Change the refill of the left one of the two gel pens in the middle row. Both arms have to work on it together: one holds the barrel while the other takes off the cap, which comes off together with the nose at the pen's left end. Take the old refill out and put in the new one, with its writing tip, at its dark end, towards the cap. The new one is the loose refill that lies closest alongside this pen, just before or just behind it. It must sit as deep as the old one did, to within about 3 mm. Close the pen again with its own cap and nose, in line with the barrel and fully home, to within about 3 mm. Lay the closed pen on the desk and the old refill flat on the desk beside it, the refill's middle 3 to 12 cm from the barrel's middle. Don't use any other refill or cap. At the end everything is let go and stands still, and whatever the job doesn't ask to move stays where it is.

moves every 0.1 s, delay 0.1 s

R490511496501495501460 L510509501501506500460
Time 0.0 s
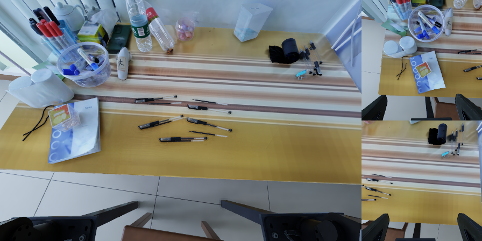C566 R589534296499587549600501501092 L413538297500589545600500499092

R480521493503490502460 L520519502503512500460
R478519492503489502463 L522516501504513500465
R472516490505486503480 L525511499506515499483
R469518490506485503491 L527509501507516499492
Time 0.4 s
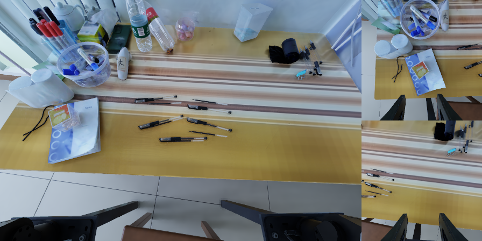C566 R585542294494587549600502508034 L417546297504589544599501489036

R466524488506483503500 L530513501507517499500
R465525488506483504500 L531516501506518499500
R465525488505482504500 L531516500506518498500
R466525488505482504500 L530515500506518498500
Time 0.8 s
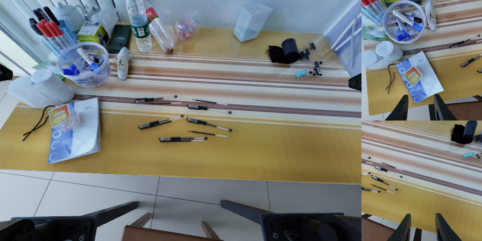C566 R575553290484584552597504524034 L425554298512588546596501473036

R466525488505482504500 L531514500507518498500
R465526487505482504500 L532515500507519498500
R465525487505482504500 L531514500506519498500
R466525487505483504500 L531515500506519498500
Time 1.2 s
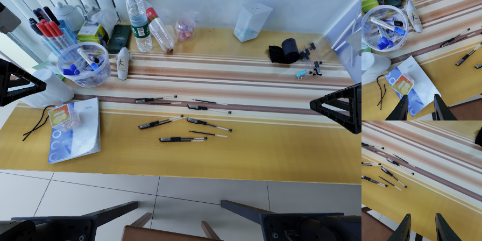C566 R565563287472581552591505541034 L434562298521586547590502457036

R466526487505483504500 L531515501506519498500
R467526487504483504500 L531515499506519498500
R467526486504483504500 L531514500506519498500
R466526486504483504500 L532515500506519497500
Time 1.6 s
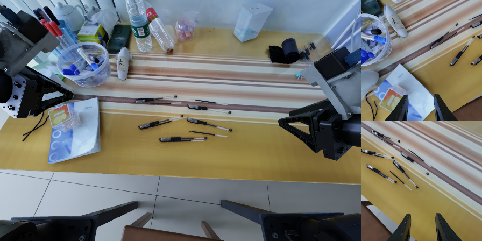C566 R555573283461578550583505556034 L442569299529584546581504442036

R467526486504483504500 L532516500506518497500
R467527487504483504500 L532519499505519498500
R467527487504483504500 L532521499504519498500
R468526487503483504500 L531520499504519498500
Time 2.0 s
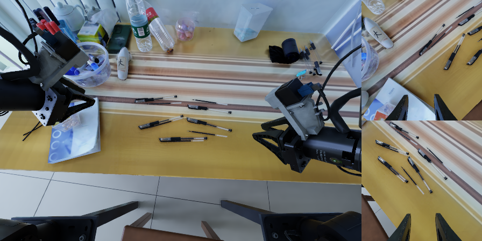C566 R545583280451574546571504570034 L451576300538581545570507429036

R468527488503483504500 L531520499503519498500
R466527489503483504500 L532520499504519498500
R468529488501483503500 L531519499504519498500
R468529490501483502500 L532521497504520498500
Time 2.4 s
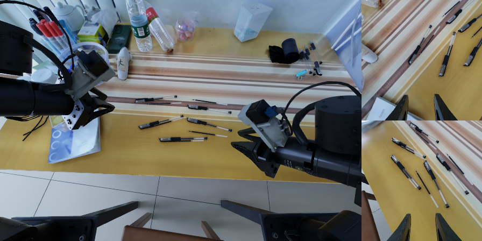C566 R534592279440569541559502581034 L459584300545579540557509418036

R467528493502482502500 L534523498504521497500
R471523493502484502500 L530520497503519497500
R479516493500488501500 L526520496502517498500
R485509494500491502500 L523517496502516498500
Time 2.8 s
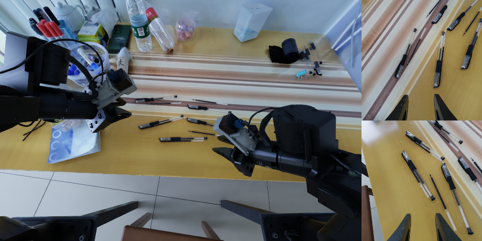C566 R526601279435568533547501588034 L467593301552578534542511410036

R487504497501492502500 L521516496502515498500
R489503497501493502500 L519514495502513498500
R491501496501494502500 L515507496502510497500
R493498497501496502500 L511506496499507498500
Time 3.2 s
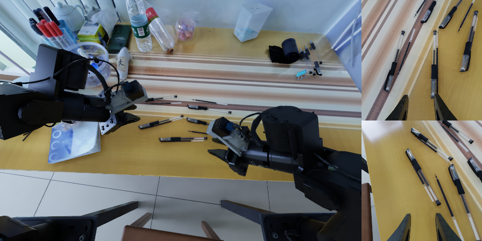C566 R524603279433567531543501590034 L471599300555578529532512406036

R494497496501496502500 L508505496498504498500
R495498496500497501500 L508505497498503498500
R495498496500497501500 L508504498498503498500
R495498496500497501500 L508505498498503498500
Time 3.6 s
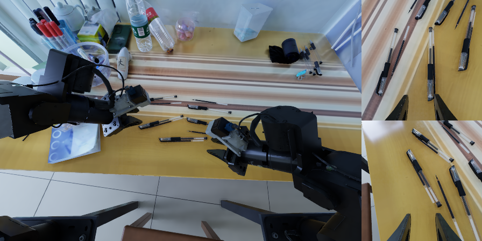C566 R523603278432567530542501591034 L471602299554580525530509405036

R496498498 L508505498498503498500
R497498499 L508503499498503498500
R498498500 L508500500499503498500
R499498501 L508496501501502497500
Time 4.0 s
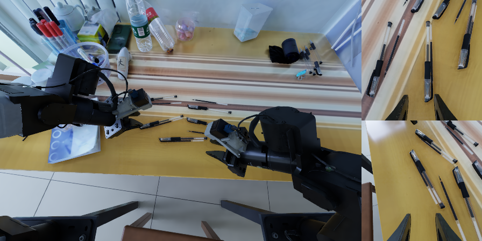C566 R523603278431567529540502592034 L471605298553582522530506405036

R499498501 L508494502502502497500
R499498501 L508494502502502497500
R499498501 L508494502501502497500
R499498502 L507494502501502497500
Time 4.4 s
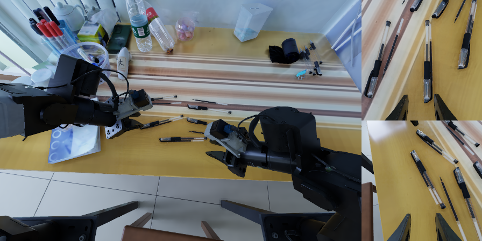C566 R523603278431567529540502592034 L472605298554581522530507405036

R500498502 L506494502501502497500
R500498502 L505495502501502498500
R500498502 L504495503
R499498502 L503496504
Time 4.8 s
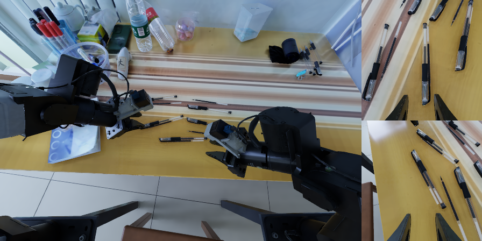C566 R523603277431567528540502592034 L473604298556580521528506404036

R499498502 L502496504
R499498502 L501498503
R499498502
R500498502
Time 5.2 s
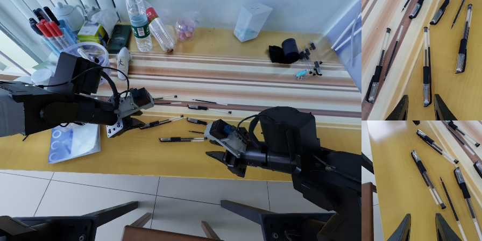C566 R522602278431566529540502592034 L473603299556580522528507404036

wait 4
L498507497499500501500
L497512496497501502500
L497512496497501502500
L497512496497501502500
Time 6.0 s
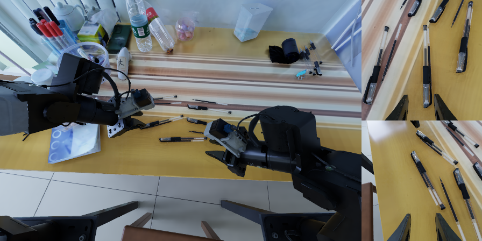C566 R522602278431566529540502592034 L473606298555581519527505404036

L497511496497501502500
L497511496497500502500
L497508497
L497507497498500501500
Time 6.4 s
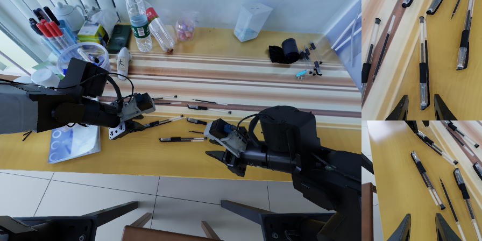C566 R522602278431566529540502592034 L473609297554582517526503403036

L497508496497500501500
L497509496497500501500
L497508497497499501488
L497507497498499501488
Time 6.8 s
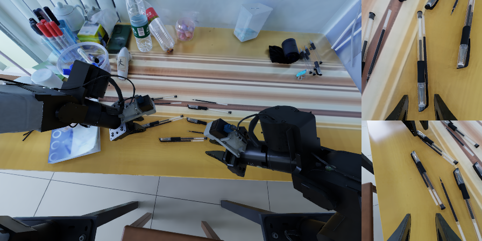C566 R522602278431566529540502592034 L473611296554583515526501403030

L498505497498499501494
L498503498
L498502498
L498502498
L498502498
L498502498
L498502498
L498502498
L498502498
L498502499
L498502499
L498502499
L499502499
L499503498499500500495
L498504498499500500495
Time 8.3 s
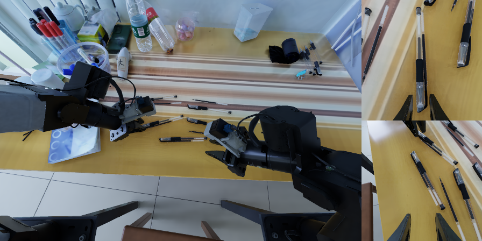C566 R522602278431566529540502592034 L472612296553584514526500403021

L499503498499500500478
L499502498499500500480
L500502498499500500487
L500502498500500500487
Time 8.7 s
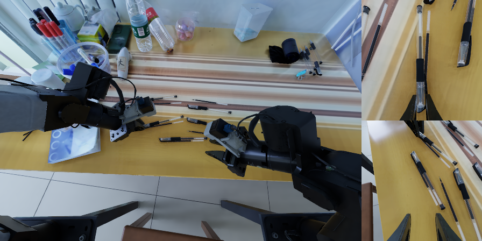C566 R522602278431566529540502592034 L472612296553584514526500403014

L500502498500500500487
L499500499
L499499500
L500496500501500499490
L501493501503500499490
L502488502504500499490
L502484504505500498490
L503478504505508498490
L504475502504516499490
L511472506505523498490
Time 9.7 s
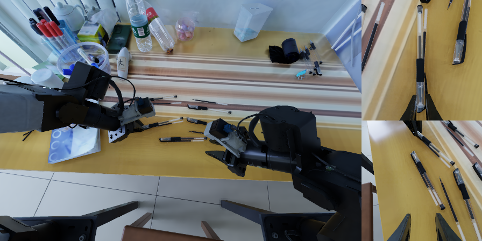C566 R522602278431566529540502592034 L472611293552585508522496402014

L515471512508527496490
L519478509507529495490
L521483505506529495490
L523486504506528495490
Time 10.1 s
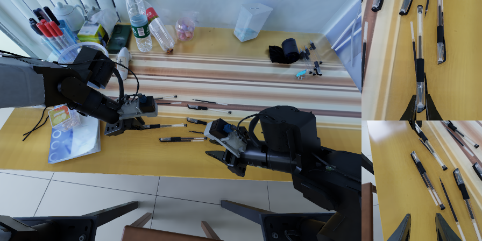C566 R522602278431566529540502592034 L474606293552585494498494400014

L523487504506525494490
L522489502506522494490
L518490503505517495490
L517490503505514495490
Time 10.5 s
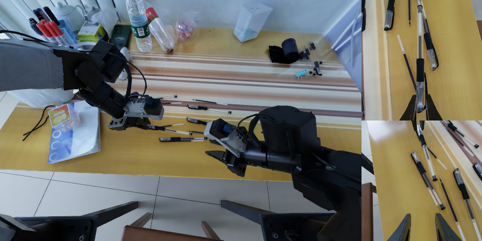C566 R522602278431566529540502592034 L479605293550585483476495403014

L517491503504514495490
L517491502503514495490
L518491502503514495490
L516491503504511495490
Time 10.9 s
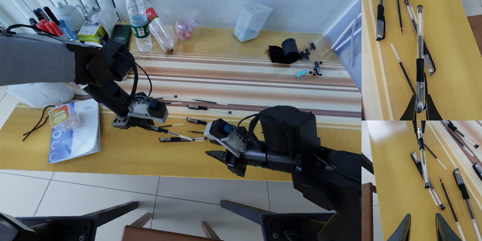C566 R522602278431566529540502592034 L481605292549585478467494406014

L513491504504508495490
L510491503503505496490
L509492504503504496490
L509492504503504496490
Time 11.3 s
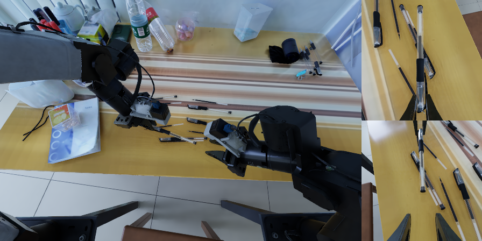C566 R522602278431566529540502592034 L482604292548584477463496407014

L509492504503503496490
L507493503502503497490
L504496501
L503497501
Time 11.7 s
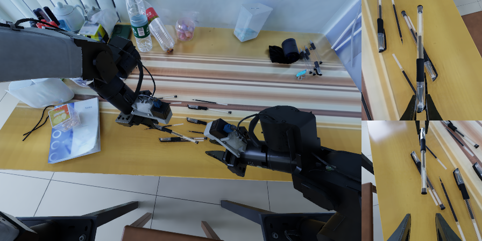C566 R522602278431566529540502592034 L484603293550584477460499408014

hold
hold
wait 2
R489503505
R480504510
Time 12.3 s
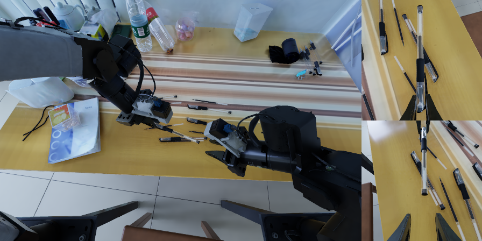C566 R521602279430566529539501592034 L484602293550583477459499409014

R481505510
R483506509499503499486
R484506509499503499486
R484506509499503499493
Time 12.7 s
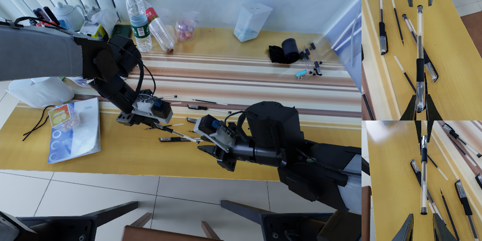C566 R515602281430565529538500592021 L484602293550583477459499409014

R487506509499503499500
R490505506499503499500
R492505505498503499500
R492504505
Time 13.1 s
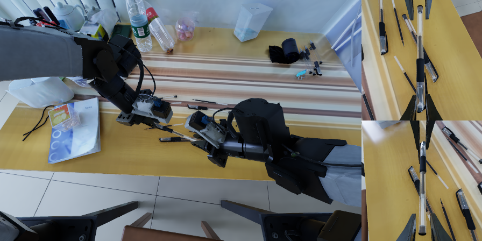C566 R511603284431566529539501592021 L484602293550583477459499409014

R491504505
R491505504
R492505504
R494505503
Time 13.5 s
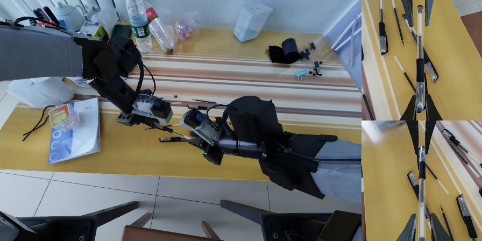C566 R509603285431566529540501592021 L484602293550583477459499409014

R496504502
R498504501
R499505501
R499505501
R499505501
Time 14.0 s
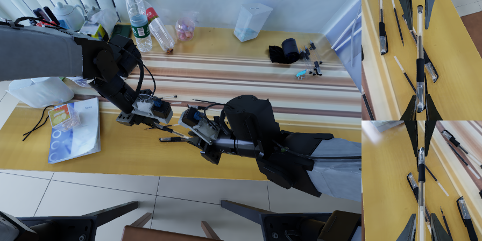C566 R508603285431566530540501592021 L484602293550583477459499409014

R499504500
R499502500
hold
hold
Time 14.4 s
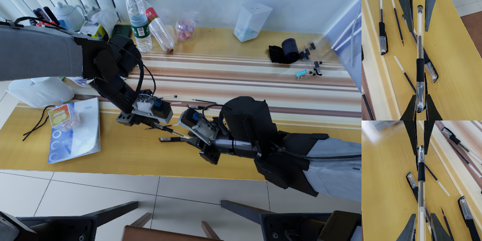C566 R508604285432567530541501591021 L484602293550583477459499409014

hold
hold
hold
R500500500501499500479
R500500500501500500479
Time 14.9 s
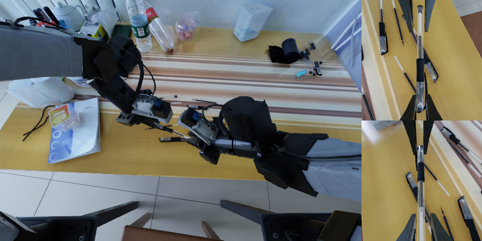C566 R508604285431566529540502591008 L484602293550584477460499408014

R501500501501500500492
R501500501501500500493
R501500501501500500493
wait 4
L498500501500499500507
L496500503
L494500504500499501500
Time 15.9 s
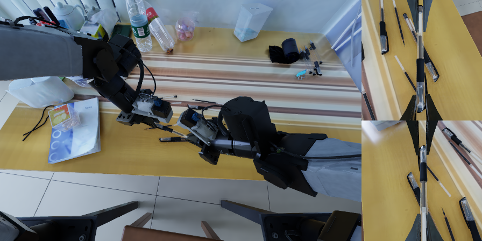C566 R508604285431566529540501592008 L484602293550584478460500409014

L492500505501499502500
L492500505501499503500
L490501505501499503500
R501501498 L489502505501497503500
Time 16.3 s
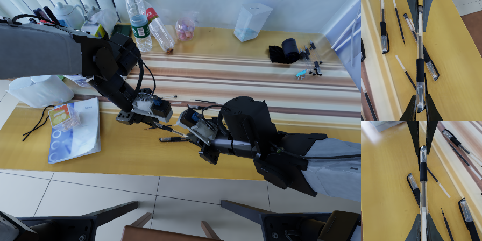C566 R507604285431566530540501592008 L484602294550584478459500409014

R501502498 L488502505501496504500
R502502498 L487502505501498504500
R502502499 L486502506502500505500
R502501499 L485502507502498505500
R502502498 L484502508503495505500
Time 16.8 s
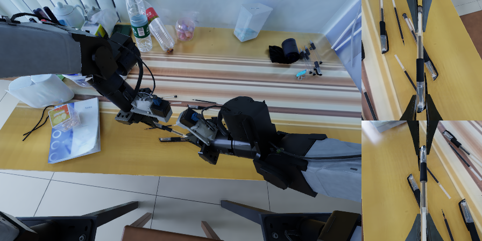C566 R507603285430565530540501592008 L484601293549584477459499409014

R502502498 L483503509503497505500
R502502498 L481503509503499506500
R502502498 L479503511503498506500
R502502498 L477503512503497506500
R502502499 L478503513504497505500
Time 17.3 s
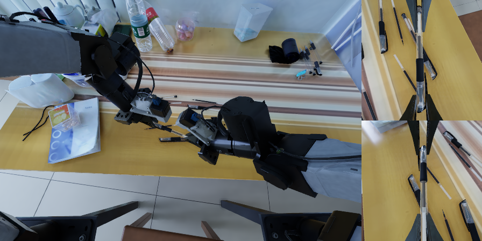C566 R507603285430565530539501592008 L483601293550583476459498409014

R502503499 L479503512504497505500
R502503499 L479504512504497506500
R502503499 L479504512504496506500
R502503499 L479504512504496506500
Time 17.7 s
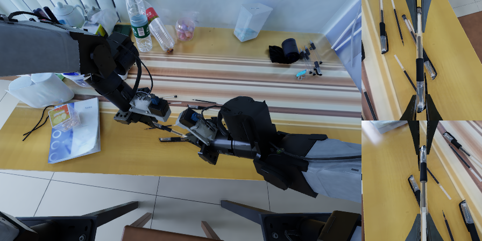C566 R507603285430565530539501592008 L483601293550583476459499409014

R502503499 L479504512504496507500
R502503499 L480505511504497507500
R501502499 L486503507503498505500
R495495503
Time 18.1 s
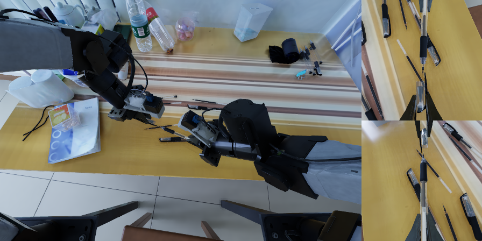C566 R509605284433568530541501591008 L477603297545587481463499407014

R495494503 L504497496
R495494503 L505497496
R495494503 L505497496
R495495502 L504497497
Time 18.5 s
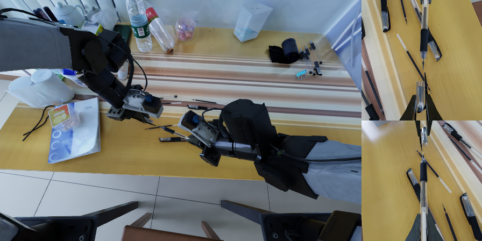C566 R509605284433567530541501591008 L476603297544588481463499407014

R496495502 L504497497
R496496501 L504497497
R496496502 L503497498
R497496502 L503498498
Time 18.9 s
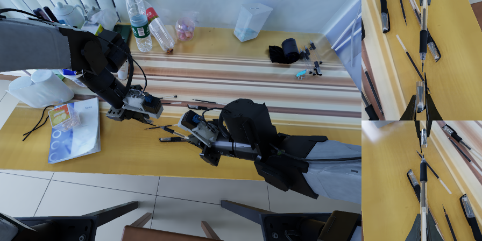C566 R508604285431566530541501591008 L477602297545587481463499407014

R498498501 L502499499
hold
hold
hold
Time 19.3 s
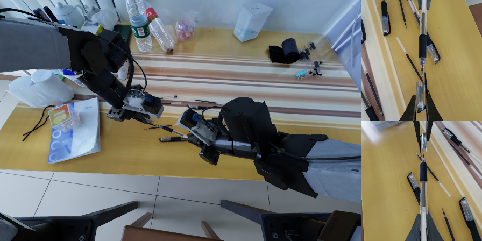C566 R508604285431566530540501592008 L477602297546587481462499407014

hold
L494501501501500499500
L487501503
L482504495502501497500
L479506488503501496500
L478508481504502495500
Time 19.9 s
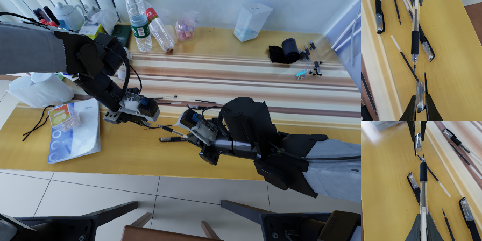C566 R508604285431566530540501592008 L472604292547586480461500408014

L481508481505502494500
L483508483505502495500
L488505490503501496500
L491506494501501497500
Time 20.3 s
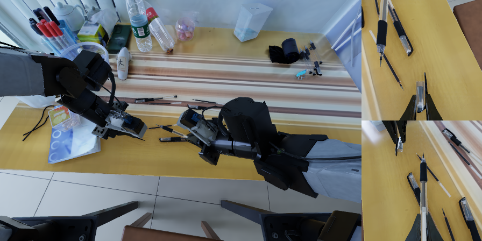C566 R508604285431566530540501592008 L468606285550584482460504409014

L492508497500500498500
L492510497499500499500
L494508499
L495509500498499500500
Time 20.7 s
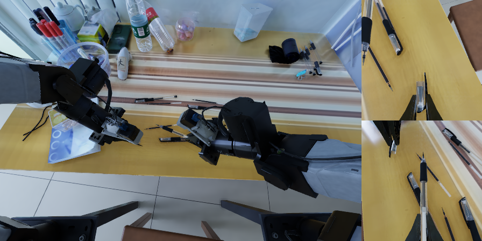C566 R508604285431566530540501592008 L467608283551584480459504409014

L495511500497499500500
L495512500496499501500
L494515498495499501500
L494515499495499501500
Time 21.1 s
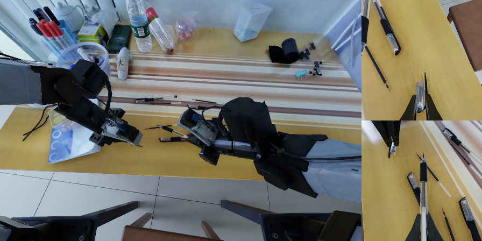C566 R508604285431566530540501592008 L467609282551583479459502409014

L495513499496499501500
L495510500497499501500
L495509501
L495509501
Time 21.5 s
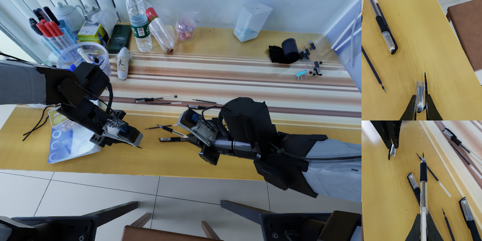C566 R508604285431566530540501592008 L466610282551583478459501409014

L495509501
L496507501
L498504501
L499502502
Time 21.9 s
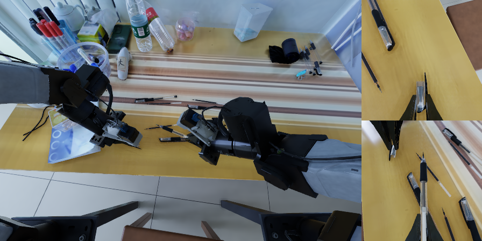C566 R508604285431566530540501592008 L465612282551583476459499409014

hold
hold
hold
hold
L500500501500500500514
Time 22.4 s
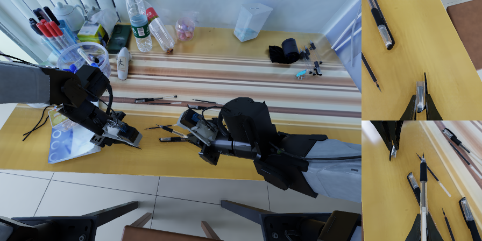C566 R508604285431566530540501592008 L465612282551583476459498409017

L500500501500500500514
L500500501500500500508
hold
hold
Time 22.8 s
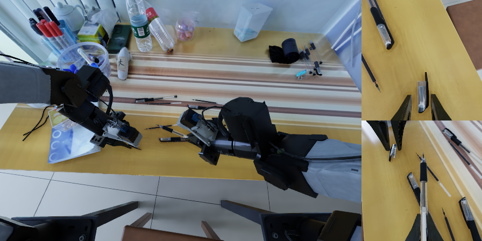C566 R508604285431566530540501592008 L465612282551583476459498409027

hold
L501497502501500500500
L501496502502500500500
L501493504503500499500
L502490505505500499500
L502486507507500498500
L503481508508500498500
L509479517505500499500
L516478526502500499500
L522478535499501500500
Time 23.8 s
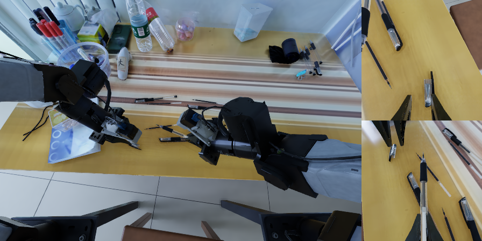C566 R508604285431566530540501592008 L467606289552583481459504409027

L525483532496501501500
L522488522496501501500
L524492511
L526494502497500500500
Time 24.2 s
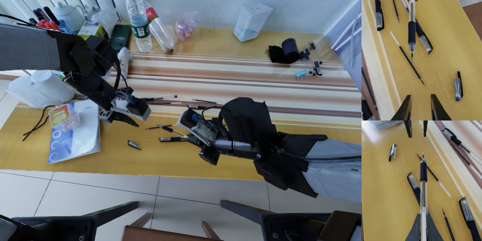C566 R508604285431566530540501592008 L472603297551583478458502409027

L522496498497500500500
L520496495497499500492
L519497493498498500492
L520497492
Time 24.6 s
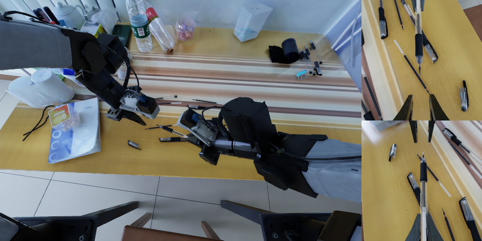C566 R508604285431566530540501592008 L478603296550583477457500410020

L517497492
L514497492
L513497491
L513497491
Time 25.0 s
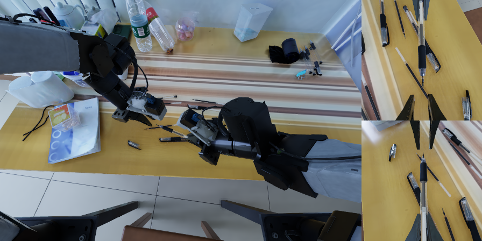C566 R508604285431566530540501592008 L481603296550583477458500409020

L513497490
L511497490
L508497491
L506497491
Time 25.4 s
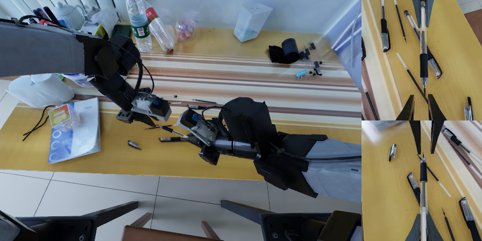C566 R508604285431566530540501592008 L484603295550583477458500409020

L505497492
L505497492
L505497492
L505497492
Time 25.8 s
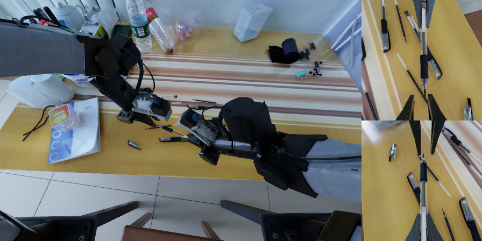C566 R508604285431566530540501592008 L484603294550583477459499409020

L504497494
L502496497
L501495499
L501495500
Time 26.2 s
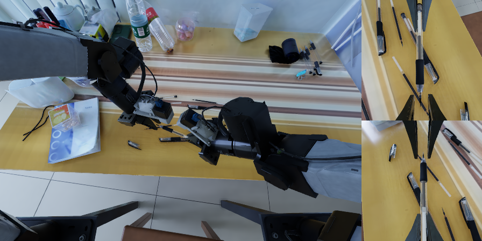C566 R508604285431566530540501592008 L485603293550583476459498409020

L501497500
hold
hold
hold
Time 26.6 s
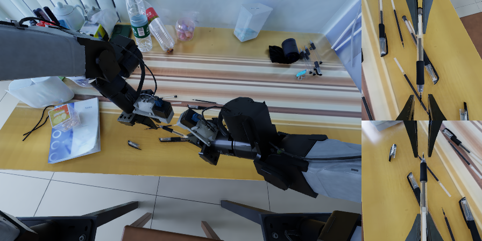C566 R508604285431566530540501592008 L485603293551583476459499409020

L500500500500501500495
L500500500500501500495
L500500500500501500494
L500500500500500500494
L500500500500500500495
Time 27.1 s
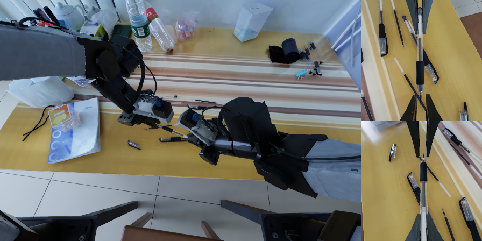C566 R508604285431566530540501592008 L485603293551583476459499409009

L500500500500500500495
L500500500500500500495
hold
hold
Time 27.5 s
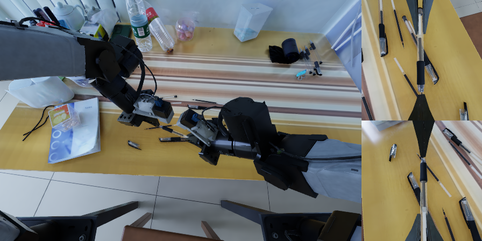C566 R508604285431566530540501592008 L485603293551583476459499409001

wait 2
L492500504
L485500507
L474500513
L464500518
L460500523
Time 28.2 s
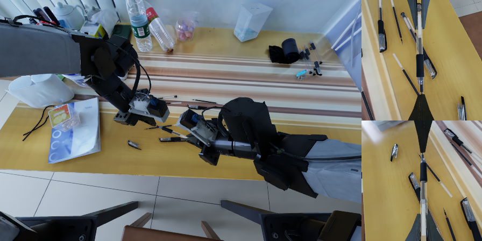C566 R507604284430566529539501592008 L479602294551582475460497409001

L461501524502502500500
L473504519502503500500
L475506518502502500500
L476506515
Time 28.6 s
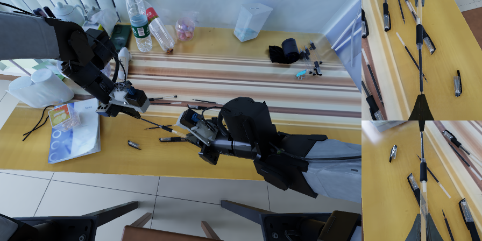C566 R507604285431566530540500592008 L470601299552582476459499409001

L474507516
L478507515
L481507513
L483507511
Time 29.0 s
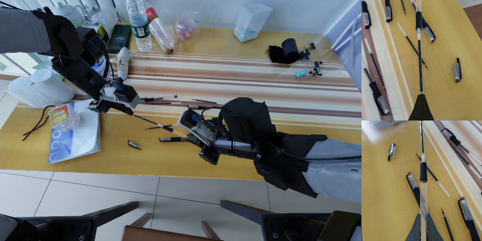C566 R508604285432566530541500591008 L465600302553582476459500409001

L483507511
L484508511
L484508510
L484508510
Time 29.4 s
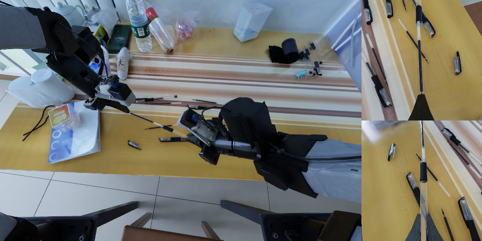C566 R508604285432566530541500591008 L462600303553582476458500409001

L484508510
L487508509
L489508507
L491507506
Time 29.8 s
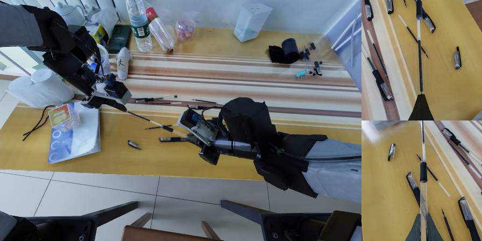C566 R508604285431566530541500591008 L460600304553582476458501409001

L491507505
L491508506
L491508506
L493507504
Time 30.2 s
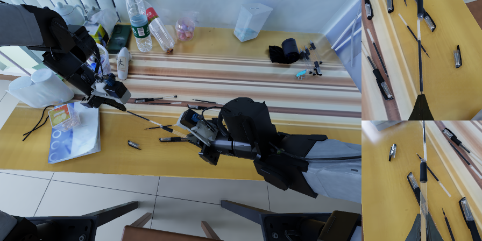C566 R508604285431566530540501592008 L459601305552582476458500409001

L496504502
L498501501
hold
hold
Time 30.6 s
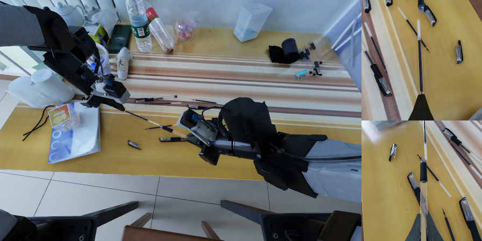C566 R508604285431566530540501592008 L458602306551582476458499409001

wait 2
L495506492503501501500
L490511485505502501500
L489512481505502501500
L490507482504502501500
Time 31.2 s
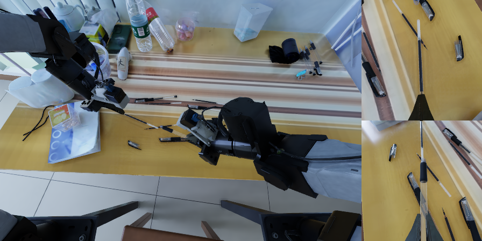C566 R508604285431566530540501592008 L455607302550583476457499410001

L493503487505502501500
L494504487504501501500
L495503488503501500500
L497502491502501500500
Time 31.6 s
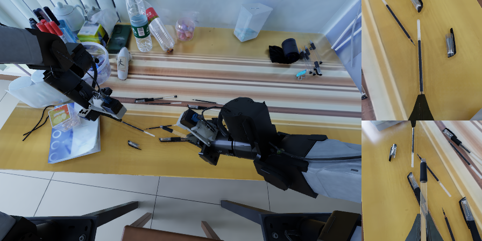C566 R508604285431566530540501592008 L453610299549584477457501410001

L498502493501501500500
L499504493499501500500
L499506491
L499508491498500501500
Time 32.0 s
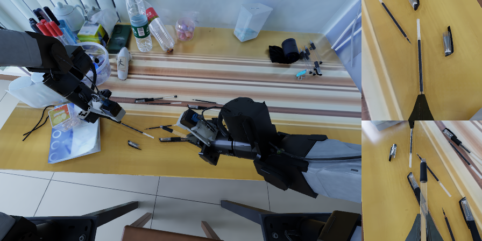C566 R508604285431566530540501592008 L453610299549584477456501410001

L499508491
L499507491
L499507491
L499507491
L499507491
L499506491
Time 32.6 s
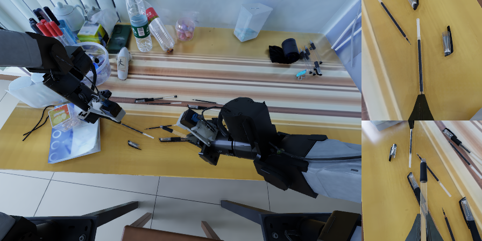C566 R508604285431566530540501592008 L453611298549584476456500410001

L499505493
L500502497
hold
hold
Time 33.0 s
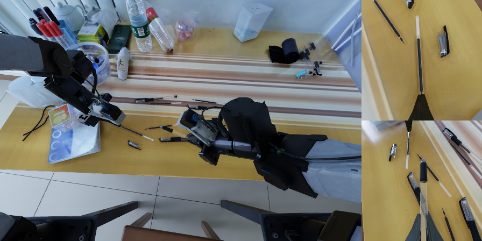C566 R508604285431566530540501592008 L453612297549584475456499410001

hold
L500500499499500500515
L500500500500500500515
L501500500500500500509
hold
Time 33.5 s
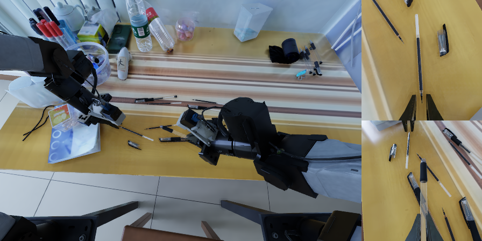C566 R508604285431566530540501592008 L452612296548584475456499410015

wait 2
L501498501
L501496502501500499500
L501494504503500499500
L502491505504500499500
L502486506505500498500
L502482507507500498500
L512480508507493497506
L523479507507487496506
L532480502504481495500
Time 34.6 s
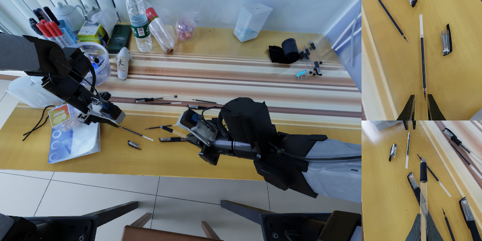C566 R508604285431566530540501592008 L454610299550585483460505408021

L538480498500478494500
L538480497498476493500
L537480497497474493500
L535481496497474493500
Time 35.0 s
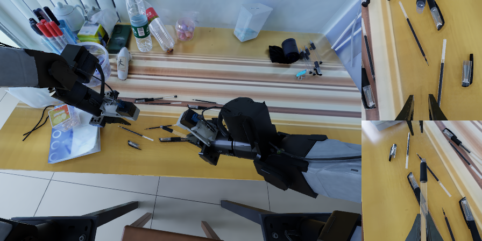C566 R508604285431566530540501592008 L467608299556583500483512402021

L532482496496476493500
L523485496495480494500
L518489497496482496500
L515492499497484497500
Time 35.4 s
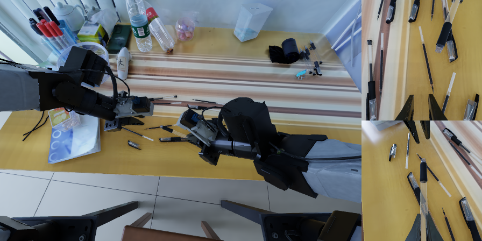C566 R508604285431566530540501592008 L474606298559580508500510401021

L514492499498485498500
L510492500499488499500
L506494500499492500500
L503497501499495500500
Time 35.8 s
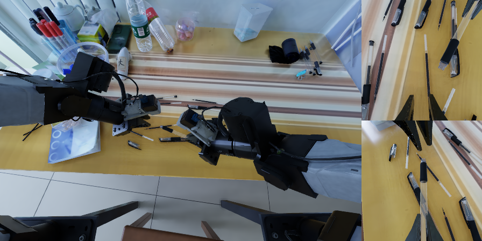C566 R508604285431566530540501592008 L478606297559580513513506401021

L503499500499497501500
L503502499
L503503499499500501500
L501502499
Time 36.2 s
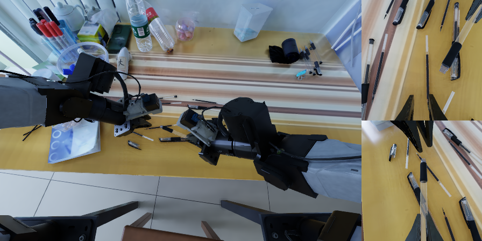C566 R508604285431566530540501592008 L479607297558580513515505401021

hold
hold
L502499500
L502499500
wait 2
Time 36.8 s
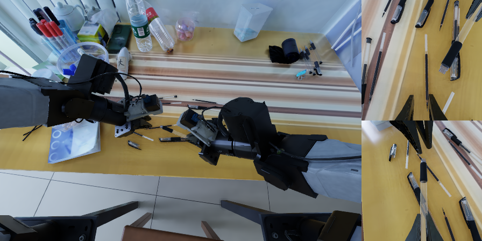C566 R508604285431566530540501592008 L479607297558581512514505401021

hold
L500499502
L500498502
L501498502
L501498502
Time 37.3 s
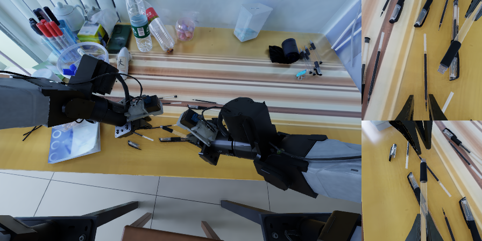C566 R508604285431566530540501592008 L479607297558581512514504401021

L501498503
L501502500499500500500
L501506498498501501500
L501506498
L501506498498501501500
L501506499498500500500
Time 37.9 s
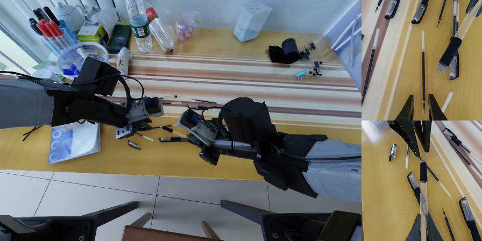C566 R508604285431566530540501592008 L479610296556582509514502401021

L500506498
L500506498498500500500
L500505498
L500505498498501500491
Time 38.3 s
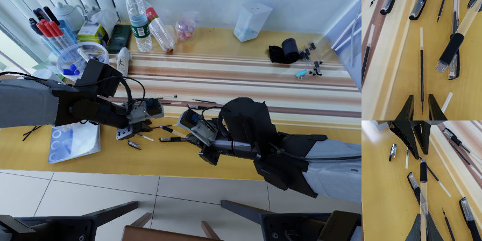C566 R508604285431566530540501592008 L478611295556583508514500401021

L501504499499500500491
L501502500
hold
hold
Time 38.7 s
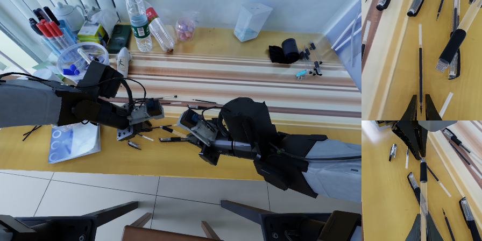C566 R508604285431566530540501592008 L478612295556583507514499401013

hold
L501502500
L501502499499501500500
L500502499499501500487
L500502499499500500487
L500502498
L499502498
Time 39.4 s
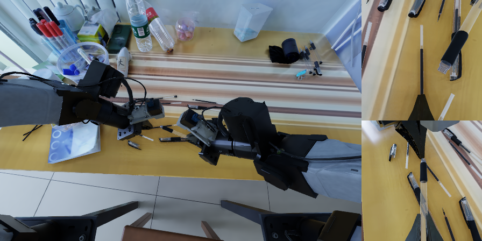C566 R508604285431566530540501592008 L479612295556583507514499401001

L499502498
L500501498
L500499499500501500499
L501495500501500499499
L501492501503500499499
L502487503504501498499
L502481504506500497499
L492481509505507498499
L480481513504514499499
L472482521505521498499
L469486526507526497499
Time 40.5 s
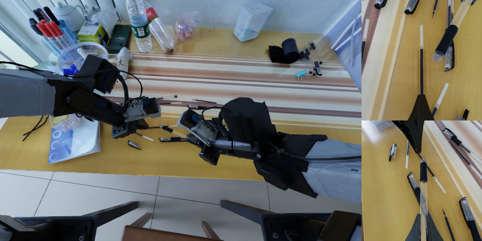C566 R508604285431566530540501592008 L473609296554584499507495400001

L469490523507529496499
L470490523508531496499
L470490523509531495499
L472491523510529495499
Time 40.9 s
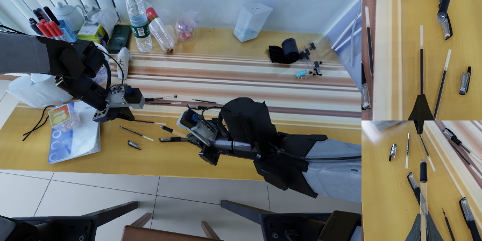C566 R508604285431566530540501592008 L461607302552583480478490403001

L479494518510523496499
L486490513509515497499
L489485508507509499499
L496486505505505499499
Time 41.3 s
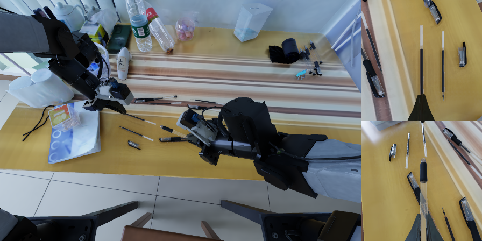C566 R508604285431566530540501592008 L458604305551583475464494407001

L500489504504503499499
L503491501504502499499
L503491501504502499499
L505491500504503499499
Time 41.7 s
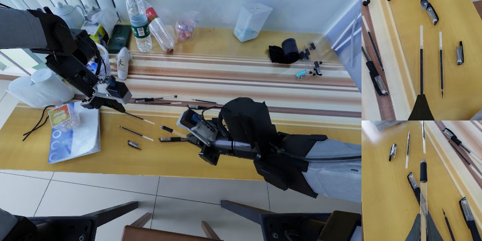C566 R508604285431566530540501592008 L458604305550583475463495407001

L507491499504504499499
L509491499504504499499
L507491499504503499499
L504491501504502499499
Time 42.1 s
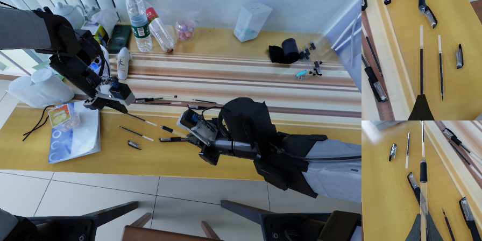C566 R508604285431566530540501592008 L460604304550583474460495409001

L502491502504502499499
L501491502504501499499
L501491502504501499499
L501491502504501499499
L501491502503501499499
L500492502503501499499
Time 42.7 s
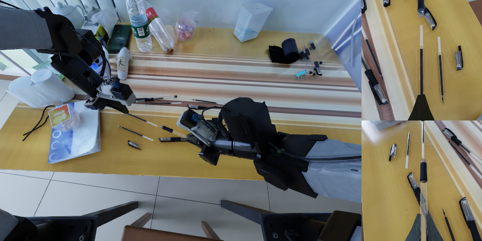C566 R508604285431566530540501592008 L461603304550583474459496409001

L500495502
L500497501
hold
hold
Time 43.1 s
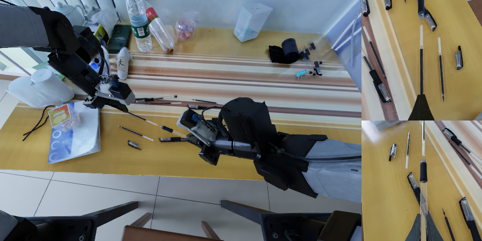C566 R508604285431566530540501592008 L461602304550583475458498409001

hold
L502498500
L504498499
L506499498499500500499
L507500497
L507500497
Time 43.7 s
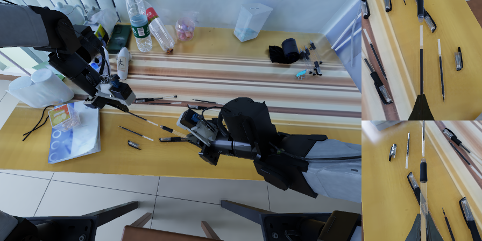C566 R508604285431566530540501592008 L462601304550583475457499410001

L506500497498499501499
L507500497497498501499
L508501497497498501499
L506501498497498501499
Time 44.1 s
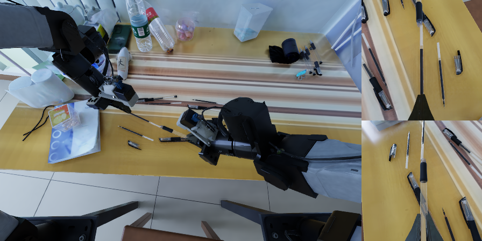C566 R508604285431566530540501592008 L464601303549583474456498410001

L503501499498497501499
L503500499498498500499
L503501499498498500499
L503501499
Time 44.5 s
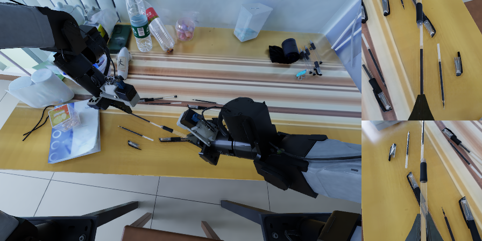C566 R508604285431566530540501592008 L464601303549583474457497410001

L503500499
L503500499
L503500499
L503500499
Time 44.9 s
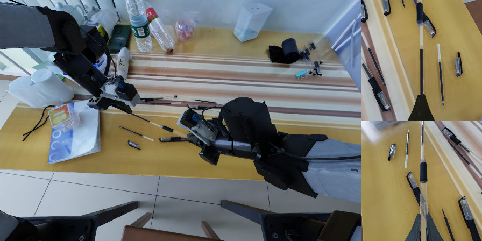C566 R508604285431566530541500591008 L464601303548584474458496409001

L503500499
L503500499
L502500500
L502500500
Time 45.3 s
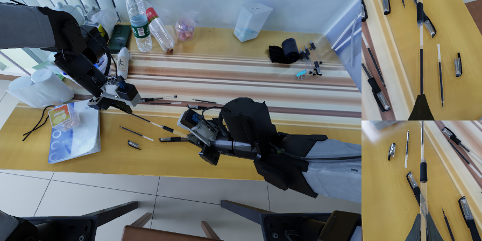C566 R508604285432566530541500591008 L464601303548584474458496409002

L502500500
L502500500
L502500500
L502500500
L502500500
hold
L502500501
L503500502
L503500501
L498502501
L494503503
L494503503
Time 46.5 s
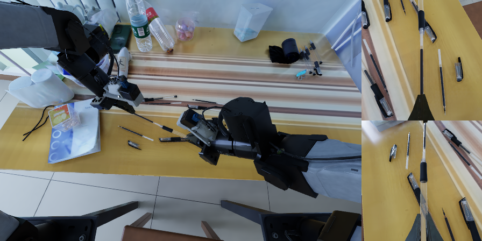C566 R508604285431566530540501592008 L467600303550583473457497410001

L493503503
L494503503
L495503502
L495503502
L495502501
L495502501
L496502501
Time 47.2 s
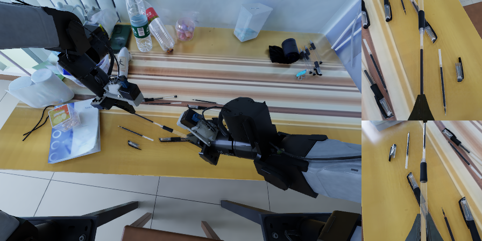C566 R508604285431566530540501592008 L466601303550582473457496410001

L496502501
L497501501
L498501500
hold
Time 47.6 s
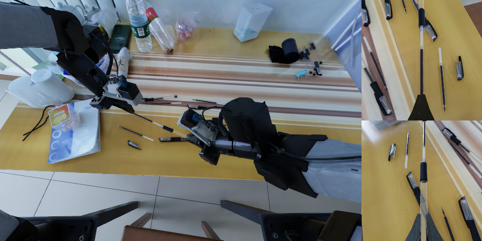C566 R508604285431566530540501591008 L466601303550582473458496409002

hold
L505502497501500500507
L511502494
L518503488500499501500
L523503483
R497497500 L529501479
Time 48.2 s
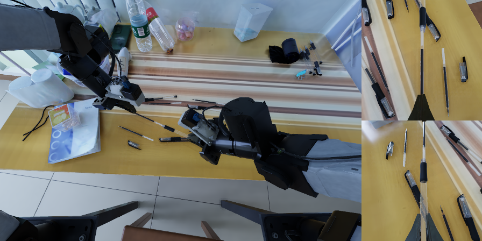C566 R509605285433567530542501591008 L470603302549583474458497409002

R496496500 L532498477
R497497501 L522496482
R497497501 L519495483
R498498500 L518496484
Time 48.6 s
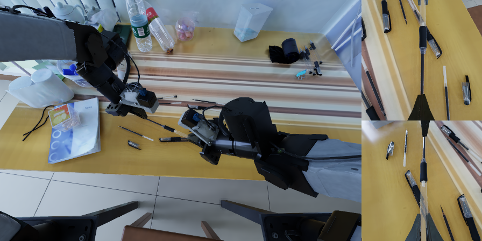C566 R509605285432567530541501591008 L475604299549583474459496409002

R498498500 L522496483
R498498500 L519496483
R498498500 L517496484
R498498499 L515496485
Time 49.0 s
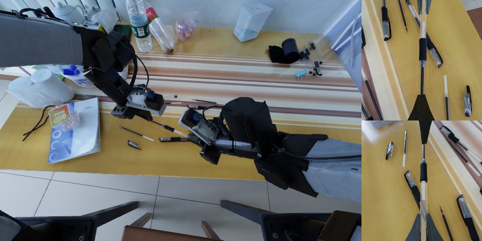C566 R509605285432567531542500591008 L480604297548584475460495409002

R498498499 L515496486
R498498499 L515496486
R498499499 L514497486
R498499499 L514497486
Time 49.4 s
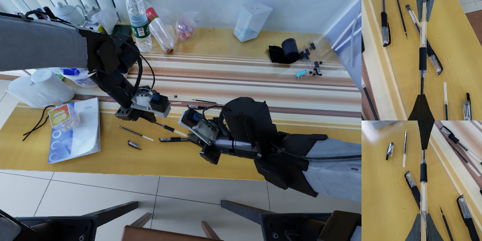C566 R509604286432567531542500591008 L483604296548584475460495408002

R498499499 L511497487
L508497489
L506497490
L506497490
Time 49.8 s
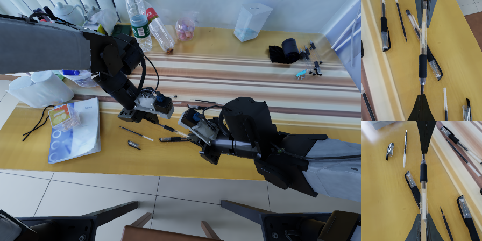C566 R508604285432567531541500591008 L484604295548584474460495408002

L506497490
L506497491
L504498492
L501499495
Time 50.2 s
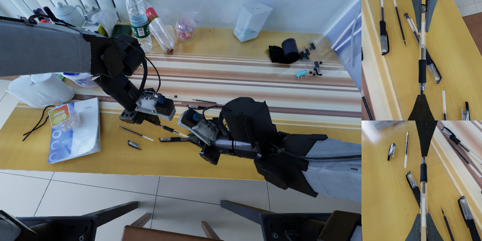C566 R508604285431566530540501592008 L486603293549583474460496409002

L500499497
R502500502
R502500503
R502500503
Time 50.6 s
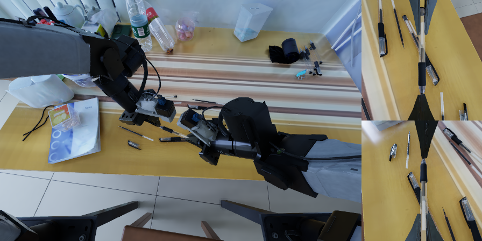C566 R508604285431566529540501592008 L486603293549583474459496409002

R502500503
R502500503
R502500503 L500500500500499500516
R502500502 L500500500500499500516
R503501502 L499500500500499500509
R504504500
R504504499
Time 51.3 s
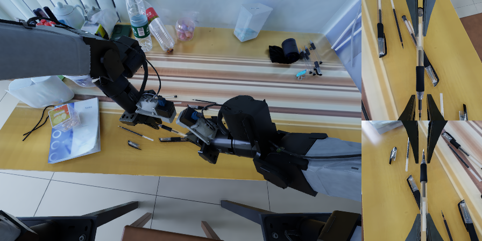C566 R507603286430565530540501592008 L486603293549583474460496409017

R504504499
R504504499 L492494502501500500519
R504504499 L484488504501500499519
R504504499 L472491498506501498508
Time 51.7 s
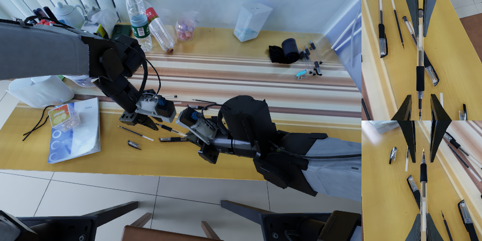C566 R507603286430565530540501592008 L485601292549583475460496409035

R504504499 L463496494510501496500
R503504498 L467500491510501497500
R503503498 L471503492510502497500
R502503498 L475506493509503498500
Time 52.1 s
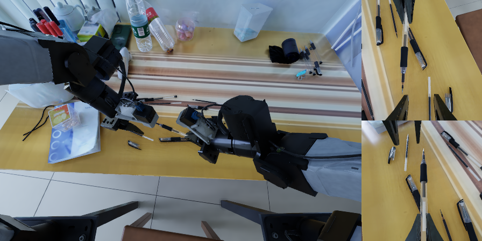C566 R507604286431566530541501591008 L474600289553583484461507408035

R502502498 L475507493508502498500
R501501499 L479506494507502498500
L483504496506502499500
L488506497502502500500
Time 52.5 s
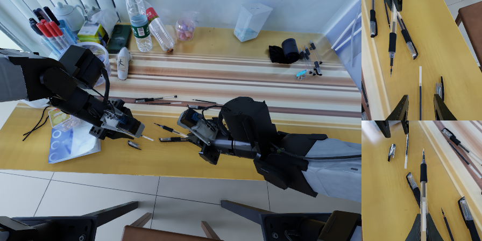C566 R508604285431566530541501591008 L469602287555583489461513409035

L492508498500502500500
L493510499498501501500
L493511498496501501500
L493513497495501501500
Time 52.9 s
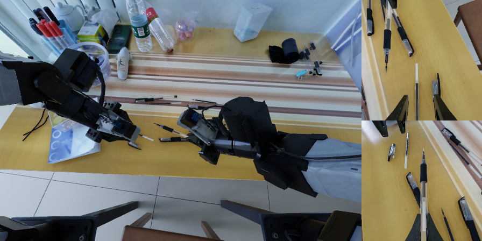C566 R508604285431566530541501591008 L467602286555583489460514409035

L492515496494501501500
L494513497495501501500
L495511498496500501500
L496509498496500501500
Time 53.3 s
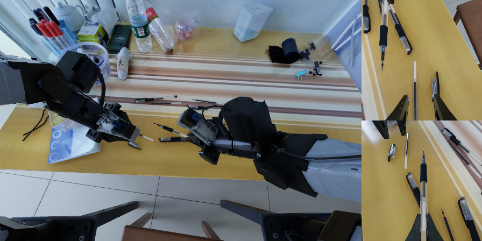C566 R508604285431566530541501591008 L467604286554583488460513409035

L495509498496500501500
L495509498496500501500
L496509498497500501500
L497506498
L498503499
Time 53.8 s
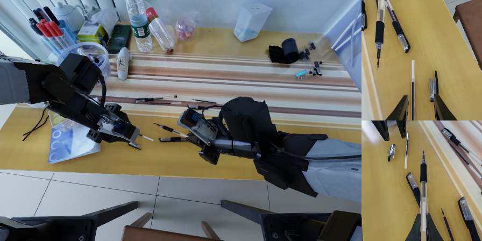C566 R508604285431566530541501591008 L466605286554583486460511409035

L498502499
L498502499
hold
hold
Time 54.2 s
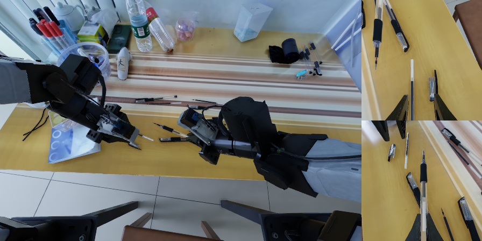C566 R508604285431566530541501591008 L466606286554583486460510409035

hold
L499505495496500501500
L498509492494500502500
L498508494495500502500
L499507496496501501500
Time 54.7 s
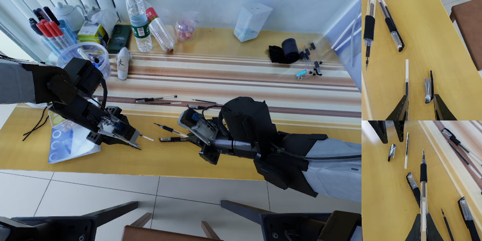C566 R508604285431566530541501591008 L465608284553583481459505409035

L499507496497501501500
L499507497497500501500
L499506498497500501500
L499507497497500501500
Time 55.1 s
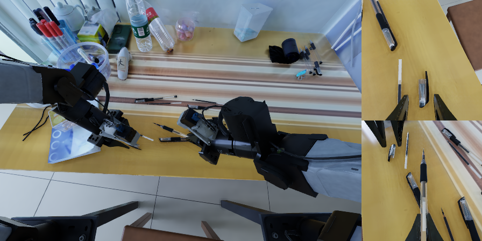C566 R508604285431566530541501591008 L465611282551583477459500409035

L499505498
L500503500499500501488
L500503500499500501488
L500503500499500500495
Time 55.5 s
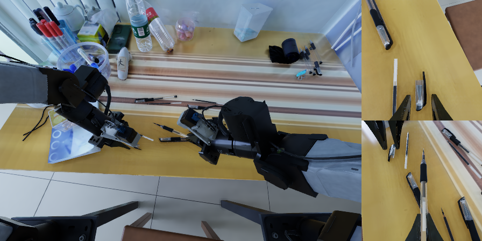C566 R508604285431566530541501591008 L465612281551582475459497409024

hold
hold
hold
hold
L500500501500500500476
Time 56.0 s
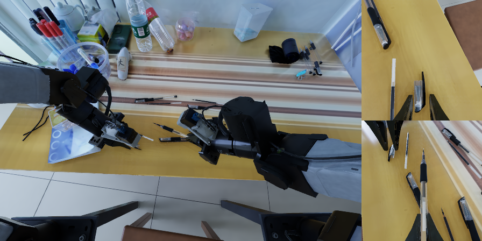C566 R508604285431566530541501591008 L465612281551582474459497409024

L500500501500500500476
L500500502501500500487
L500500502501500501487
L500500501501500501487
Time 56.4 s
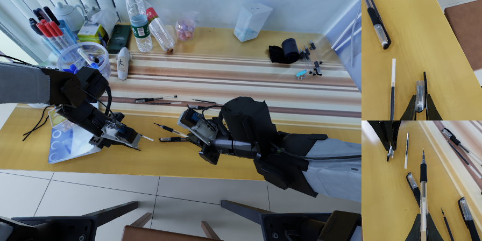C566 R508604285431566530541501591008 L465612281551582475459497409014

L500498502
L500497503502500500490
L501494504503500500490
L501491506505500500490
L501486507507500499490
L502482509508500498490
L502479523507500500490
L502479535503500502490
L504480546503501502490
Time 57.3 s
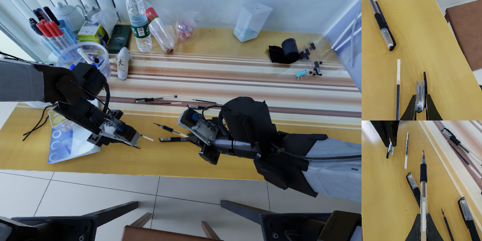C566 R508604285431566530541501591008 L465607285551583476459499409014

L503487543502501503490
L502490535501501503490
L501491527
L505493520502501502490
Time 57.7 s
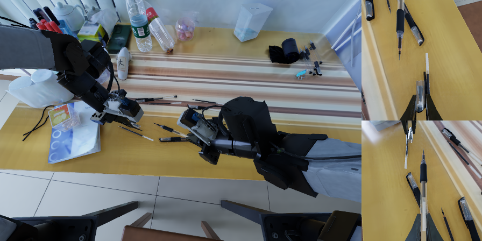C566 R508604285431566530541501591008 L466604296549583475459497409014

L509494513
L512495510
L511495507
L512495503
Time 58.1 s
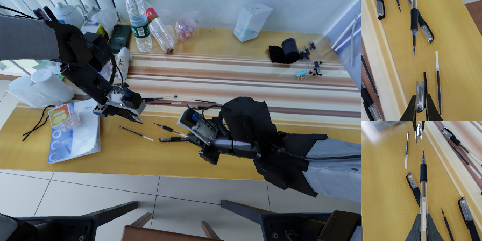C566 R508604285431566530541501591008 L468604299549584475458498409014

L512496501
L513496500
L513496500
L511496501
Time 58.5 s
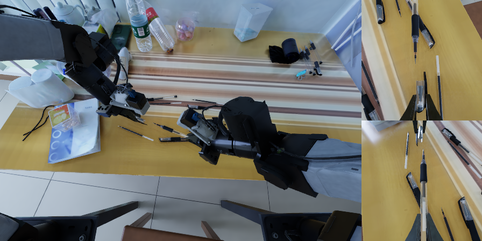C566 R508604285431566530541501591008 L470603298548584474458496409014

L509496502
L507496503
L506496503
L506496503
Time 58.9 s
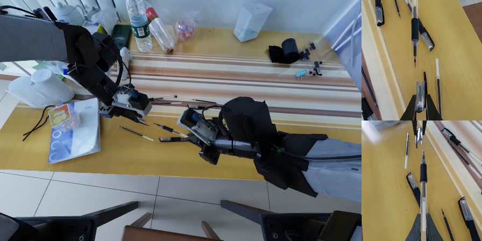C566 R508604285431566530541501591008 L471603298548584474458495409014

L506496503
L505496503
L503496503
L502496504
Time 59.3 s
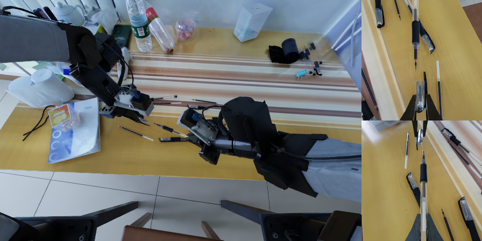C566 R508604285431566530541501591008 L472603298548584474458495409014

L501497503
L500497502
L500497501
L500498501
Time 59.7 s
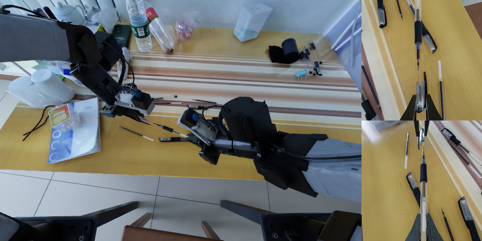C566 R508604285431566530541501591008 L472603299548584475458496409014

L500498500
L500498500
hold
hold
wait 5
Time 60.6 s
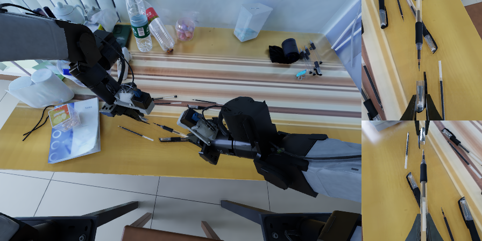C566 R508604285431566530541501591008 L472603299548584475458497409014

hold
L504501499499500499490
L507503498498499499490
L510503497497499498490
L510503495496498497490
L511503494495498497490
L511503493495498498490
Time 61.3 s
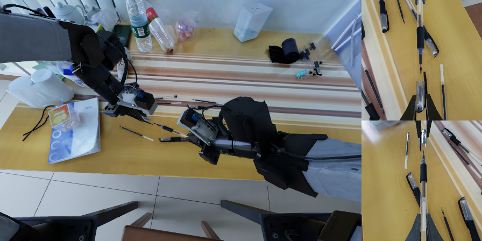C566 R508604285431566530541501591008 L475603299549584475458498409014

L511503492495498499490
L508504494495498499490
L508504494495498499490
L508504494495498499490
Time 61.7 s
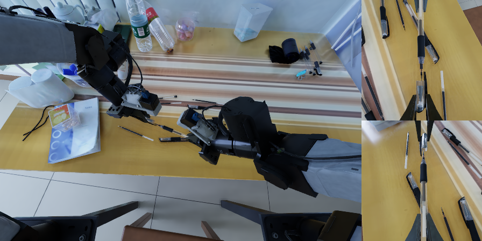C566 R508604285431566530541501591008 L477602297549584474458496409014

L510504493495498499490
L507504494496498499490
L504504496496498499490
L502504496496499499490
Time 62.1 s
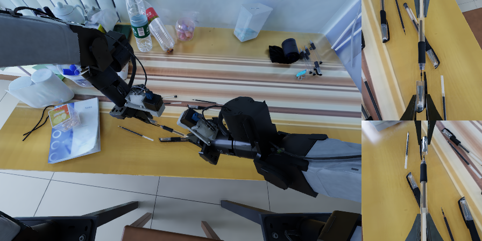C566 R508604285431566530541501591008 L479602297549583474459496409014

L502504496496499499490
L502504496496499499490
L501504496496499499490
L501504496496499499490
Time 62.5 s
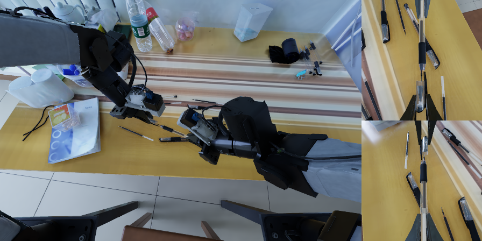C566 R508604285431566530541501591008 L479602297549583474459496409014

L501505497497499500490
L500505497497499500490
L500505497
L499505497
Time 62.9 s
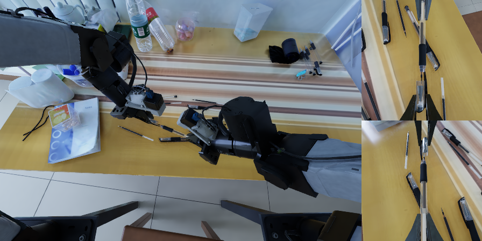C566 R508604285431566530541501591008 L480602296550582473460495409014

L499504498
L499502498
L498502498
L499502499
L499502499
L499502499
L499501499
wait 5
L500500499499500499490
L501501499
L502501499499500498490
L503500498
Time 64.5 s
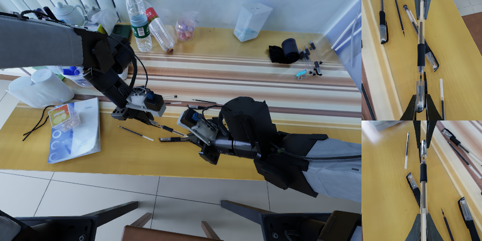C566 R508604285431566530541501591008 L480604296550582472460493409014

L505499497
L507498497
L508498498
L506497499
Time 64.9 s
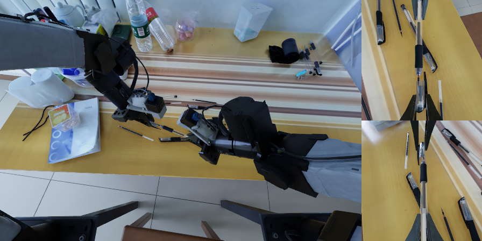C566 R508604285431566530541501591008 L480604295550582471460492409014

L506497499
L506497499
L506497499
L506497499
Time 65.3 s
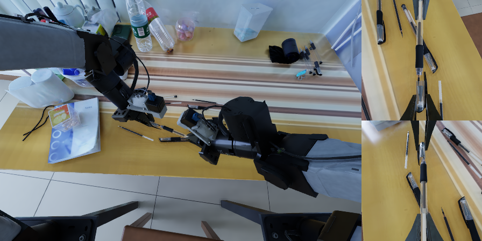C566 R508604285431566530541501591008 L480604295550582471460492409014

L505497499
L505496499
L504496499
L504496499
L504497499
L504497499
L504497499
L504497499
L503497499
L503497499
L503497499
L503497499
L503497499
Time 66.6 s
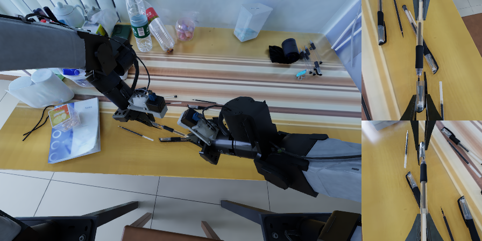C566 R508604285432567530541501591008 L481604295550582471460492409014

L503497499
L502498499
L502498499
L502498499
L502498500
L502498500
L502498500
L502498500
L502498500
L502498500
L499498501
L496498502
L494498503
L495498504
L495499504
L495499504
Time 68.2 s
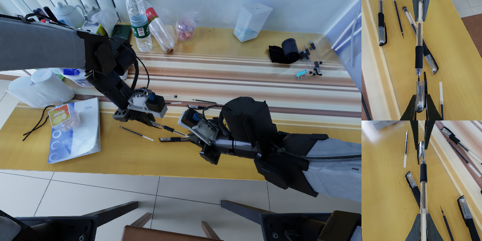C566 R508604285432567530541501591008 L481604295551581471460493409014

L495499504
L495499504
L495499504
L495499504
L496500504
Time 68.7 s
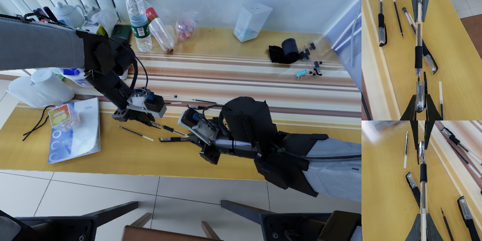C566 R508604285431566530541501591008 L481603295552580471460493409014

L496501504
L497501504
L497501504
L497501504
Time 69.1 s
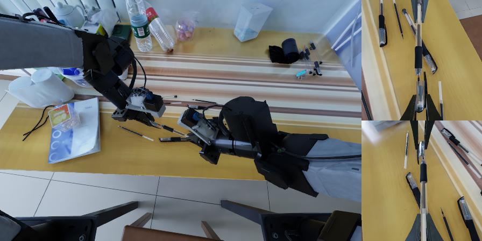C566 R508604285431566530541501591008 L480603295552580471459493409014

L497501504
L497502503
R501502499 L494505502501500504490
R501502499 L494506502501500504490
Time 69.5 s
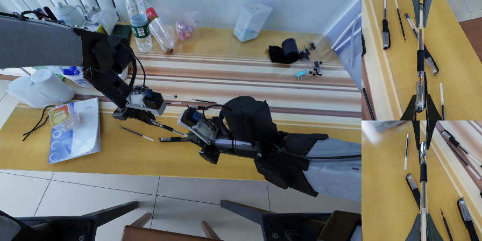C566 R508604286431566530541501591008 L481602295554579471460494409014

R501502499 L497504501500500503490
R501502499 L500502499
R501502499 L501502499
R501502499 L500502499
L500502499
R501502499 L500502499
L500502499
L500503499
L500502499
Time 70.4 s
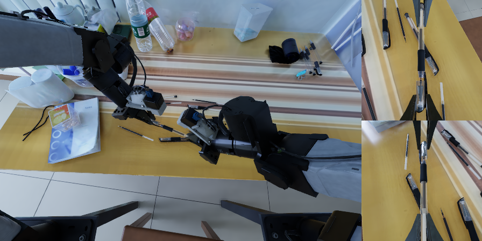C566 R508604285431566530541501591008 L481602295553579471459494409014

L499502500
L499502500
L499502500
hold
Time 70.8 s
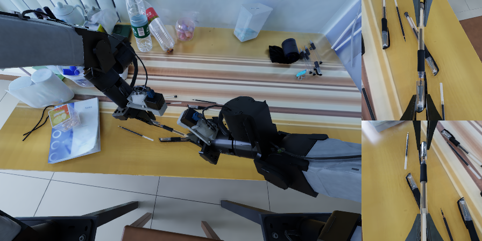C566 R508604285431566530541501591008 L481602295553580471460493409014

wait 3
L500502499
L501502499
L502502498500501501490
L503501498
L504500498
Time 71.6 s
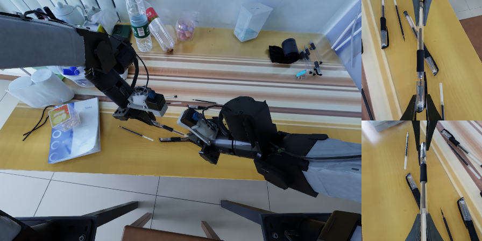C566 R508604285431566530541500591008 L482603295551580470459493409014

L505500499
L506499498
L506498497
L505498498
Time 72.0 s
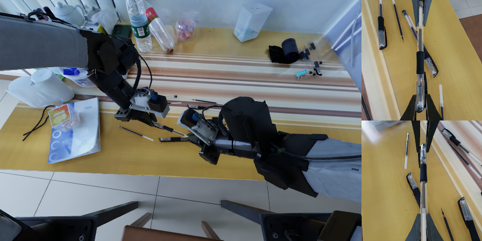C566 R508604285431566530541501591008 L482603294550581470459492409014

L504498498
L504498498
L504497498
L504497498
L504498498
L504497498
L503497498
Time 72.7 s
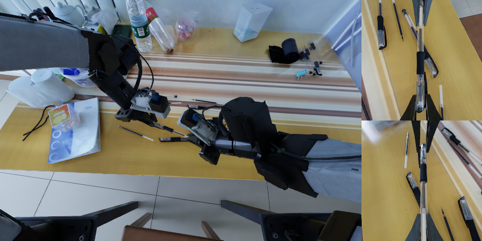C566 R508604285431566530541501591008 L482603295549582471459492409014

L503497498
L503497498
L503497498
L503498498
L502498498
L501498499
hold
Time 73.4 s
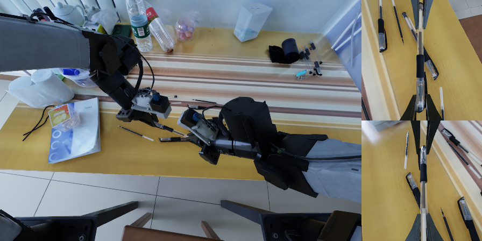C566 R508604285431566531541500591008 L483603294551581470459492409014

hold
hold
L504500497
L508500496
L509499495
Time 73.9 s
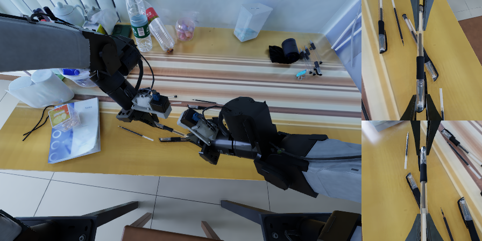C566 R508604285431566530541501591008 L484603294551581470459492409014

L510498495
R499498501 L512497495500501499490
R498498502 L511496495
R498497502 L510496495
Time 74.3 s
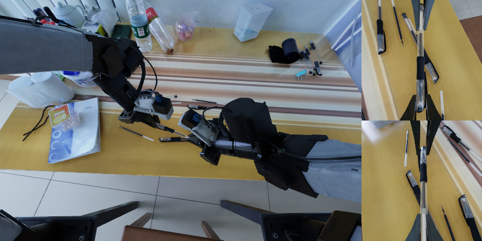C566 R509605285432567530541501591008 L485604294550581470460492409014

R498497502 L510495495
R498497502 L510495495
R498497502 L510495495
R498497502 L507495496
R497497502 L504495498
R497497502 L501495499
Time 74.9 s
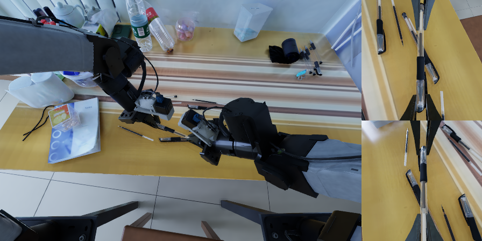C566 R508605285432567530541501591008 L485604293550581470460491409014

R497497502 L499495500499500498490
R497497502 L499495501
R497497502 L500495501
R498497502 L500495501
R498497502 L500495501
R498497502 L500495501
R498497502 L500495501
R498497502 L501495502
R499497502 L501496502
R499498502 L500497503
R499498502 L500497503
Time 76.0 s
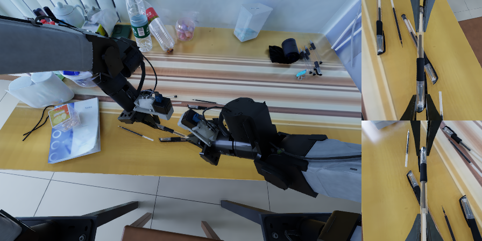C566 R508605285431566529540501592008 L485604293551581470460491409014

R499498502 L501497503
R500498502 L501498502
L501498502
L501499501
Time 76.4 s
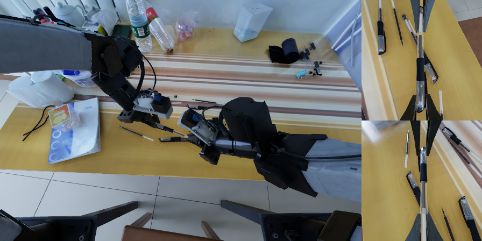C566 R508604285431566530540501591008 L484603294551580470460491409014

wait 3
R500499500500500500523
R500499500500500500523
R501501499499500500516
R504506495 L494504504503500505490
R504506494 L492506505503500506490
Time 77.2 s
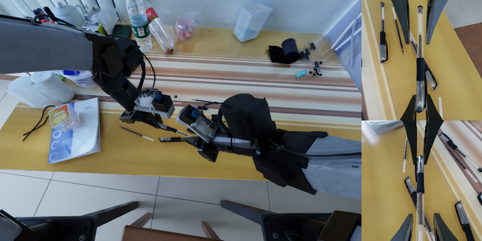C566 R507603287431565531541500591029 L487601292555577468459492409014

R504506494 L492506505503500506490
R514496490 L492506504503500505490
R523486486 L494505503502500504490
R529476484 L495503501
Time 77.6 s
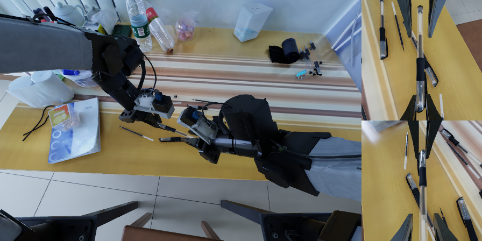C566 R510602284433568529542502591029 L486602293552580469459492409014

R531473485502498502500 L497502500
R533478482502497501500
R533481481501497501500 L492502503500499500490
R532481481501496501500 L485503505501497500490
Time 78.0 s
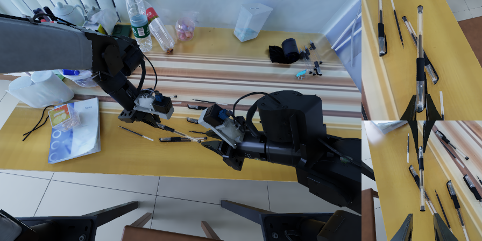C566 R523591279433567531544502590029 L485603294551581470459492409014

R529483482501496501500 L481504507501497500490
R521487485502495501500 L470506509501496500490
R515490488502495502500 L463511509501495500490
R511493490502495501500 L461512508501495500490
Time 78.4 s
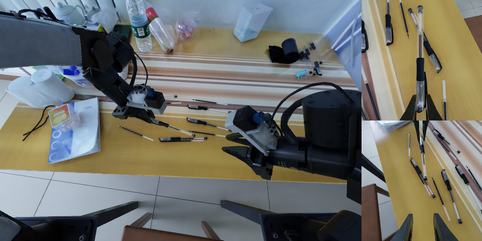C566 R531587275433567531544502590029 L478603298553581475464495407014

R505495493501495501500 L465512507502496500490
R500497496501496501500 L471511505502497500490
R499498498501496501500 L475511502501498500490
R499498498501497501500 L479510500501498500490
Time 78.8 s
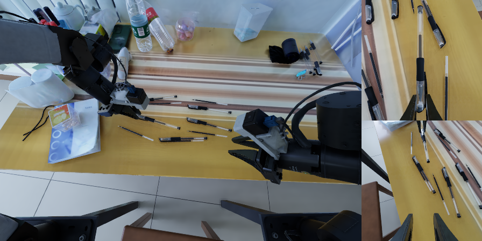C566 R532586274432567531542502591029 L468605302554582480469498405014

R499498498 L484512498499499501490
R499498498 L488513495497499501490
R499499499 L491514494496500501490
L492515493495500500490
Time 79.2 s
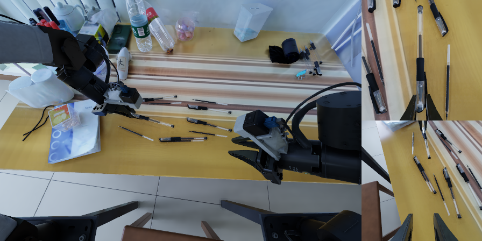C566 R532586274431566530541501591029 L464606303553583483470500405014

L493517491493500500490
L494520491492499500490
L495523490491499501490
L496521490492499501490
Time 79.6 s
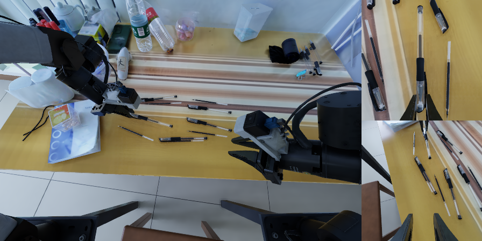C566 R532586274431566529540501592029 L463608303553583482470498405014

L496517491493499500490
L496515492494499500490
L496515492494499500490
L496515492494499500490
L496515491494499500490
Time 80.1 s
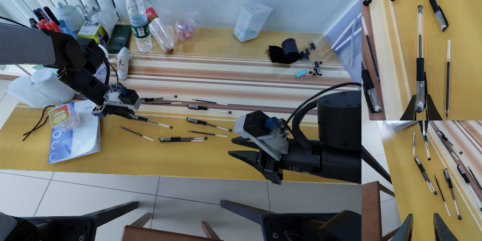C566 R532586274431566529540501592029 L463609303553582480470496405014

L497512492495500500490
L499507494496500500490
L500503497
L501501498
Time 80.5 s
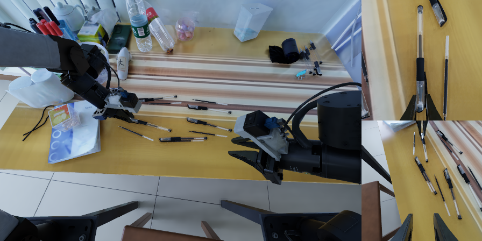C566 R532586274431566529540501592029 L462612302553582477470493405014

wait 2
L501500499499500499519
L501500499500500499519
L500500499500500500514
hold
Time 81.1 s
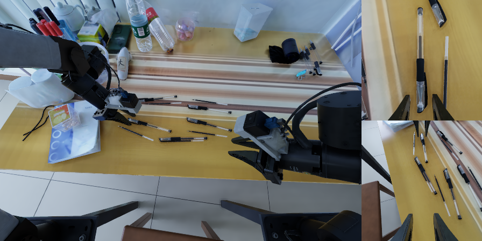C566 R532586274431566529540501592029 L463612301553581477470492405031

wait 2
L500498500
L500497501501500500500
L500494502502500500500
L500491503503500500500
L500487505505500500500
L500482506507500499500
L501475508509500499500
L501470511511500499500
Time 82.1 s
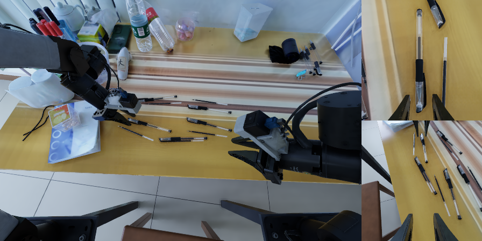C566 R532586274431566529540501592029 L463609302554582479470495405031

L501465512513500498500
L501462512514500498500
L501457512515500498500
L501454511516500498500
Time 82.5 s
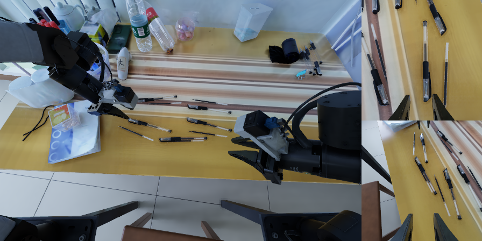C566 R532586274431566529540501592029 L463601304555583488470506405031

L501455509516500498500
L501457508515500498500
L500469505511500499500
L500481504507500499500
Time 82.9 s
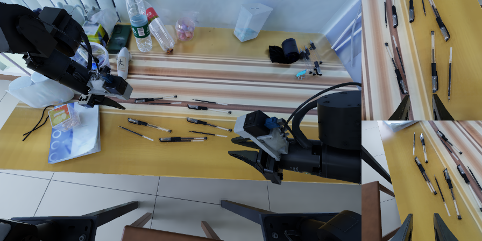C566 R532586274431566529540501592029 L463590306557582499471519406031

L500488503504500500500
L500490502504500500500
L500490503504500500500
L500490503504500500500
L500491502503500500500
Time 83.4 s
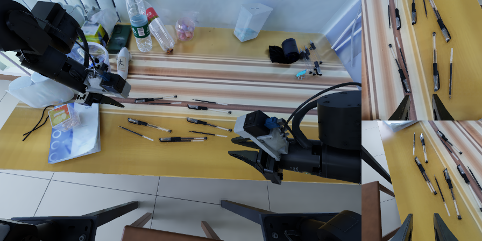C566 R532586274431566529540501592029 L463589306557582500471521407031

L500493502
L500496502
L500497502
L500498502
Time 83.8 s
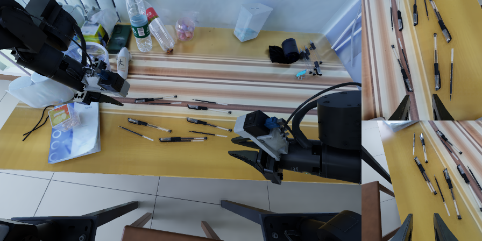C566 R532586274431566529540501592029 L463588306557582501471522407031

L500498502
L500498502
L500498502
L500498502
L500498502
L500498501
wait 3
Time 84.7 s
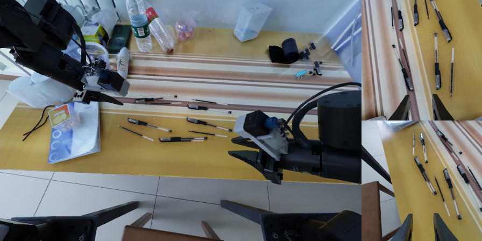C566 R532586274431566529540501592029 L463587307557582501471522407031

hold
hold
hold
hold
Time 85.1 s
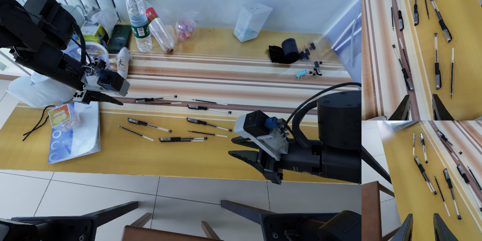C566 R532586274431566529540501592029 L463587307557582501471522407031

hold
hold
hold
hold
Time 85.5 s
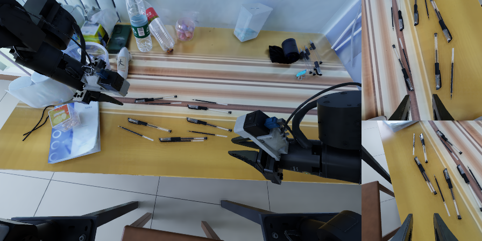C566 R532586274431566529540501592029 L463587307557582501471522407031

hold
hold
hold
hold
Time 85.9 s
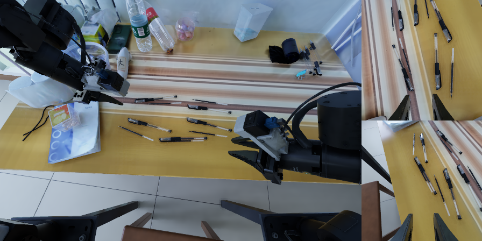C566 R532586274431566529540501592029 L463587307557582501471522407031

done
